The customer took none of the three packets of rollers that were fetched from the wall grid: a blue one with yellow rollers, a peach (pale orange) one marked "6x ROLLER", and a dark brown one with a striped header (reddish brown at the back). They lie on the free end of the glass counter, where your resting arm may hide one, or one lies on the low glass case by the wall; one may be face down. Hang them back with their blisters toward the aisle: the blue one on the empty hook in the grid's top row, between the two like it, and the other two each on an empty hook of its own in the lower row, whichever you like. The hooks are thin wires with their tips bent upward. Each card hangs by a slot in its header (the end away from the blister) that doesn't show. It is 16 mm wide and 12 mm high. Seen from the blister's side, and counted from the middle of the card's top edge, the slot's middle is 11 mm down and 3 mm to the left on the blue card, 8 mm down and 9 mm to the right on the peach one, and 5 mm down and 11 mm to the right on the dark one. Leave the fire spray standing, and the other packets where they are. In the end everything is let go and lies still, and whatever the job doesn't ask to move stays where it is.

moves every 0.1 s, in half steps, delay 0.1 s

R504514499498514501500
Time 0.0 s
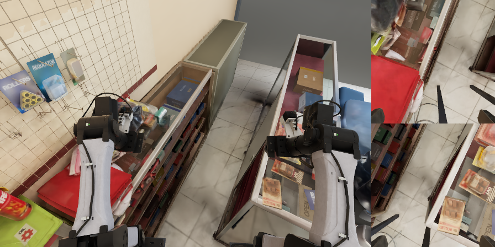C548 R584639342501587549600500498092 L448641347502589545600501493092

R508528499499528503500
R515554499498554505500
R521564498500576504500
R527564498503592503500
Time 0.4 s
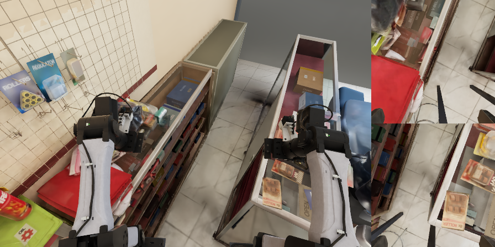C548 R584647341504590543599503485092 L448641347502589545600501493092

R533562502507602502500
R538562505506606500500
R540564504508608499500
R540568504506610500500
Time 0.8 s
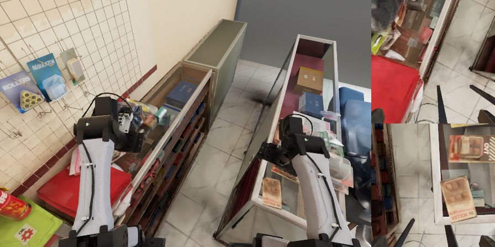C548 R586659340519592534583503444092 L448641347502589545600501493092

R539580502502610499500
R537582501500608500500
R535582497500608500500
R534582493499608498500
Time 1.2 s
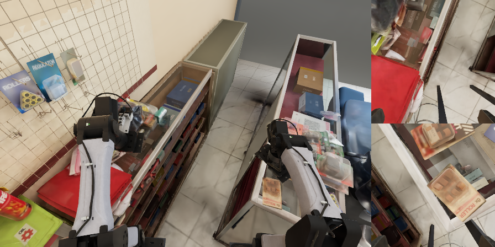C548 R590672341530594518545503411092 L448641347502589545600501493092

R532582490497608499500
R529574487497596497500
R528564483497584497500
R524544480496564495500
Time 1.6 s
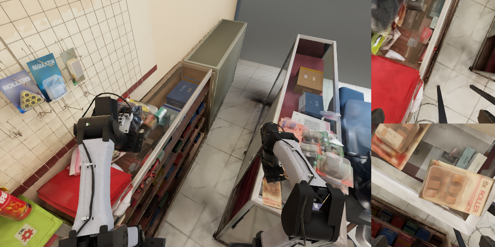C548 R592685342531595502500502400092 L448641347502589545600501493092

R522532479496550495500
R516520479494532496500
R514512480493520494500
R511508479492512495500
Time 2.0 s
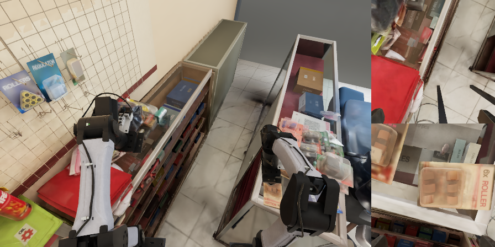C548 R594689342531595496478503402092 L448641347502589545600501493092

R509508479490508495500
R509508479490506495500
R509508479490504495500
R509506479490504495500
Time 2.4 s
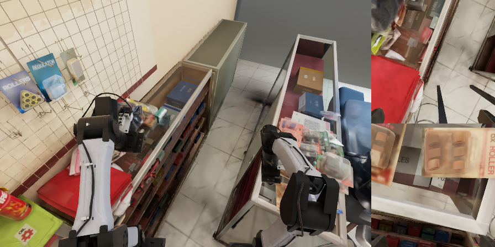C548 R594690342531595496475504403092 L448641347502589545600501493092

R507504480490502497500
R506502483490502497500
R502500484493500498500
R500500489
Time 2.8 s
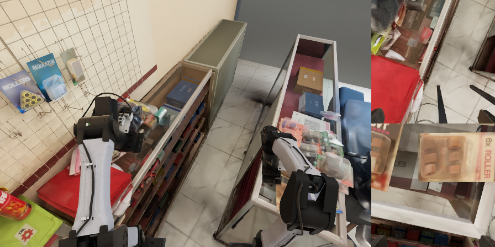C548 R596690341532594493474502404092 L448641347502589545600501493092

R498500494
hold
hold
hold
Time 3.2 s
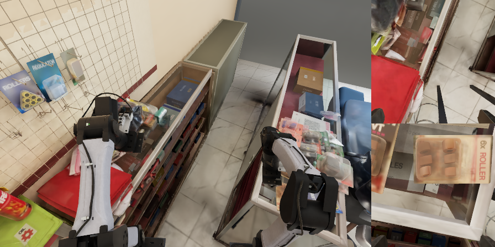C548 R596690340533594491474500404092 L448641347502589545600501493092

hold
R513508495
R530516489
R558532478
R578540481506498500500
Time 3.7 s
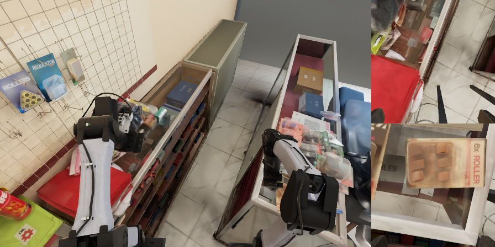C548 R598693336532594487472496404092 L448641347502589545600501493092

R586550489510496498500
R585552500516492496500
R570552514518488495500
R558552523517486494500
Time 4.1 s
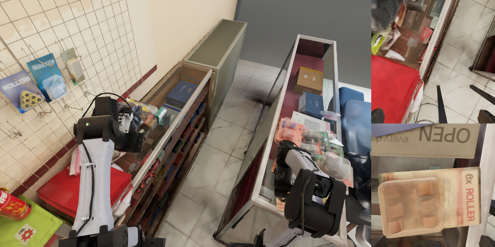C548 R610702328529594482467493406092 L448641347502589545600501493092

R543542533515486494500
R530542527512488498500
R513540517505490502500
R501538508500492506500
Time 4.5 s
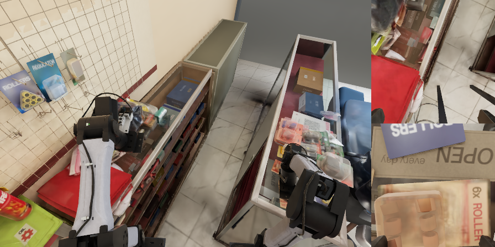C548 R617705331535593490469501405092 L448641347502589545600501493092

R494536502497492508500
R491534499497492510500
R489534498495492510500
R489534498495492510500
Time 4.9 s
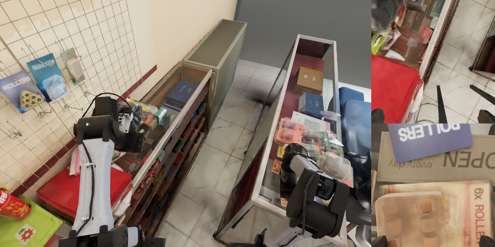C548 R618706332536593491470503405092 L448641347502589545600501493092

R489534498495492510500
R489534498496492512500
R494504500498496505500
R501472502500500500500
R505470513500496504500
R508470527498494507500
R517484539501492508500
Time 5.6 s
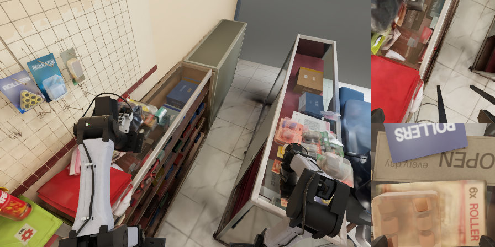C548 R618704331535593489470501405092 L448641347502589545600501493092

R519504540501490508500
R516524526501490508500
R517528521505492507500
R515528522508494505500
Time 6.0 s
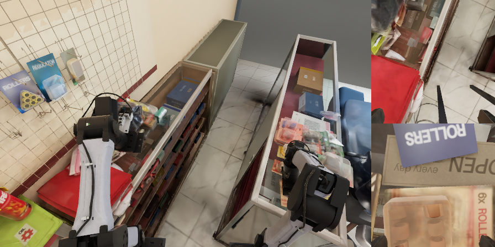C548 R620705333534593487471497404092 L448641347502589545600501493092

R514532520508494505500
R510528522510494503500
R509520524511494502500
R508514527511494500500
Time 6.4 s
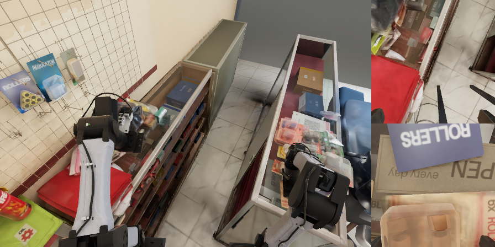C548 R622709333532594486471496404092 L448641347502589545600501493092

R507510525511494500500
R507508523509494501500
R504506522509494501500
R504506522509494501500
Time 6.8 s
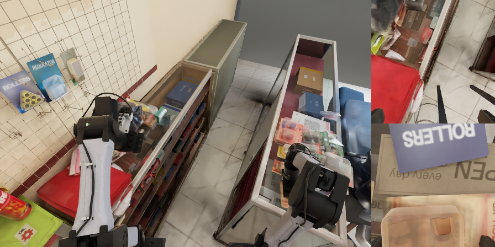C548 R622710333533594487472496404092 L448641347502589545600501493092

R504504522509496501500
R503504520509496501500
R503504514505498502500
R501502508
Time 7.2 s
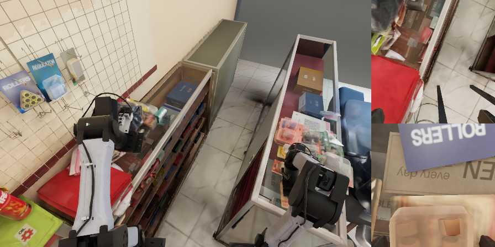C548 R623710335533594490473499404092 L448641347502589545600501493092

hold
hold
R503496501
R503496501
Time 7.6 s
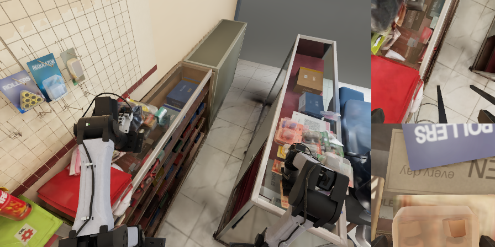C548 R623711336532594491474499404092 L448641347502589545600501493092

R503496501
R501496502
R501496502
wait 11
R499500498500500500460
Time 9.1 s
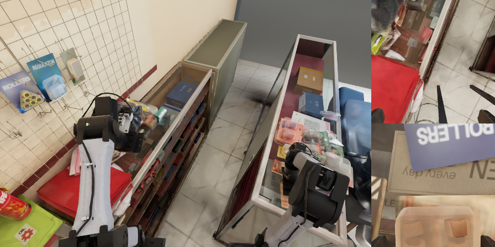C548 R623710336532594491474500404092 L448641347502589545600501493092

R499500498500500500460
R499500498500500500460
R499500498500500500460
R499500498500500500460
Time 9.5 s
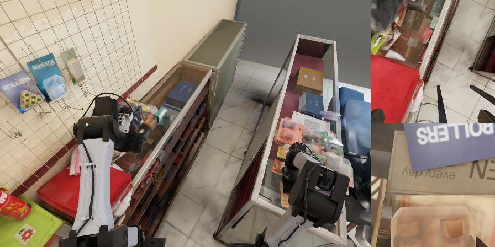C548 R623710336532594491474500404071 L448641347502589545600501493092

R499500498500500500460
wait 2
R499484498
R499468498500498500490
R493434498500486500490
R489402500502476499490
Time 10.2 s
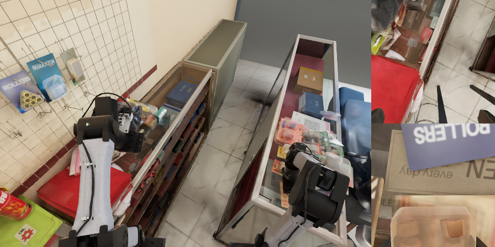C548 R622710335531594490474498403071 L448641347502589545600501493092

R477408500506448498490
R463434497504424499490
R447472490498406501490
R439500491494396502490
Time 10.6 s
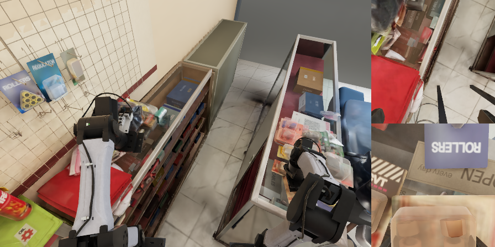C548 R620697334534594499495501400071 L448641347502589545600501493092

R441506503499390503490
R447500514506388500490
R448494520510386498490
R448494522512386498490
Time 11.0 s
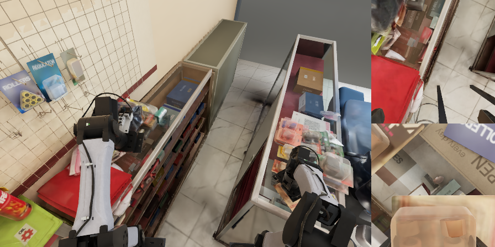C548 R611698329528596510543497410071 L448641347502589545600501493092

R448494522512386498490
R446496521511386500490
R444496517513386499490
R446496514513388499490
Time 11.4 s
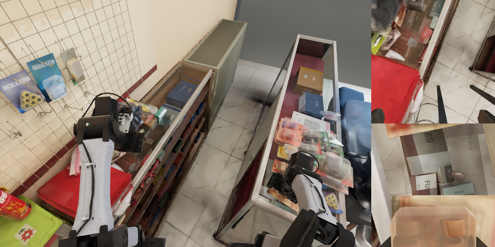C548 R603698329517596523583498444071 L448641347502589545600501493092

R442500509511388500490
R438504506511386502490
R443530502510402503490
R451554500508420503490
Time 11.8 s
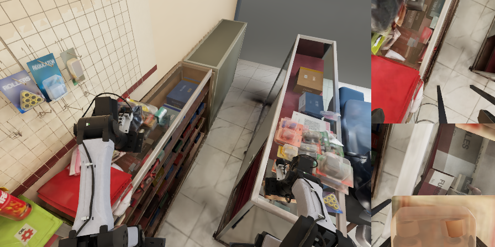C548 R596698329503596529600500491071 L448641347502589545600501493092

R465560505510446503490
R481556518513464501490
R493538526515478501490
R496526529517486500490
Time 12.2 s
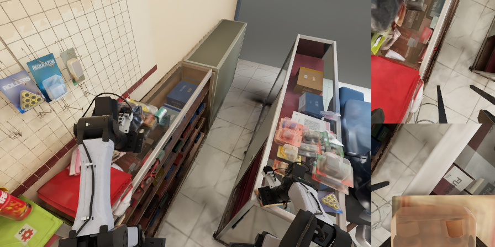C548 R591708325494596525599502517071 L448641347502589545600501493092

R498512529518492502490
R497508525516494502490
R495504521512494504490
R494504517510494505490
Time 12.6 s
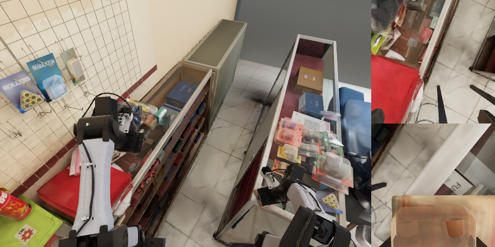C548 R592709327494596528598500519071 L448641347502589545600501493092

R493504515510496505490
R495504515510496505490
R496504512508496503490
R497502510505498502490
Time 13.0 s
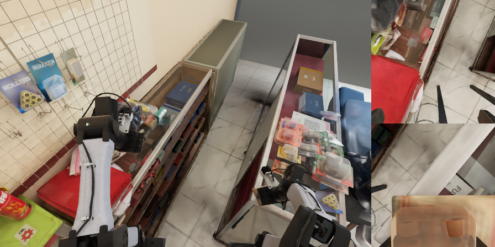C548 R591710328493595530598501520071 L448641347502589545600501493092

R498500505
hold
hold
hold
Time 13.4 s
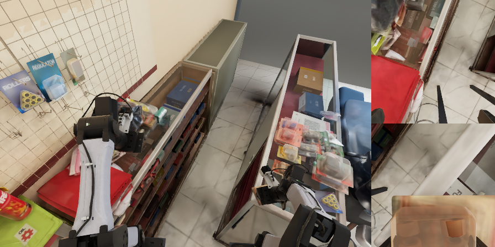C548 R591710329492594532598501521071 L448641347502589545600501493092

hold
R500500500500500500521 L524510502498508501500
R500500500500500500521 L548520503498516501500
R503476490500500500519 L589538504496530500500
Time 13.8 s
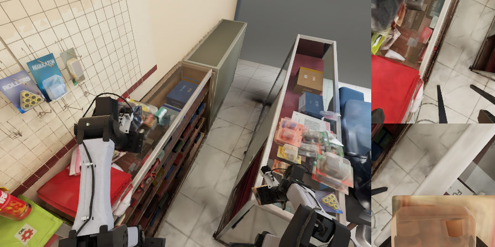C548 R591710329492594532598501521081 L450642347503590544600501491092

R506450481 L618544506496540500500
R539418468501520497500 L634544504500542500500
R569394463503538497500 L636542504502542499500
R605412466506562498500 L636544502502540499500
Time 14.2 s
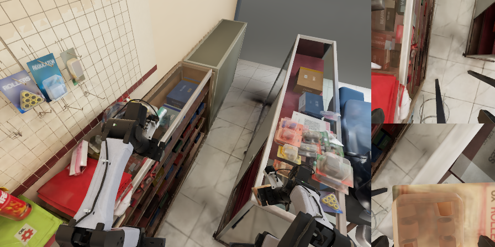C548 R595704326495594534599500515090 L470651346513592536594500466092

R618444466503574501500 L636544504500538500500
R623474468501584504500 L640550502498538501500
R632482475503590501500 L641554500498536501500
R646480483504596499500 L640552492498536501500
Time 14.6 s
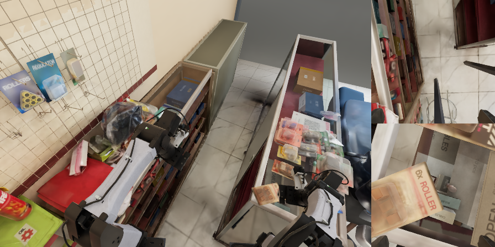C548 R613696321508593537598500479090 L493660344521593529582499442092

R662472487507600491500 L641550487498536501500
R672468490508602486500 L641548483498536501500
R672468486508604486500 L642546480498538501500
R655470486508594486500 L645538477502538499500
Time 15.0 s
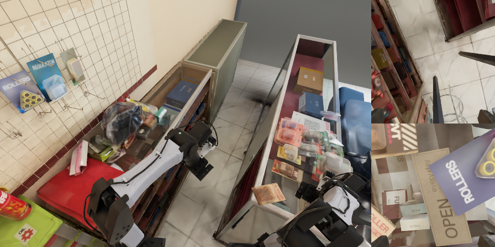C548 R633696319522593531578502438090 L515670339523595518566498425092

R637470484506586487500 L648530473503540497500
R606472485504568488500 L650530466503540497500
R583476488502554489500 L648534461501542497500
R558480489502538489500 L646538455501542497500
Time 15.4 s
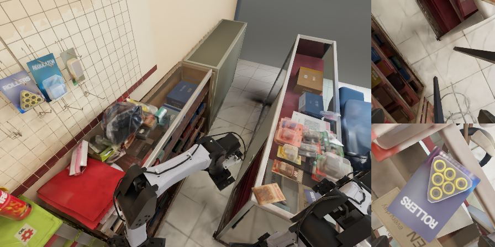C548 R650694318533592523552503414090 L537679333524596511548498412092

R543482490500526489500 L642540452501542497500
R536480493498518490500 L647540463502536493500
R532482494498514490500 L652540476505530490500
R533482496498512490500 L635536494505518485500
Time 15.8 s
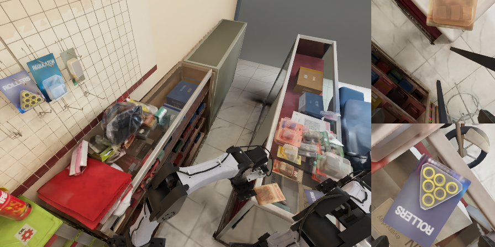C548 R652694317535591521544503410090 L560687327525596507529499404092

R530482495498510490500 L617530503506512483500
R526484496499508492500 L583518505505506485500
R518490497500506494500 L569508506503504486500
R510496498 L546500502502502489500
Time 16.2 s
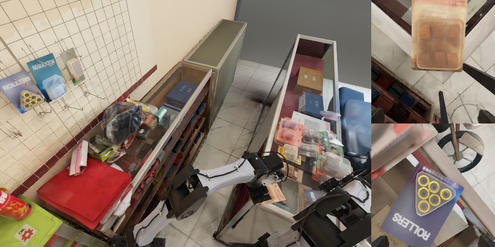C548 R655692317539590519541502409090 L575693327531595508524500403092

L532498499501502491500
L521498494
L519498493
L519500493
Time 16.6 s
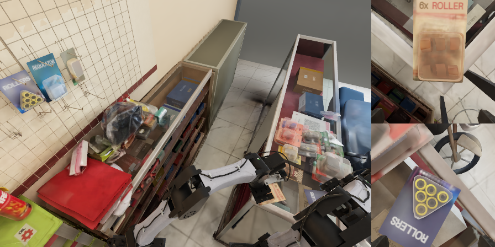C548 R656692317540590518539501408090 L578693328533594509524501403092

L516500492
L517500494
L511500494
L507500497
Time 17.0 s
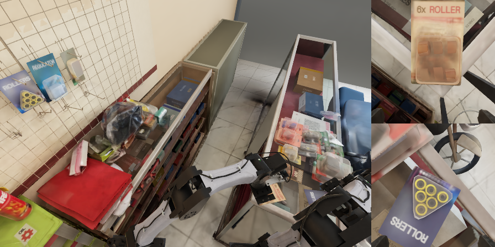C548 R656692317540590518539501408090 L579693328534593509523501403092

hold
hold
hold
hold
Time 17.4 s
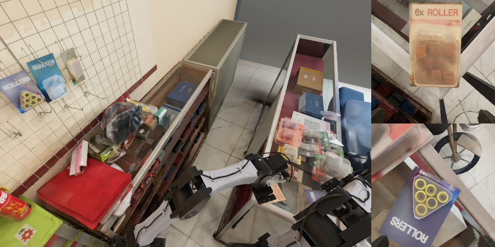C548 R656692317540590518539501408090 L580693327535593508522500403092

hold
R508516503 L511512502
R515532505 L524524502501502502500
R528564511 L542550503
R536586516500500500500 L552570502
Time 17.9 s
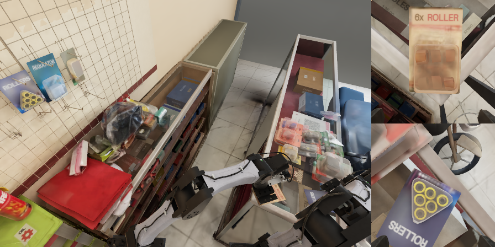C548 R658694317540590518539501408090 L583695328536593508522500402092

R534590517 L546574502
R527582513 L536566505
R516558509 L522542507
R510544505 L518522508
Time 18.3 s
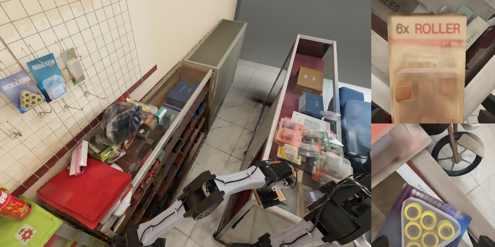C548 R664706320540590518538501408090 L590708328534594506521499402092

R498532501 L512506508
R490524497 L507500506
R485520495 L501502504
R483520494498498505500
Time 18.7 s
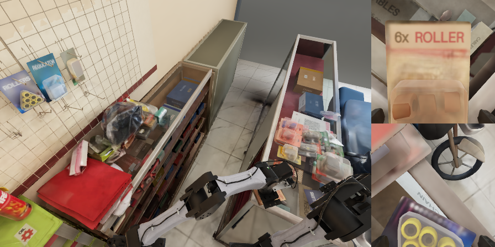C548 R667709321543588519538501407090 L592709328535593507521499402092

R482522492496498506500
R480522493496498506500 L499502503
R482520492496498506500 L499502503
R485516495498498505500 L499502503
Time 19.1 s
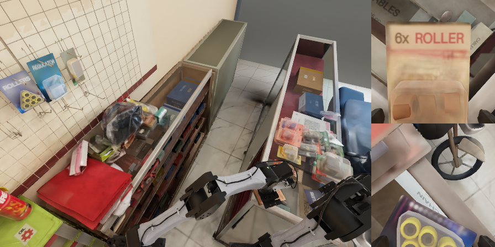C548 R666710321542589518538501407090 L592709328535593507521499402092

R493508498 L496502501
R496504500 L496502501
R496502500
L496502501
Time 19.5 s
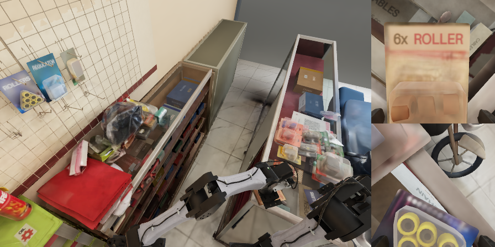C548 R665711320541590518538501408090 L593710328535593507521500402092

hold
hold
hold
hold
R500500500500500500460 L497502499500500500460
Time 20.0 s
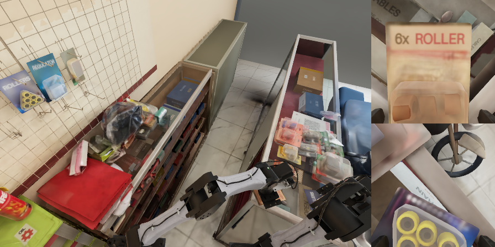C548 R665711320541590518539501408090 L592710329535593508521500402092

R500500500500500500460 L497502499500500500460
R500500500500500500460 L497502499500500500460
R497502499499500503460 L497500499498500501460
R497502499499500503460 L497500499498502501460
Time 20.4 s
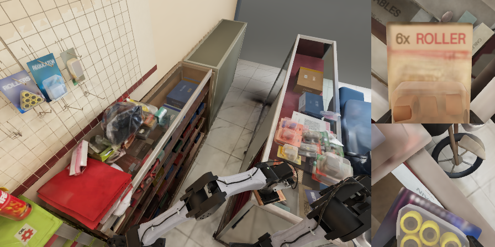C548 R665711320541589518539501408065 L593710329535593508521500402064

R497502499499500503460 L497500499498502501460
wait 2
L492486501
L487470499
L471438502500498500490
L456408504502494499490
R497486499 L419386522505482492490
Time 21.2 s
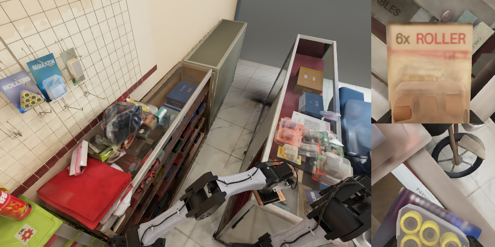C548 R665711320541589518539501408065 L591709328534594507521500402064

R500470500 L395366544511468483490
R490438502500492500490 L379368570515454473490
R481408505501482497490 L389376596524444461490
R452404514504456494490 L391396595527442460490
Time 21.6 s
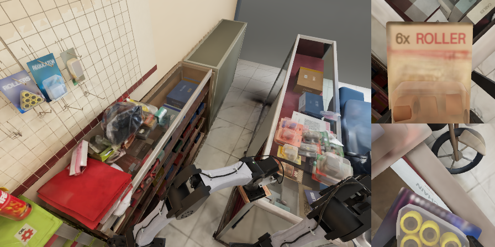C548 R663710319537592516540500408065 L571698330531594512534501406064

R431406526509432490490 L390410589530440461490
R415428535511416489490 L389412581533442464490
R395462534508406493490 L387406579535440463490
R387482535507400495490 L382402577538440464490
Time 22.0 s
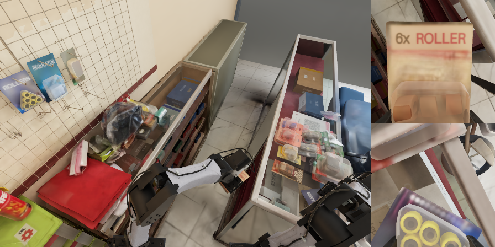C548 R654700320531591527564501423065 L547692339534589530559505419064

R386482539509398495490 L377404575538440466490
R386474543510396492490 L369408567538440471490
R384472544512396491490 L365412562539440472490
R381474541512396493490 L360414553540440476490
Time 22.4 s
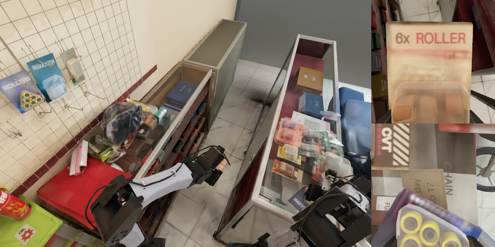C548 R638701323513592537592503460065 L525685346530581551580508440064

R379478536513396495490 L356416549541438478490
R377480532514396497490 L351416542542438482490
R374480529512396498490 L347416537543438484490
R371480528513398499490 L344418529542438486490
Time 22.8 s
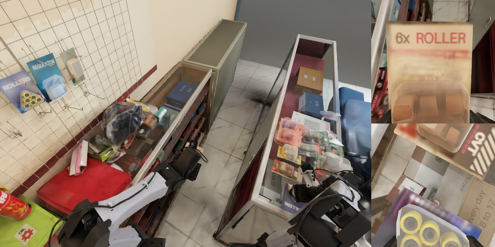C548 R622700328494591540600503508065 L501678350517571569594510467064

R371480526513398499490 L342418524543438488490
R374484522513400501490 L341420516542438493490
R377490519511402502490 L338422508543438494490
R399514515510420503490 L337422500544438498490
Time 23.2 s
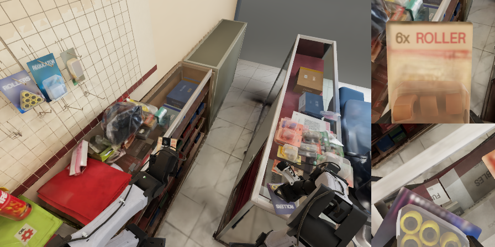C548 R604700332475591533583503556065 L476671352495559581599510498064

R421540513508438505490 L337422494543438501490
R451552506507462506490 L339420488545438504490
R467552504508478505490 L340418484543438507490
R483532511513488501490 L341416477543438511490
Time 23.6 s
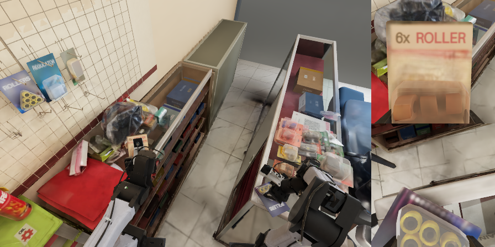C548 R594707332464591523563506577065 L451665350468546583594509532064

R487518516513492499490 L342412473542438516490
R487508516513494501490 L345410465544438520490
R486502514511494502490 L346408460543438524490
R485500510508496503490 L348402455544438526490
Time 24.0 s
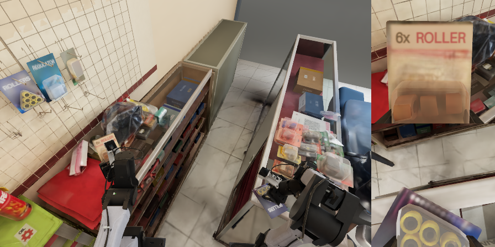C548 R594710333465591524561503579065 L425659345439534571577508563064

R484498508508496503490 L351398452544438530490
R483498506506496504490 L352400454539450528490
R483498506506496504490 L352410454532460527490
R485498506506498504490 L372416463526478522490
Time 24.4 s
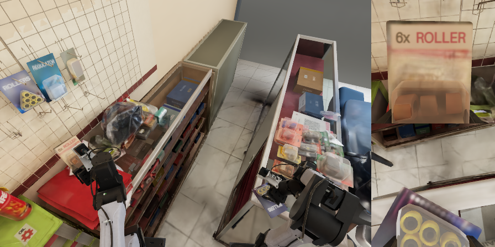C548 R593711333465590524560502580065 L399653336415520549551506586064

R488498502505498502490 L400414480525496520490
R494498500 L435406499523508521490
R497498499 L455400511523514521490
L479406517521514522490
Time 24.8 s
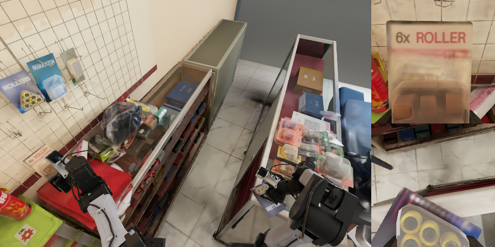C548 R592711334463589526560501580065 L382653329410519539540504592064

L491414516519512521490
L497420514516508520490
L497422510516506520490
L496424506514504520490
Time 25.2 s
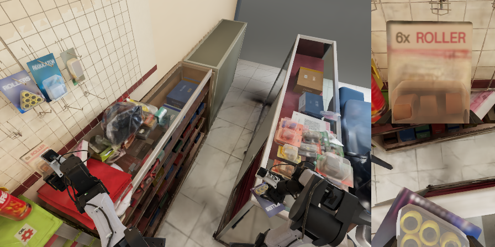C548 R592711334463589526559501581065 L381652330411517542544503590064

L496422506516504520490
L495432504513502517490
L498452501511500513490
L499476498505500507490
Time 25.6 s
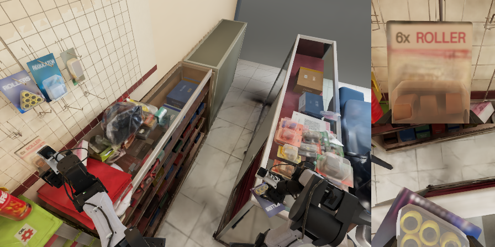C548 R592711334463589526559501581065 L380644331411509545545501589064

L501494497
hold
hold
hold
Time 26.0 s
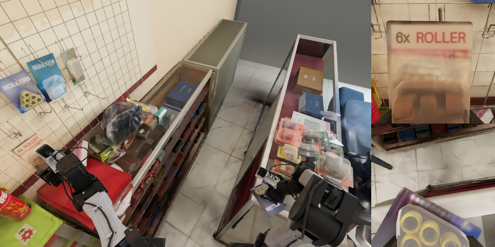C548 R592711334463589526559501581065 L380642331411507545545501589064

hold
hold
L502504499
L500506500
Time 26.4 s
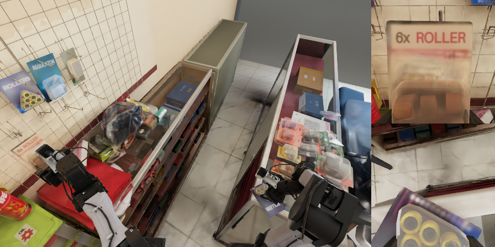C548 R592711334463589526559501581065 L380641331411506545545500589064

L500506500
L500506500
L500506500
L500506500
L500506500
L500506500
L500504500
L499504498
R500498500500500500527 L493498503
R500498500500500500527 L488490507
R511478494498502501524 L479478517499502496490
R519458488 L468472523
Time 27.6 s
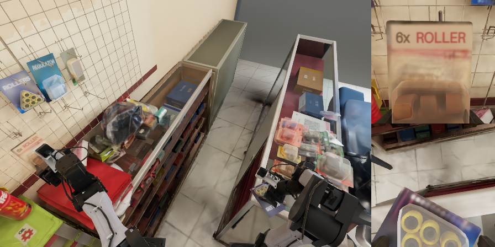C548 R591710334463589526559501581090 L380640331411506545545501589064

R542426493498518501500 L468484523
R562406500499534498500 L473498519
R563426514496556500500 L480510514499504496490
R555454526490572502500 L483508513
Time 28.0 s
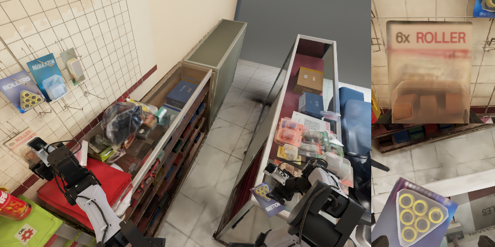C548 R598699334467589531567499574090 L375637334411507544545501590064

R550482535485584506500 L487502511
R558488546486592503500 L492498512
R570486561492596497500 L493494509
R576484570495598491500 L494494507
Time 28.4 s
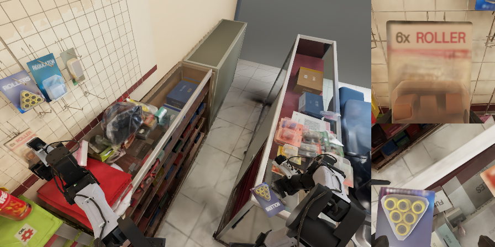C548 R604696337476591534589507545090 L374638334411509545545501589064

R581484572496600491500 L494492507
R586484574496602491500 L494494507
R589486575496602491500 L496494506
R588492574495602491500 L498494505
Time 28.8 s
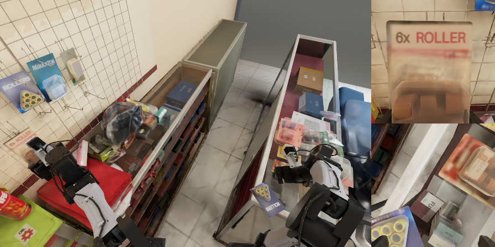C548 R611692344493593535600506502090 L374639335411509545546501589064

R580496564496592491500 L499492503
R573496556498582490500 L498490501
R561498543500566489500 L500492500
R553500538500552489500 L500494500
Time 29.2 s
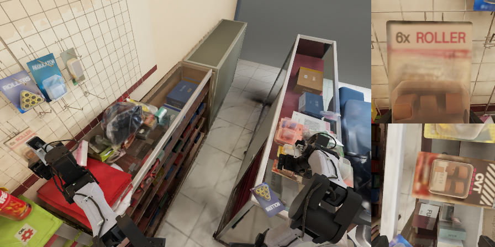C548 R618691351507595531593505463090 L374638335412509546546501589064

R541502529501534491500
R533506524501522491500
R527506520501514491500
R522508519501510491500
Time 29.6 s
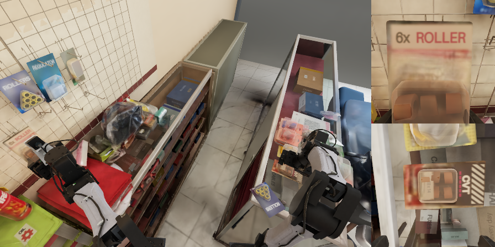C548 R621690353513595528586504449090 L373638335412508546546501589064

R523508521502506493500
R521508522502506493500
R520504520502504493500
R515498518503502492500
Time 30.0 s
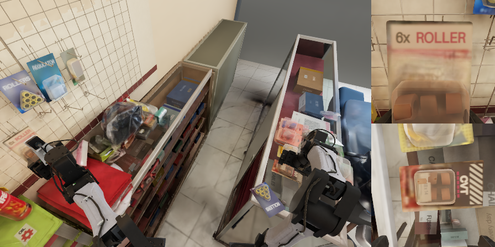C548 R622692353514595527585502447090 L373638335412508546546501589064

R512494515506502493500
R508496510
R504498505
hold
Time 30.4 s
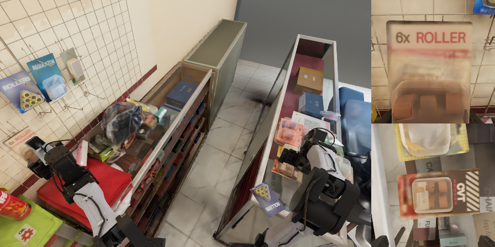C548 R624691355517594528584501446090 L373638335411508546546501589064

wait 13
R499506498 L494502502
R500512500498498501500 L489502504
R501516502498496501500 L486504508
R503522503 L483502506
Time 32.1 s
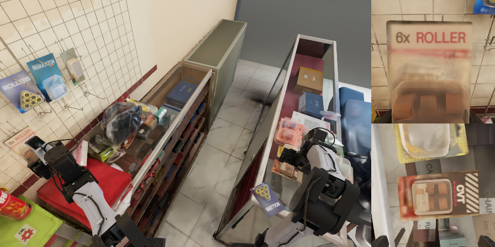C548 R624691355518594529584501446090 L373638336412508546546501589064

R504526505498494501500 L483500506
R504532505499494503500 L484496508
R504534505497494503500 L486502508
R504532505498492501500 L490508508
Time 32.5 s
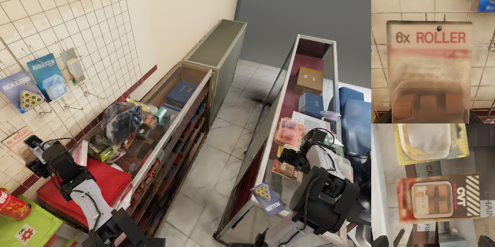C548 R625693356518594529584501446090 L370638337411509545545501589064

R502530506498492501500 L494510507
R502530506498492501500 L495514504
R503530507499494503500 L497520503
R502534506499494503500 L499526503
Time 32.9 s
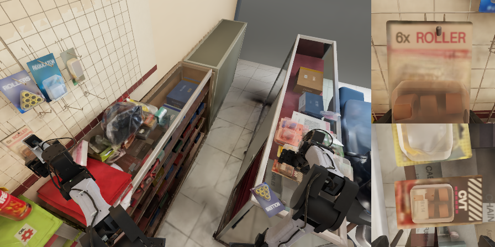C548 R625695357518594529585500448090 L369639337411508545545500589064

R502534506499494503500 L498528505
R502532506499492503500 L496532506503502501490
R502532506499492503500 L494534507503500503490
R502532506499492503500 L495534508504500505490
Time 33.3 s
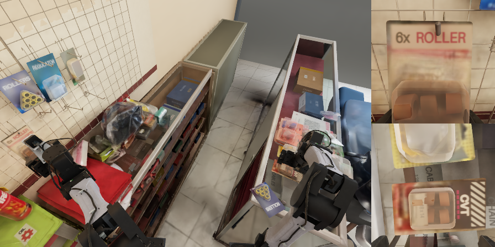C548 R626698358518594529586500448090 L368640338411507545545500589064

R501532504499494503500 L494532507504500505490
R502532506499494503500 L493532505506500504490
R502532506499494503500 L493530505
R502532506499494503500 L496530506505500502490
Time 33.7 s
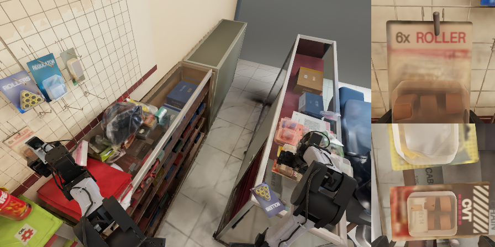C548 R626700359518594529586500449090 L367642340411503545545499589064

R501532504499494503500 L496530506506500504490
R501534504499494503500 L495530504506498504490
R501534504500494504500 L495530504506498504490
R501534504500494504500 L495528504504498505490
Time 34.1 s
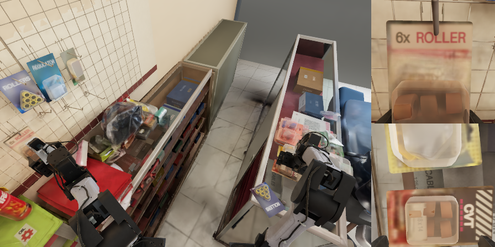C548 R627703360518594529587499450090 L365645341411500546546497589064

R501532504500496504500 L496528501504498505490
R501532504 L496526501507498506490
R501534504 L496526501507498506490
R501534502 L496528501507496506490
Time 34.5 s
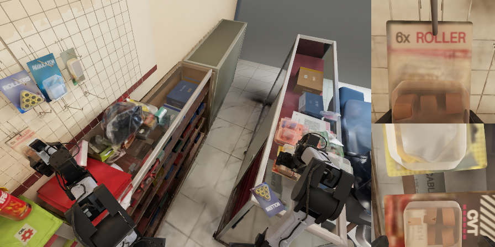C548 R627705361517594530587500450090 L364647343411496546546496589064

R501532502 L496526501506496504490
R501530502 L498526501506496504490
R501528502 L498524501507496506490
R500526500 L499522503507498506490
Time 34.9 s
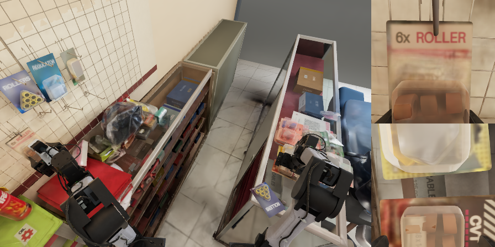C548 R628707361517594530587500450090 L362648344411492545545495589064

R499522498 L499522503507498506490
R497522499 L499522503507498506490
R497520497 L497520503506498504490
R497520497497496503500 L495520504506498504490
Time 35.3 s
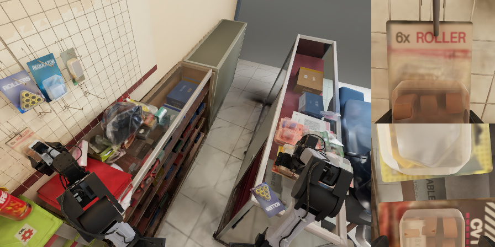C548 R628708362517594530587500450090 L360649345411487544545493589064

R497520497497496503500 L493514503506498504490
R497518497 L491510504506498504490
R499510496 L489504504507498506490
L487502505507498506490
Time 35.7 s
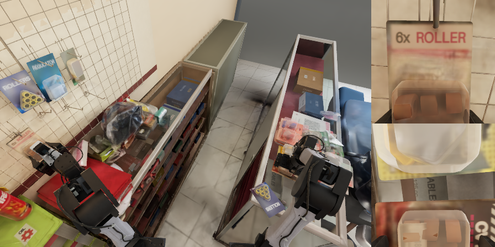C548 R627710362516594529587500451090 L359651346411483543545491589064

L490502502504498505490
L496502500
L499504498
L499506498
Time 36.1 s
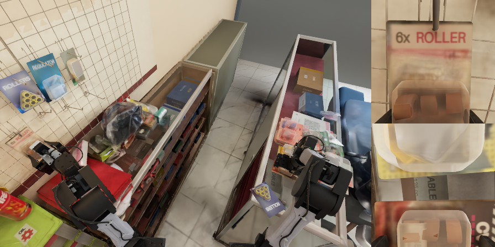C548 R627711362515594529588500452090 L358650347412480543545490589064

L497508499
L497510499
L497508499
L499506498
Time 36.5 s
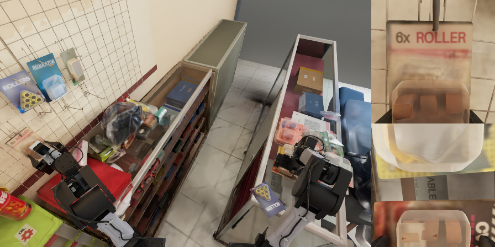C548 R627711361515594529588500452090 L358650347412480543545490589064

L499504498
L499504498
L499504498
L499504498
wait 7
R500500500500500500460 L502502499499500498528
R500500500500500500460 L500502500499500498528
R500500500500500500460 L500502500499500498525
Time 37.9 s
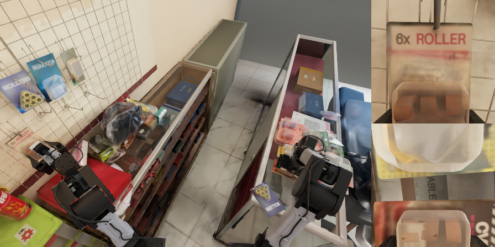C548 R627711361515594529588500452067 L358651347412480543545490589078

R500500500500500500460
R500500500500500500460
R500500500500500500460
hold
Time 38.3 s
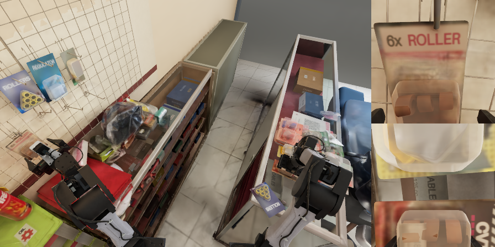C548 R627711361515594529588501452063 L358651347412480543545490589091

L525504488
L549504477
R501484497 L597504463497506497500
R500470494 L634488459499510496500
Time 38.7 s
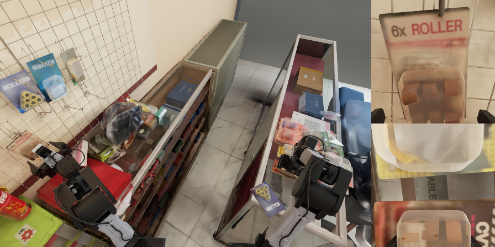C548 R627711361515594529588501452063 L361654344411483543545491589091

R504442477 L658492489492528490500
R507414463 L658508517484540480500
R523406425 L654540538470550473500
R536410398506498498490 L653572549459556464500
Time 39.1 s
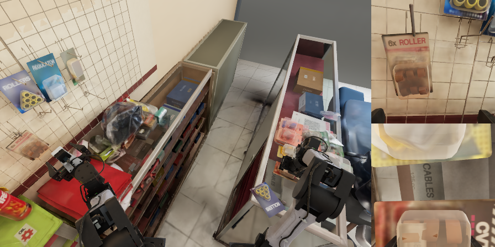C548 R628707357514595526587501451063 L386647342418483555557490582091

R541436373506496498490 L657594552450560464500
R533470357500492500490 L662602549445562463500
R517488376497488503490 L665604540443562468500
R510488404499486503490 L668594532443560473500
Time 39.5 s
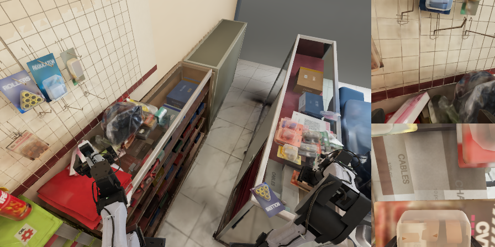C548 R638699336518594528584500446063 L411652349438502579578494562091

R502482439503484501490 L669574521447558478500
R497480458504484500490 L668556515450556481500
R488482481504486500490 L663548502452554486500
R485484493503488501490 L661546494453550490500
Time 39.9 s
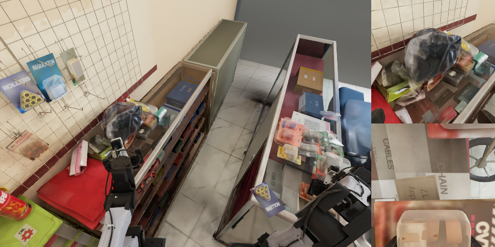C548 R642699324516595527585500448063 L440662355470528591595498532091

R481484501503492501490 L658546487453548494500
R482484503503494501490 L654544484454546498500
R484484502504494500490 L650544479454544503500
R484484502504494500490 L648540473457544506500
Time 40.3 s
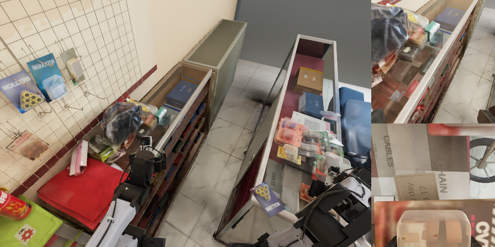C548 R642699324516595528587500450063 L468667355500548588600499500091

R486486503 L649534469460544507500
R491492504 L647526465462544508500
R494500502 L650526460463546510500
L652530455462548512500
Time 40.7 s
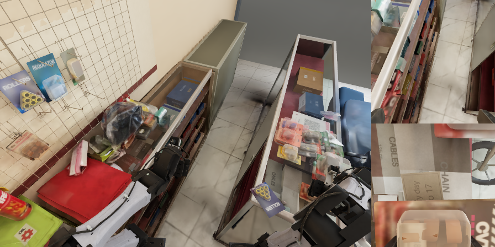C548 R640696324515594530588501452063 L493673352519565574596502474091

L653532446461550515500
L653532440461552517500
L650532432463554521500
L647534425462556525500
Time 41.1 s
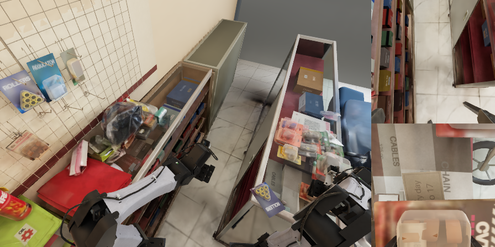C548 R640697324515594530588502452063 L519677346531578555586502449091

L641536416465558531500
L636540412465560532500
L628542404467560536500
L623544402468560540500
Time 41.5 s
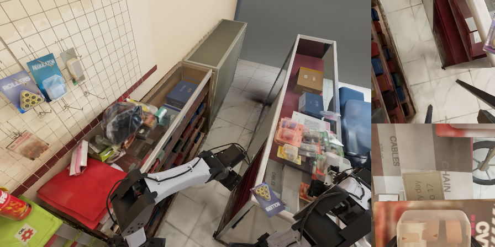C548 R640697324515594530588502452063 L546681338534588534568502426091

L622550415476552533500
L619558429484544525500
L594558454489528515500
L580554474494518507500
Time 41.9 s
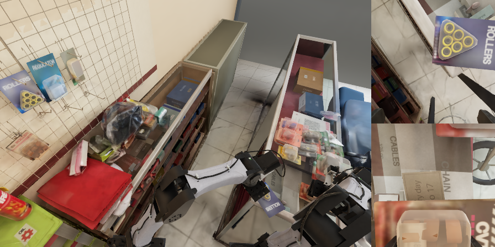C548 R640697324515594530588502452063 L571687329532593519548502412091

L554540484495510504500
L543528488496506501500
L524518484497506503500
L511516479495506504500
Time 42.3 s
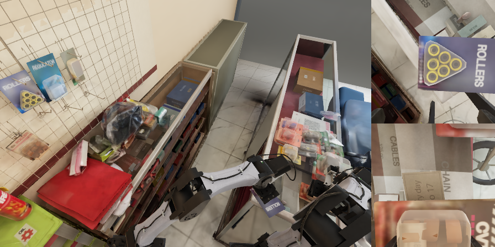C548 R640697324515594530588502452063 L581692330534592518545501411091

L502516478496506506500
L502516478496506506500
L500516478496504506500
L500516478496506506500
L501514480496504506500
L498512488496504506500
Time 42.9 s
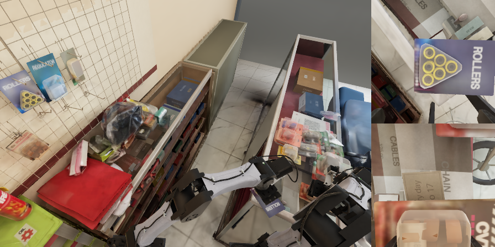C548 R640697324515594530588502452063 L582692328534592518543501410091

L495508493
L495502498
L496500500
hold
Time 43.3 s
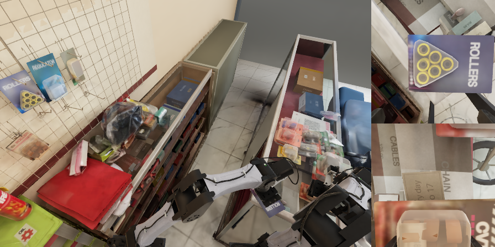C548 R640697324515594530588502452063 L582694327532593516542501409091

hold
hold
L510512505
L522526507
L539552513
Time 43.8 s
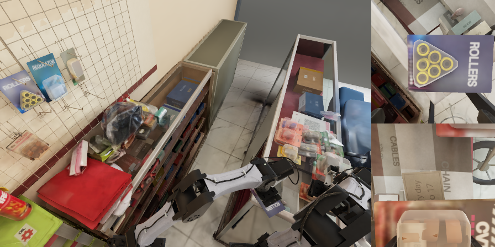C548 R640697324515594530588502452063 L583694327532593516542501409091

L551576515
L549576516
L544566515
L535538512502500495500
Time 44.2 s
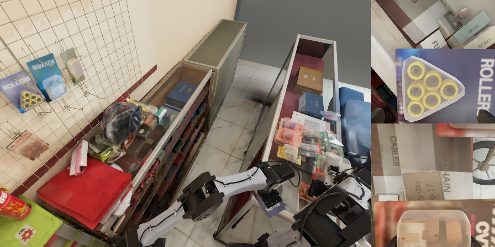C548 R640697324515594530588502452063 L588707329529595514542501409091

L535518512503500490500
L527502509505500490500
L522500507503500492500
L517500506503500492500
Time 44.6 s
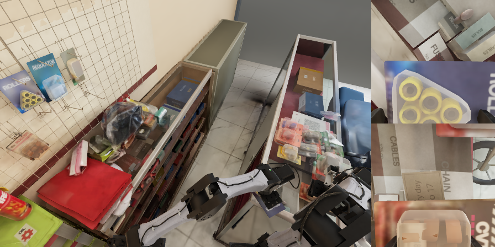C548 R640697324515594530588502452063 L591711330529595514542501409091

L515500505503500492500
L513500506502500495500
L512502504
L508502503
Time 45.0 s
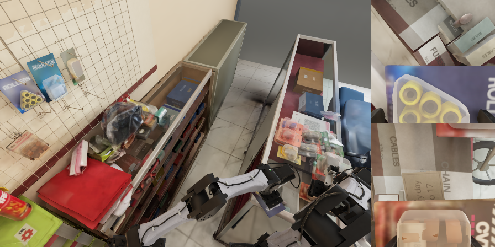C548 R640697324515594530588502452063 L592711330531594515542501409091

L508502503
L507500502
L503502501
hold
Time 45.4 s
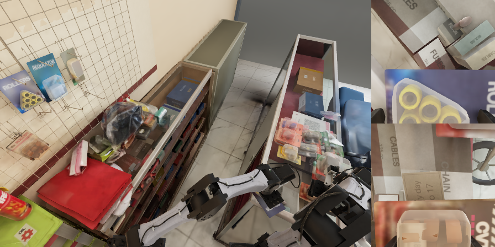C548 R640697324515594530588502452063 L593711330532594515542500409091

hold
hold
L500500500500500500460
L500500500500500500460
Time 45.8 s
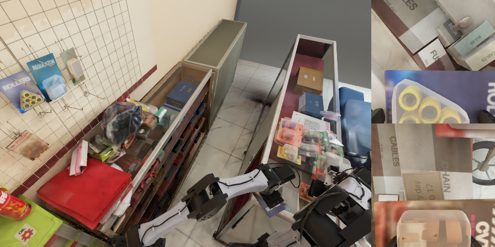C548 R640697324515594530588502452063 L593711330532593515542500409082

L498500501500500500460
L498500501500500500460
L498500501500500500460
L498500501500500500460
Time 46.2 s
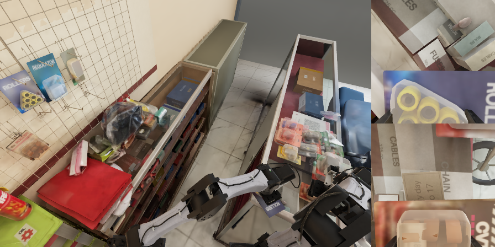C548 R640697324515594530588502452063 L593711330532593515541500409065

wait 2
L494486500
L489470500
L473436502499496498490
L458404503499492498490
L422372521498474488490
L399346538498456477490
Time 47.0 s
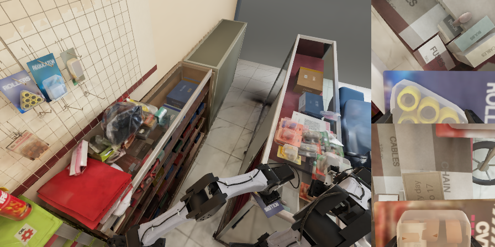C548 R640697324515594530588502452063 L590709329531594514542500409065

L379340563500436466490
L386342584506424453490
R475502503500490500490 L386362584506418448490
R453504505500480500490 L384378578507416450490
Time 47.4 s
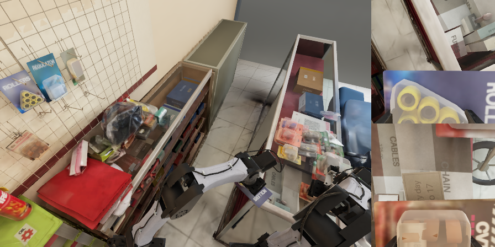C548 R640697324515594530588502452063 L569692336534592521564494423065

R405504510499462498490 L380382573509414451490
R377492519502446495490 L378378572513412450490
R359486524506434493490 L370376569518412451490
R355488525507432495490 L365376567519410450490
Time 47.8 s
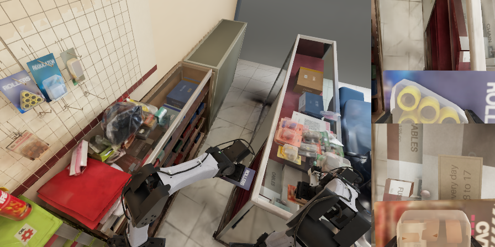C548 R625700325509595530595501468063 L548680344538585537587482454065

R351500520504432500490 L359380562520410452490
R346508518503432503490 L354384556521410454490
R374524512501444504490 L350388549522410457490
R401538505501456504490 L344392545525410458490
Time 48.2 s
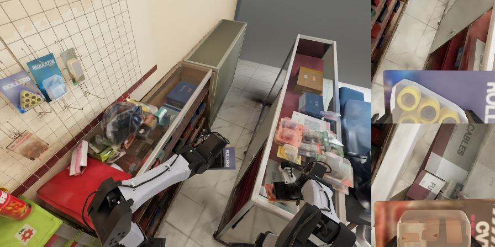C548 R603701328499595532600500503063 L527666352533574558594466489065

R444540504503474503490 L338394536526410460490
R469534510507484502490 L332400530526410462490
R487520516508490499490 L326400521527410464490
R491514516509492501490 L322408510526410467490
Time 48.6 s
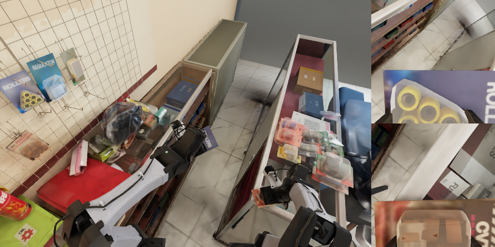C548 R593708327494595530599501516063 L506652358518562577583449521065

R492508514507492502490 L318412501527408470490
R493504509505494502490 L318414494527408470490
R492502507503494503490 L318408488531406473490
R489502506501494504490 L318396482534406472490
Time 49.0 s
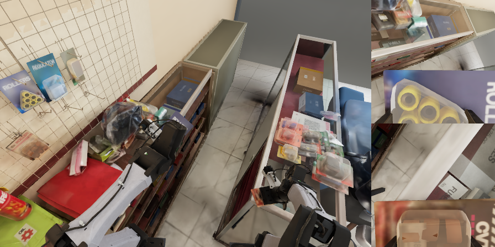C548 R593710328495595532598499517063 L481642361492552585561435546065

R489502504501494504490 L321384474541406474490
R489502504501494504490 L320382466544406475490
R491500504 L321384457545406478490
R492500501 L323388450544404481490
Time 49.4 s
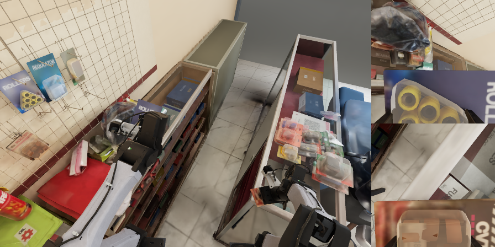C548 R593710329494594532598500519063 L456629362460542581529421555065

R496500500 L330392447544404485490
L336402445543404488490
L340406439541404491490
L343406431542404493490
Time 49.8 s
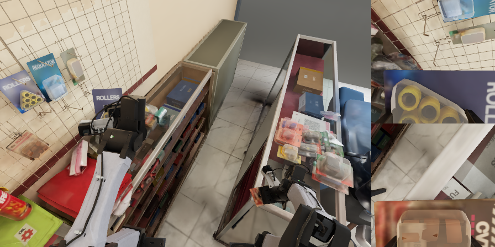C548 R592710329493594533598501520063 L431613359429531563498410543065

L345412424537418497490
L345424418532432499490
L363446422520454501490
L390454437513474501490
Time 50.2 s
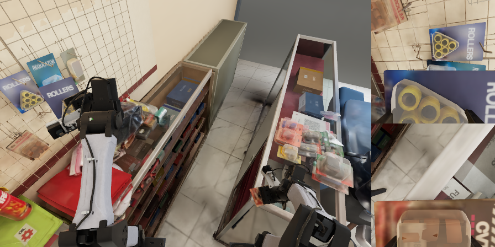C548 R592710329493594533598501520063 L405603351409526533481405523065

L428464463510494503490
L452466480510502503490
L477468490508506503490
L491470493508504503490
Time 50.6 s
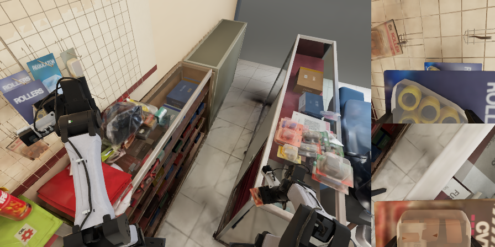C548 R592710329493594533598501520063 L391601345407526526478404519065

L500472494508504503490
L500470489508500505490
L499470485508498505490
L499470485508498505490
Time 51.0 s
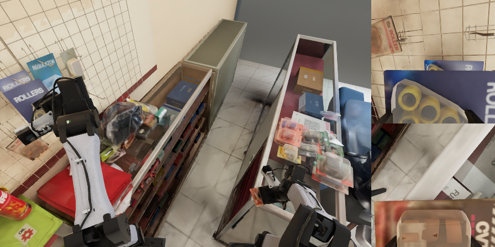C548 R592710329493594533598501520063 L391601346408527528478404520065

L501472485508498503490
L501476485506498504490
L502484489
L501492491
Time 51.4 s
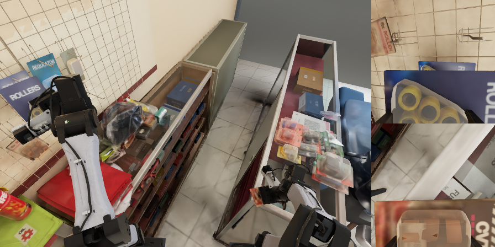C548 R592710329493594533598501520063 L391598346407525528480404518065

L501494491
L501494491
L502496493
L500498496
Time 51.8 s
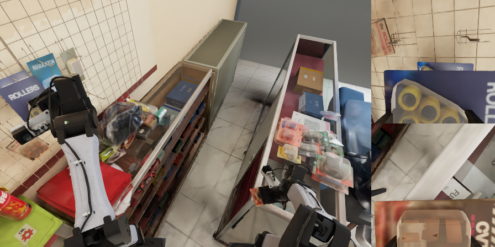C548 R592710329493594533598501520063 L391597345407524528480403517065

hold
hold
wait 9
L492512490
L482520481497500497490
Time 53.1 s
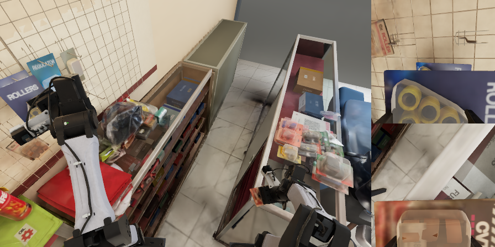C548 R592710329493594533598501520063 L391597344407523528481403516065

L471534468496502495490
L469536463498508494490
L469542465497512493490
L469540469498514494490
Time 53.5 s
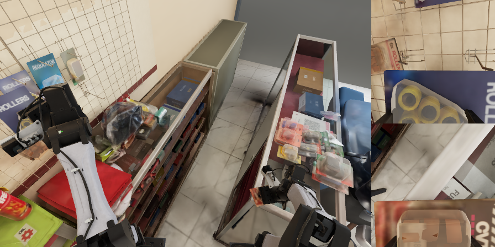C548 R592710329493594533598501520063 L384603336406526523478404519065

L470540477498516494490
L469542480498518494490
L478510500504518499490
L487476518510518505490
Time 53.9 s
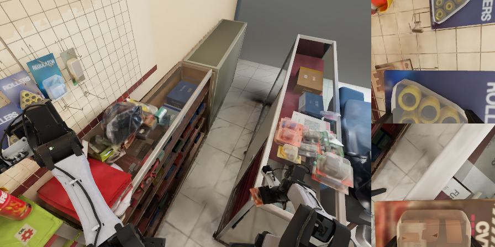C548 R592710329493594533598501520063 L378610328407530521474406522065

L499456530512516508490
L501450530512514508490
L500460528511512506490
L499476526508510503490
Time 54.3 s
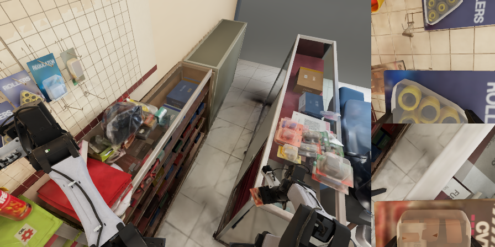C548 R592710329493594533598501520063 L376606328407527525478404519065

L498490524504510500490
L500492523504510500490
L500490522504510500490
L502490521504508500490
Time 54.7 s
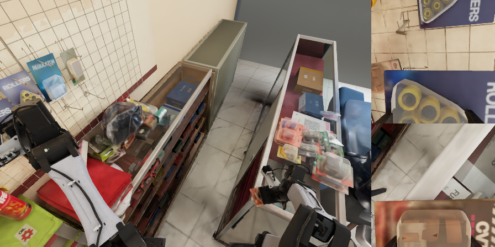C548 R592710329493594533598501520063 L376605329407526526478404519065

L500492517504508500490
L501494513
L500496506
L501498504
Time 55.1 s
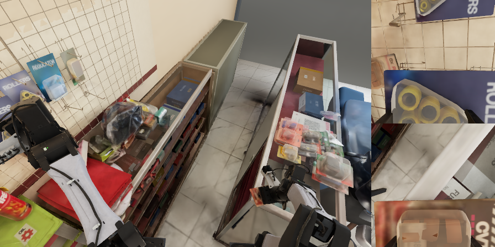C548 R592710329493594533598501520063 L376604331408526530479404518065

hold
hold
L496500501
L491502505
L488502509
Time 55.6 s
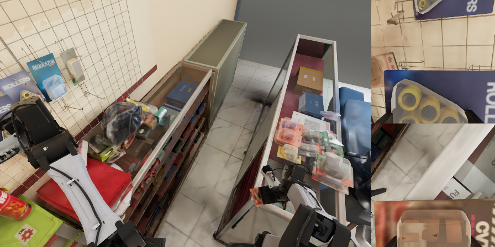C548 R592710329493594533598501520063 L376604331408525530479404517065

L486502509
L486500509
L486498508
L486498508
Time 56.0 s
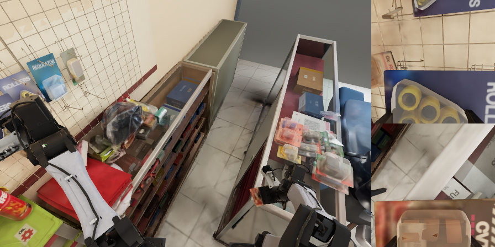C548 R592710329493594533598501520063 L374604333408526531479404518065

L483500506
L483502506
L485502506
L489506504
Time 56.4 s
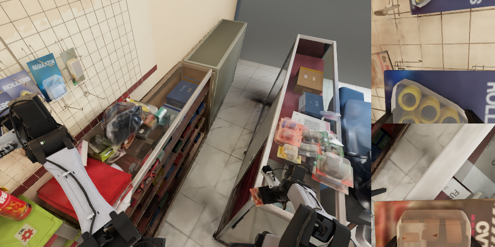C548 R592710329493594533598501520063 L372605335408526531479404518065

L494510500502498499490
L496514500
L494518500504496499490
L491520504506494498490
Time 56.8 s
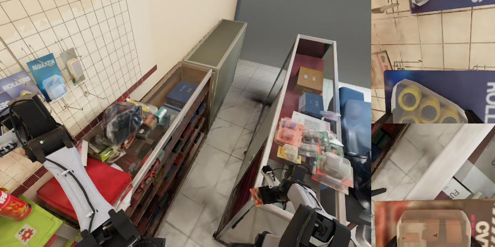C548 R592710329493594533598501520063 L372605336408526531479404517065

L489522506509494496490
L486520508510492498490
L482520509510492498490
L478518510511492500490
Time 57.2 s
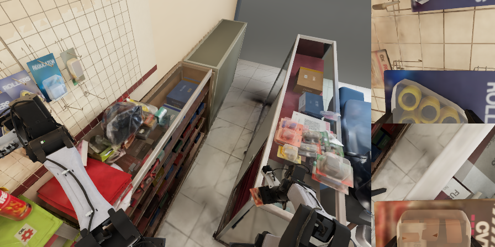C548 R592710329493594533598501520063 L371606337408525531479403514065

L479516508511490500490
L481516507511490500490
L481516505509490501490
L481516505509490501490
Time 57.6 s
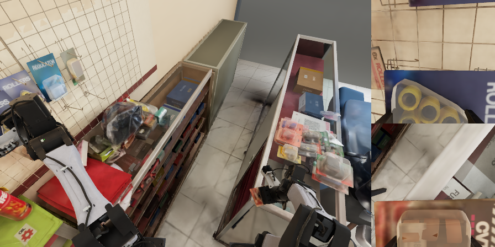C548 R592710329493594533598501520063 L368606339408523531479403510065

L481516505509490501490
L479516506509490501490
L481514505509490501490
L481514505509490501490
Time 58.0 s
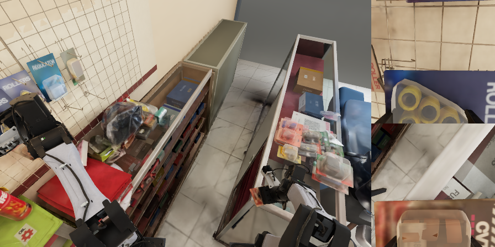C548 R592710329493594533598501520063 L366606341407520531481402506065

L481514505511490500490
L480514503511490502490
L480514503511490502490
L480514503510490503490
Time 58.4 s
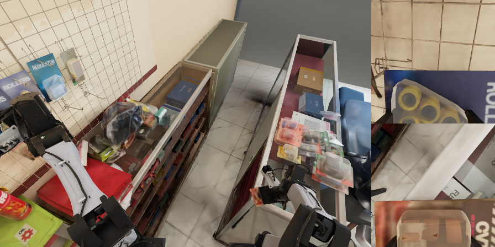C548 R592710329493594533598501520063 L364606343406518531482402502065

L481514505510490503490
L481514505511490502490
L480512503511490502490
L480512503511490500490
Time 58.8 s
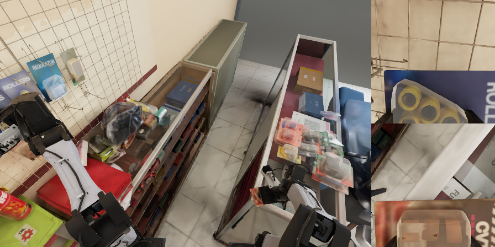C548 R592710329493594533598501520063 L362606344406515530484401498065

L480512503511490502490
L482512503510490503490
L482512503510490503490
L482512503510490505490
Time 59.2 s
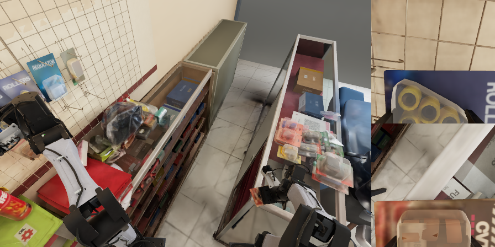C548 R592710329493594533598501520063 L360606346405513529485401494065

L480512503512490504490
L485512499510492503490
L490512497507492502490
L493512494504494500490
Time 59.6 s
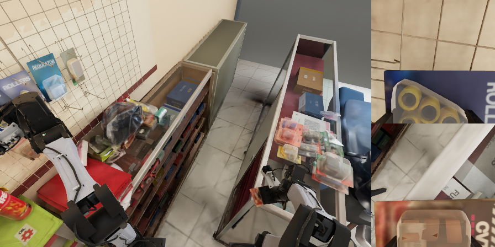C548 R592710329493594533598501520063 L358606348405510528487401491065

L495512493504494500490
L495514493504494499490
L495514493504494499490
L497512493503494497490
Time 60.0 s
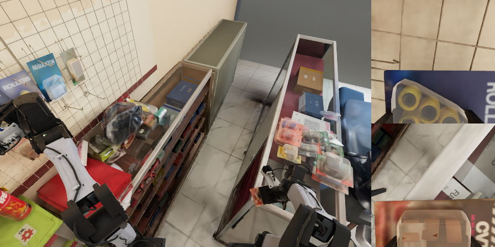C548 R592710329493594533598501520063 L357606348404508528488401489065

L498512494
L499510496
L499510498
L500508500
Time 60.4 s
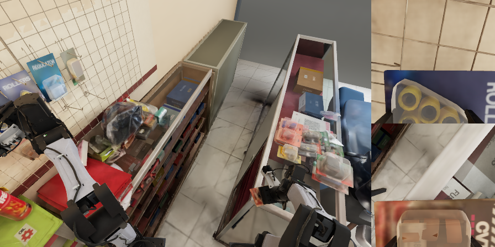C548 R592710329493594533598501520063 L357607347404508526488402487065

L501508502
L501506502
L500506500
L500506500
L500506500
L501506502
L501506502
L500506500
L500504500
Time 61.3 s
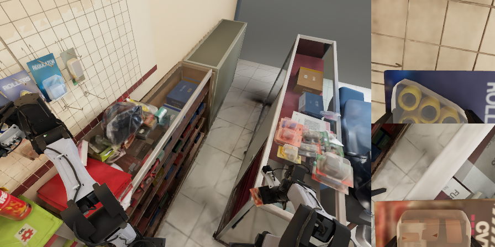C548 R592710329493594533598501520063 L357607347404509526488402487065

hold
hold
hold
hold
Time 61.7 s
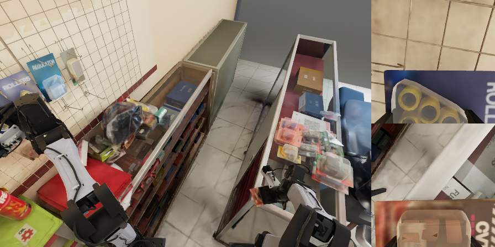C548 R592710329493594533598501520063 L357608347404509525487402488065

R500500500500500500520 L501500502499500503528
R500500500500500500520 L500500500499500503528
R500500500500500500518 L500498500501500502524
L499506503
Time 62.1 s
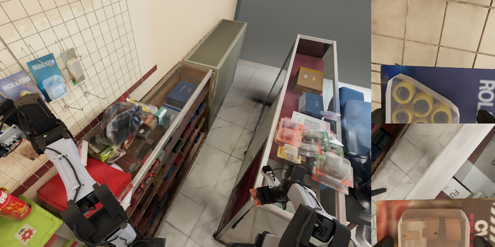C548 R592710329493594533598501520081 L357607347404508525488402487090

L501506502
L501506502
L501506502
R503476492 L524506489
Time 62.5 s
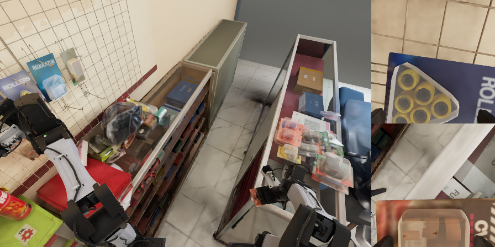C548 R592710329493594533598501520081 L357607347404508525488402487091

R506452483500502500500 L547506478
R535414468500512500500 L596514466491510499500
R567382462504522499500 L632510454489516500500
R601392457502538499500 L654504471482540505500
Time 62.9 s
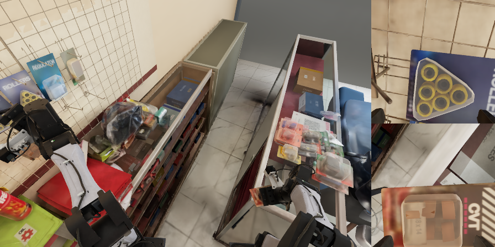C548 R595703326495594533599500515081 L365613345405512529485401491091

R612418451500544504500 L655502492476558509500
R617444449497550508500 L647524521468574510500
R626454454499552509500 L646550547459586509500
R631454463500554506500 L650560556456592513500
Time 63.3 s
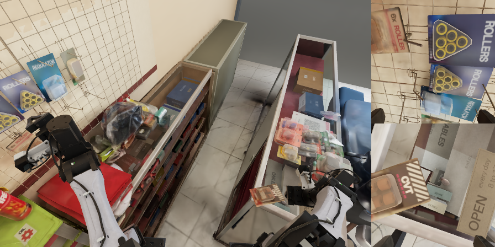C548 R617690318506594533599498485081 L388615342415513551488401505091

R638450464501556504500 L659558553456596515500
R622454471503552503500 L666552544460598519500
R607462472501548504500 L671548538461598521500
R573476479500538504500 L674550530464598524500
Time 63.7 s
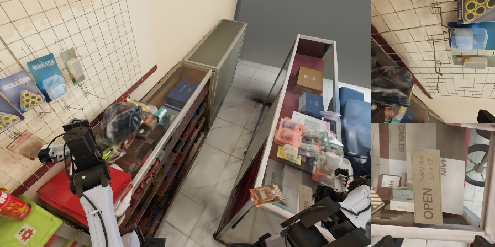C548 R638683312515594531591499459081 L411626350444524579501405530091

R556482483500530504500 L676552525465598526500
R530490489500520504500 L678556513468596529500
R519492493501512502500 L677552505469596531500
R513494495501508502500 L676550497474594533500
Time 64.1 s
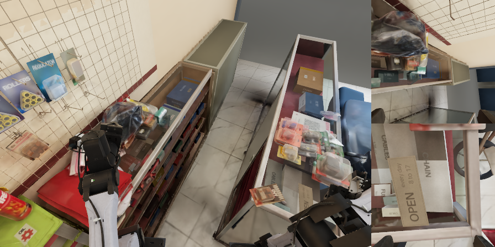C548 R645680310517594529585500448081 L437636355483538591529414541091

R512494498500506500500 L672550492477592535500
R512494498 L668552487477592536500
R515494499 L665556484480590538500
R512496498 L660552477483588539500
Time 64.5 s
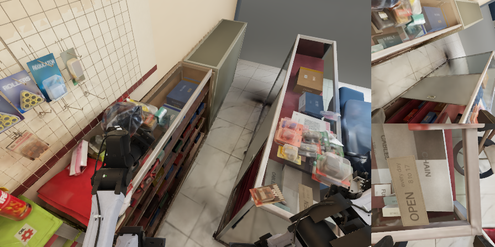C548 R646680310517594529585501447081 L465646354520551584561427530091

R508498499 L658546476486588537500
L656536471493588537500
L653524469498588535500
L654520467503588535500
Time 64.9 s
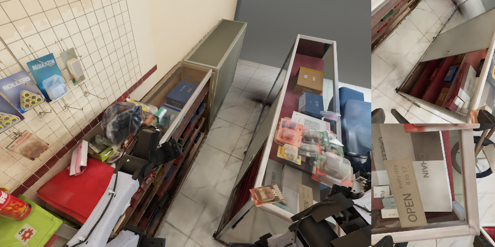C548 R647680310518594528584501445081 L490660351542568560583444506091

L651522464503588535500
L650526460505588535500
L644528458505588536500
L642530450507588536500
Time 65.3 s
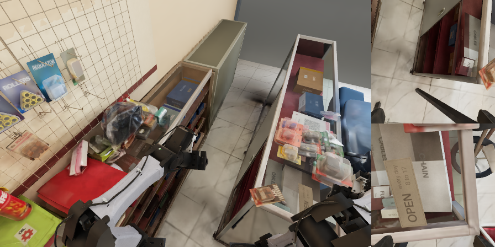C548 R647680310518594528584501445081 L516668345550580535586461466091

L638532447510588537500
L632536443512586538500
L625540442515586539500
L623542440517586539500
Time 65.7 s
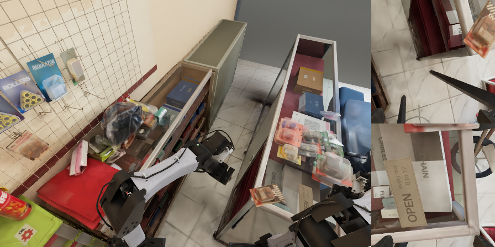C548 R647680310518594528584501445081 L540677336545588513566477429091

L618546438517586539500
L621548452520572529500
L624552466519558521500
L606544487516536509500
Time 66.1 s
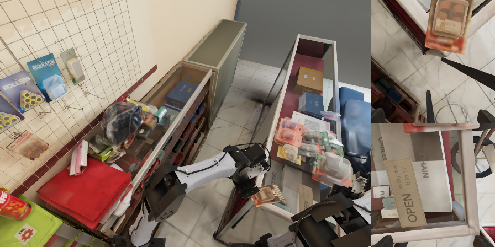C548 R647680310518594528584501445081 L563686327534594504533492406091

L595532507513520501500
L564518512509508496500
L553506514509502495500
L531498508507500495500
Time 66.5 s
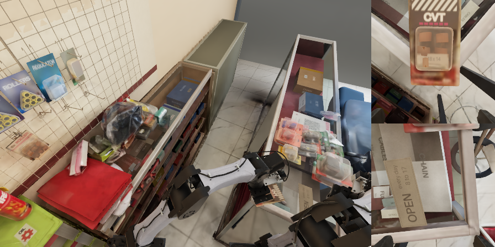C548 R647680310518594528584501445081 L577694327533594505521498402091

L527492503504500494500
L520490501
L520490501
L520490501
L520490501
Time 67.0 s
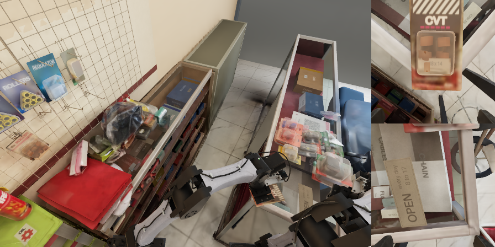C548 R647680310518594528584501445081 L578694327533594506521499402091

L517492500
L513498499
L506500500
hold
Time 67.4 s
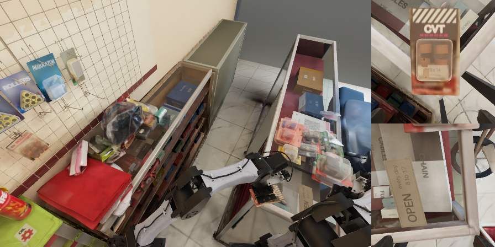C548 R647680310518594528584501445081 L581693327535593507520499402091

hold
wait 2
L511512502
L522524502
L541552506
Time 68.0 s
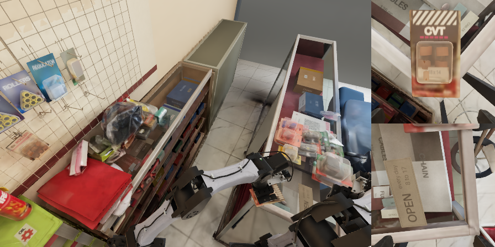C548 R647680310518594528584501445081 L582694328536593507520500402091

L553576503
L551578504
L539570502
L525542503
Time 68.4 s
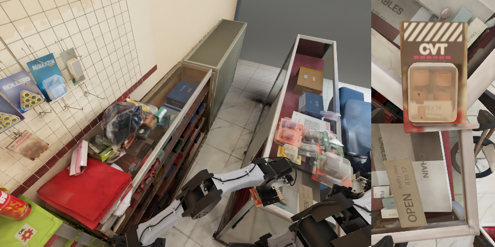C548 R647680310518594528584501445081 L589705329535594506520499402091

L521522505
L515506505
L510502503
hold
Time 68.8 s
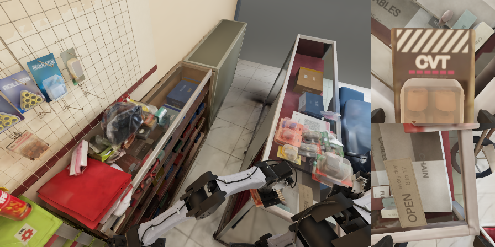C548 R647680310518594528584501445081 L592710329535593507520500402091

hold
hold
L502504499
hold
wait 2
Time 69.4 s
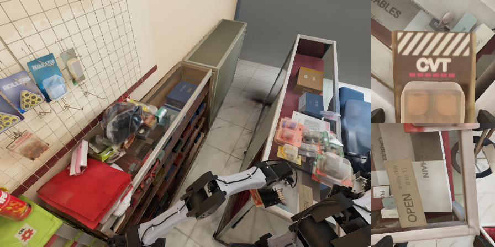C548 R647680310518594528584501445081 L593710329536593507521499402091

hold
hold
L497500499501502502460
L497500499501502502460
L497500499501502502460
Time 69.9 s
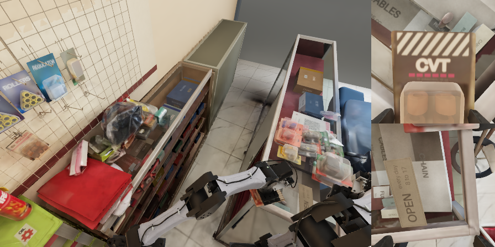C548 R647680310518594528584501445081 L593710329536593507521500402064

L496502500501502502460
L496502500501502502460
L496502500501502502460
L496502500499500503460
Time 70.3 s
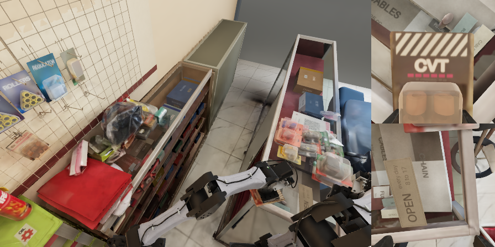C548 R647680310518594528584501445081 L593710329536593507521500402054

L496502500
hold
L491486499
L487472499
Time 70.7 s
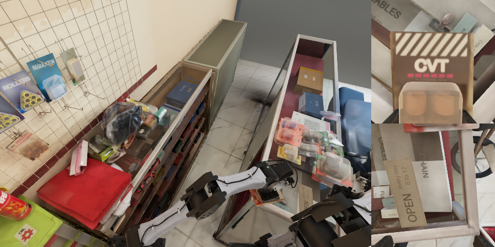C548 R647680310518594528584501445081 L593710329536593507521500402054

L472440500500498500490
L459408505501496497490
L422386525507482491490
L392364548510468481490
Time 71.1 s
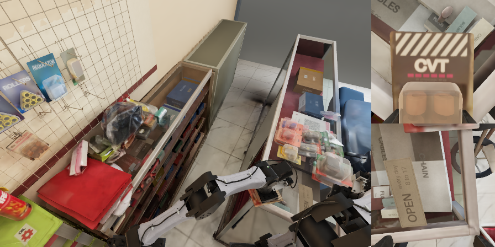C548 R647680310518594528584501445081 L589708328532594506521499402054

L374366574519452471490
L384372600527442458490
L387392601530438456490
L388408594531438458490
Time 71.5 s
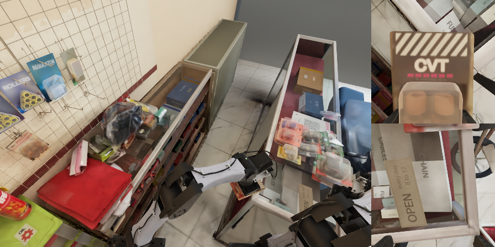C548 R647680310518594528584501445081 L565695335532593518540504408054

L387410586534438459490
L382408583536438460490
L374402580537436462490
L369402578540436464490
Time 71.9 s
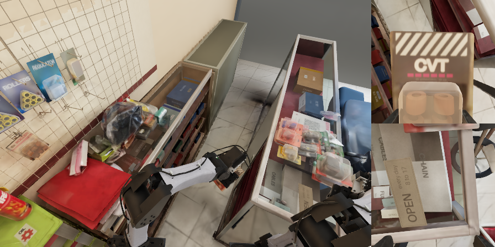C548 R647680310518594528584501445081 L544689344533587538564509424054

L362406570540436465490
L355412564542436469490
L350414557541436474490
L348414551544436475490
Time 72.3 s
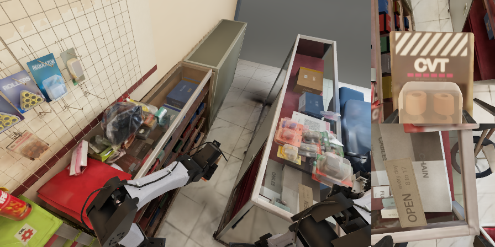C548 R647680310518594528584501445081 L521680351526577559584512447054

L344416545545436477490
L339420538543436479490
L337420532545436483490
L337420526546436487490
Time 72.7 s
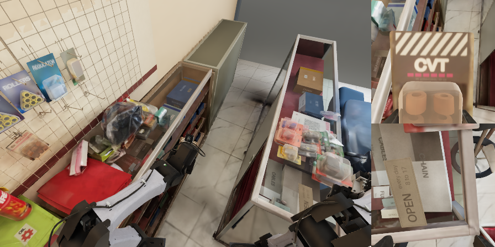C548 R647680310518594528584501445081 L496673356509565575596514476054

L336422518547436489490
L333422512548436490490
L331422505549434494490
L333420499550434496490
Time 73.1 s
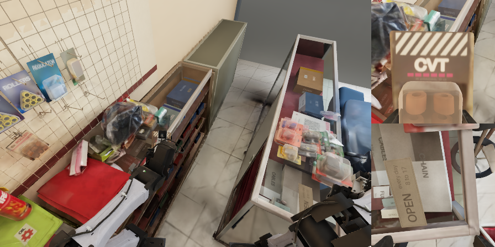C548 R647680310518594528584501445081 L471665358484552584598515509054

L334420492551436500490
L332418487551436504490
L334416480550436509490
L336410475552436512490
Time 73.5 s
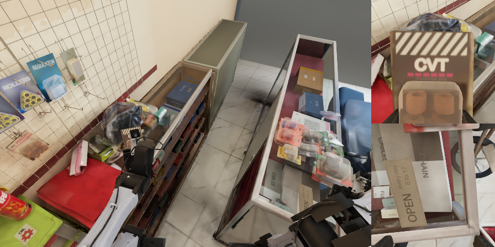C548 R647680310518594528584501445081 L444659357455538581589513544054

L340408469551436517490
L341408464551436521490
L341412475546444521490
L341418486540452521490
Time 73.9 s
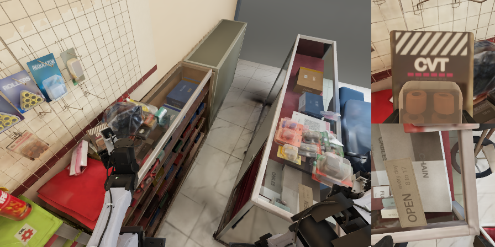C548 R647680310518594528584501445081 L418650354428522565568510572054

L364426503534470515490
L394420519531490514490
L432410528533504513490
L454414526531508514490
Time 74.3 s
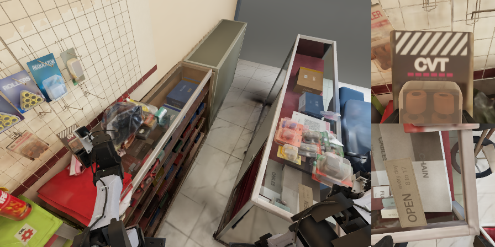C548 R647680310518594528584501445081 L395650353414517549551510586054

L479426517528510511490
L492436512523508510490
L498438505523506510490
L499440503521504511490
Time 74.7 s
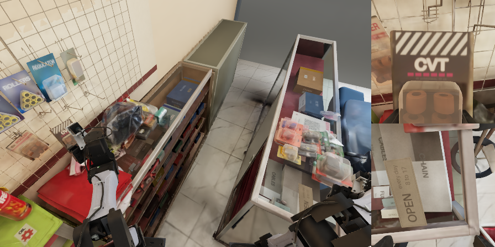C548 R647680310518594528584501445081 L391647355415515551552508585054

L498440501521504511490
L498442501521504511490
L497446499521502509490
L499454498517502506490
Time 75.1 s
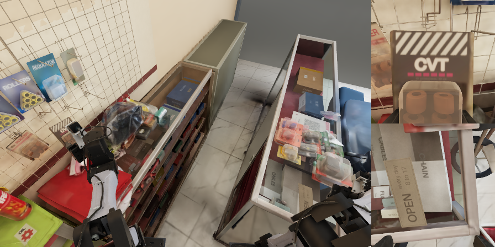C548 R647680310518594528584501445081 L391645356416512552553506584054

L500466496513500506490
L502478495508500503490
L502488495
hold
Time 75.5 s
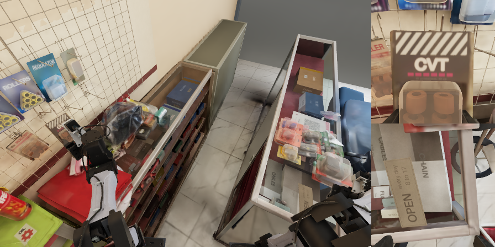C548 R647680310518594528584501445081 L391640356416506553554502584054

L500504500
L500508500
L500506500
L500506500
L500506500
L500506500
L500506500
L500506500
L500506500
L500506500
L500506500
L500506500
L500506500
L500504500
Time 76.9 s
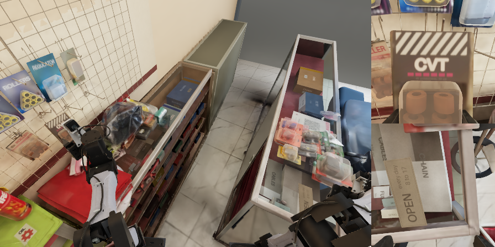C548 R647680310518594528584501445081 L391639356416505553554502584054

L500504500
hold
hold
hold
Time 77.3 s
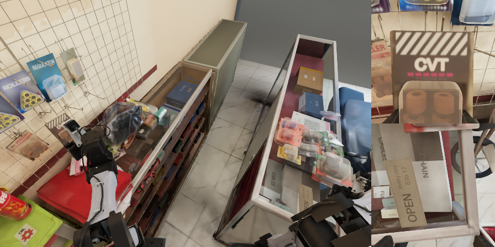C548 R647680310518594528584501445081 L391639356416506553554502584054

L494496507
L487492511499502498490
L476484520497502497490
L466482528494502496490
L468494529494504496490
L476506526497504497490
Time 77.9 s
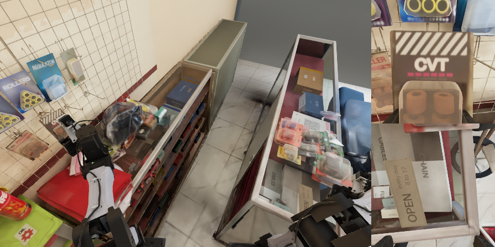C548 R647680310518594528584501445081 L387635358415506553553502585054

L482514520
L486512518
L490502512
L494500511
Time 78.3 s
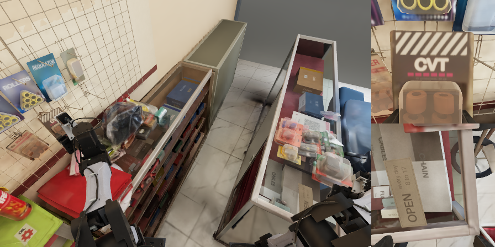C548 R647680310518594528584501445081 L385636360416508553554503584054

L495500508
L495502508
L495502508
L495504508
L496504506
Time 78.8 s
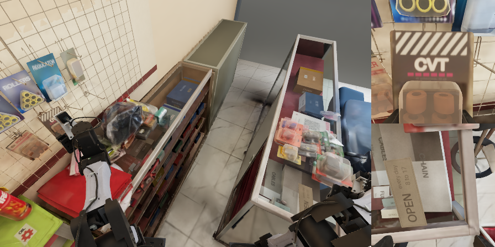C548 R647680310518594528584501445081 L384636360416508554554503584054

L497502503
hold
L500494500
L500496500
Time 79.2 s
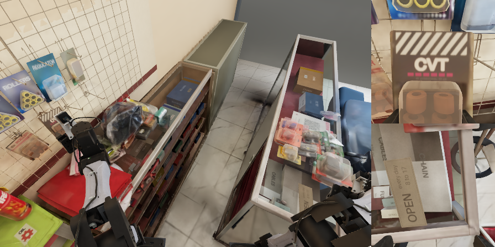C548 R647680310518594528584501445081 L384636361416508554554503584054

L500496500
L500496500
L500496500
L500496500
L500496500
hold
L495498504
L489500506
L486500508
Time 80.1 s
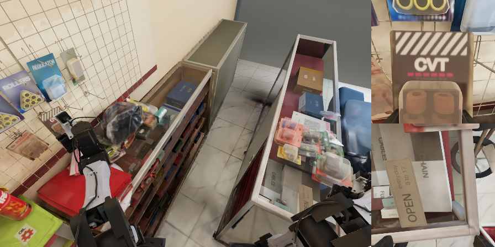C548 R647680310518594528584501445081 L384636361416508554554502584054

L486502508
L486500509
L487500511
L491502510
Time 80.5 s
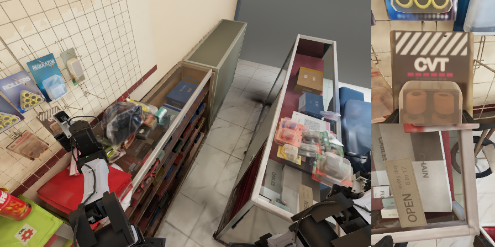C548 R647680310518594528584501445081 L381637362416508554554502584054

L492508507
L495512504
L497514503
L499520503
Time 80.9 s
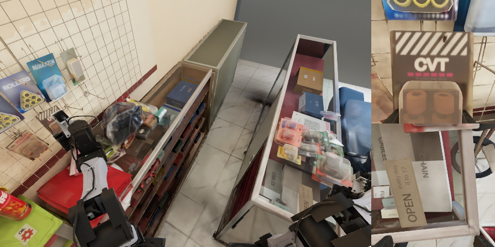C548 R647680310518594528584501445081 L380637363416507554554502584054

L499526503
L495530504501500502490
L495532504503500503490
L493532505504500505490
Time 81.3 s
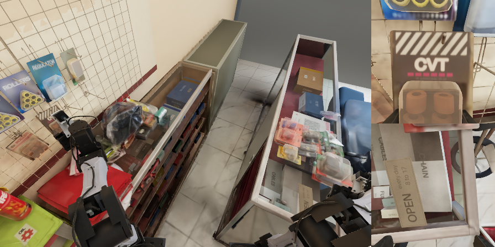C548 R647680310518594528584501445081 L379638364416506554554501584054

L493530503504500505490
L493530503507498506490
L493530505507498506490
L493528503507498506490
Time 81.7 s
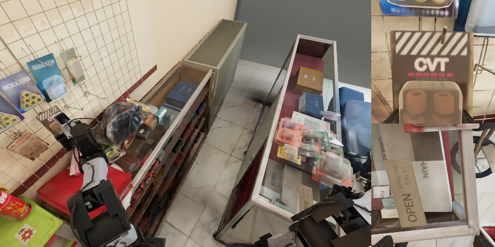C548 R647680310518594528584501445081 L378640366416501554554499584054

L492528501505498507490
L494526500505498507490
L494526500505498507490
L494526500505496507490
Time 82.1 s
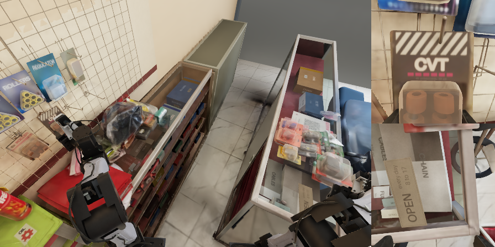C548 R647680310518594528584501445081 L376642368416496554554496584054

L493526498505496507490
L490526497505496507490
L490524497505496507490
L490524495503496507490
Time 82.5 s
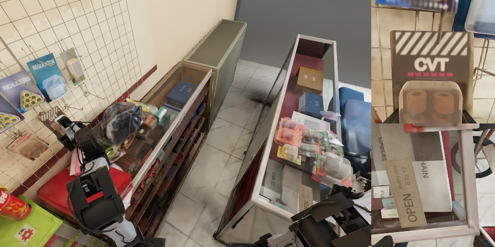C548 R647680310518594528584501445081 L375643370416490553554494584054

L490522495503496507490
L490522495502496506490
L490522495502496506490
L488520496500496506490
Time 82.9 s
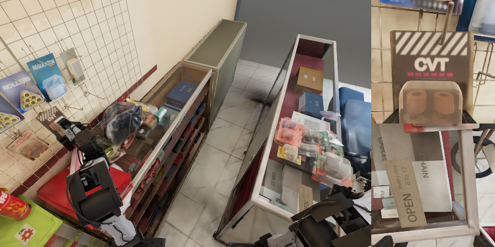C548 R647680310518594528584501445081 L373644370416484552553491584054

L486520497500498506490
L485516499500498506490
L485512501
L493508503
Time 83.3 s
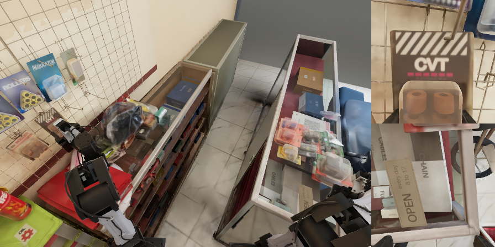C548 R647680310518594528584501445081 L370646370415481550552490585054

L498502505
L500502504
L500506504
L500508504
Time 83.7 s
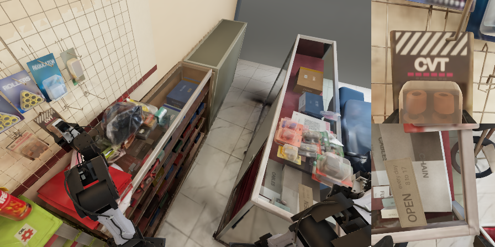C548 R647680310518594528584501445081 L370645370415479549552490585054

L500510504
L500510504
L501508502
L501506502
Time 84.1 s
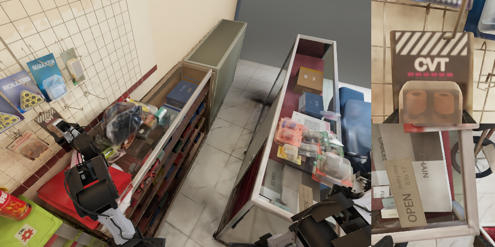C548 R647680310518594528584501445081 L370646370416480550552491585054

L500504500
hold
L500504500
L500504500
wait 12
L500504500500500500530
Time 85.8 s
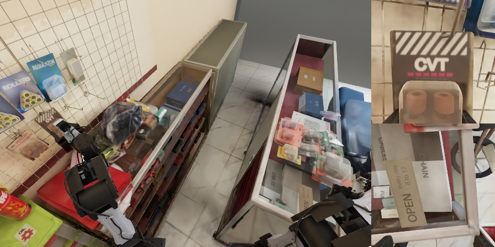C548 R647680310518594528584501445081 L370646370416480550553492585054

L500502500502500499530
L500502500502500499525
hold
hold
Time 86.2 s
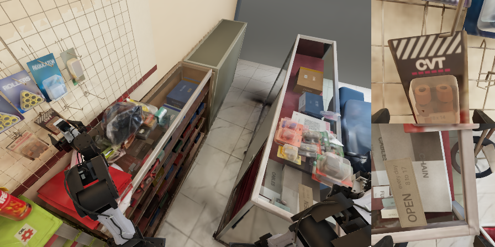C548 R647680310518594528584501445081 L370646370416480550553492585082

hold
hold
L519498488
L541494478
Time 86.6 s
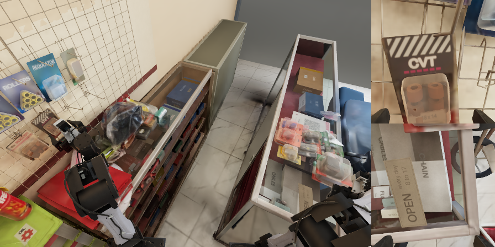C548 R647680310518594528584501445081 L370646371416480550553492585082

L577490456
L610468441506498504500
L611448436509498507500
L594448438509494507500
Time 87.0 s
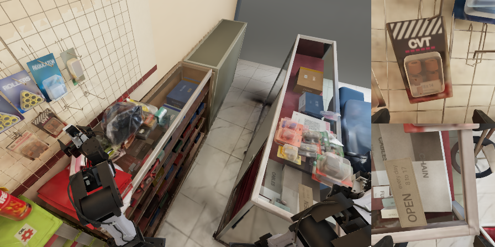C548 R647680310518594528584501445081 L381649366417484553555494583082

L562464449507492506500
L544480458503492503500
L523488470501492502500
L515488477501494502500
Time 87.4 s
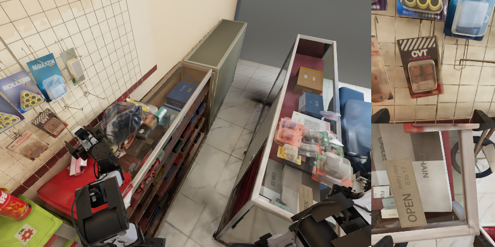C548 R647680310518594528584501445081 L391645361417481552555492583082

L508488482
L510490486
L510490486
L510490486
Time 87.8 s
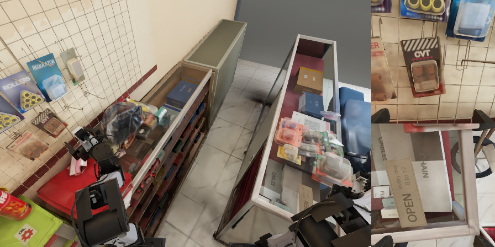C548 R647680310518594528584501445081 L392644360416480551553492584082

L508492488
L504498494
L502504499
L500504500
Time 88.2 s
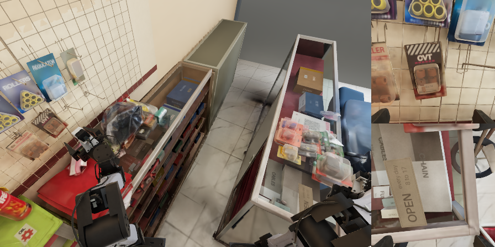C548 R647680310518594528584501445081 L393643358416479550553492585082

hold
hold
hold
hold
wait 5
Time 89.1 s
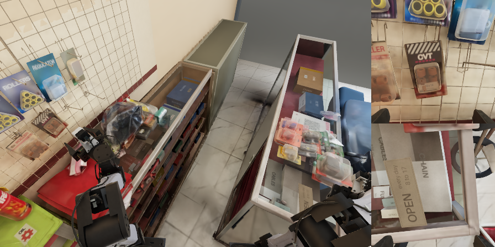C548 R647680310518594528584501445081 L393643358416479550552492585082

hold
hold
hold
hold
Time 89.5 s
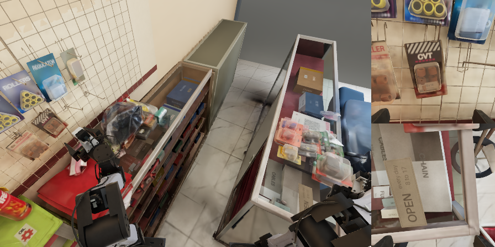C548 R647680310518594528584501445081 L393643358416480550552493585082

hold
hold
hold
hold
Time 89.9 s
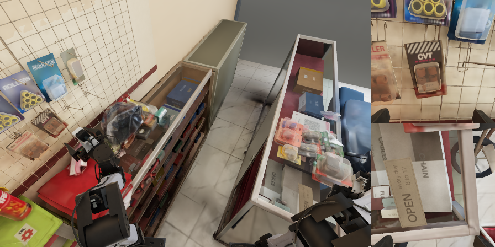C548 R647680310518594528584501445081 L393643358416480550552493585082

done
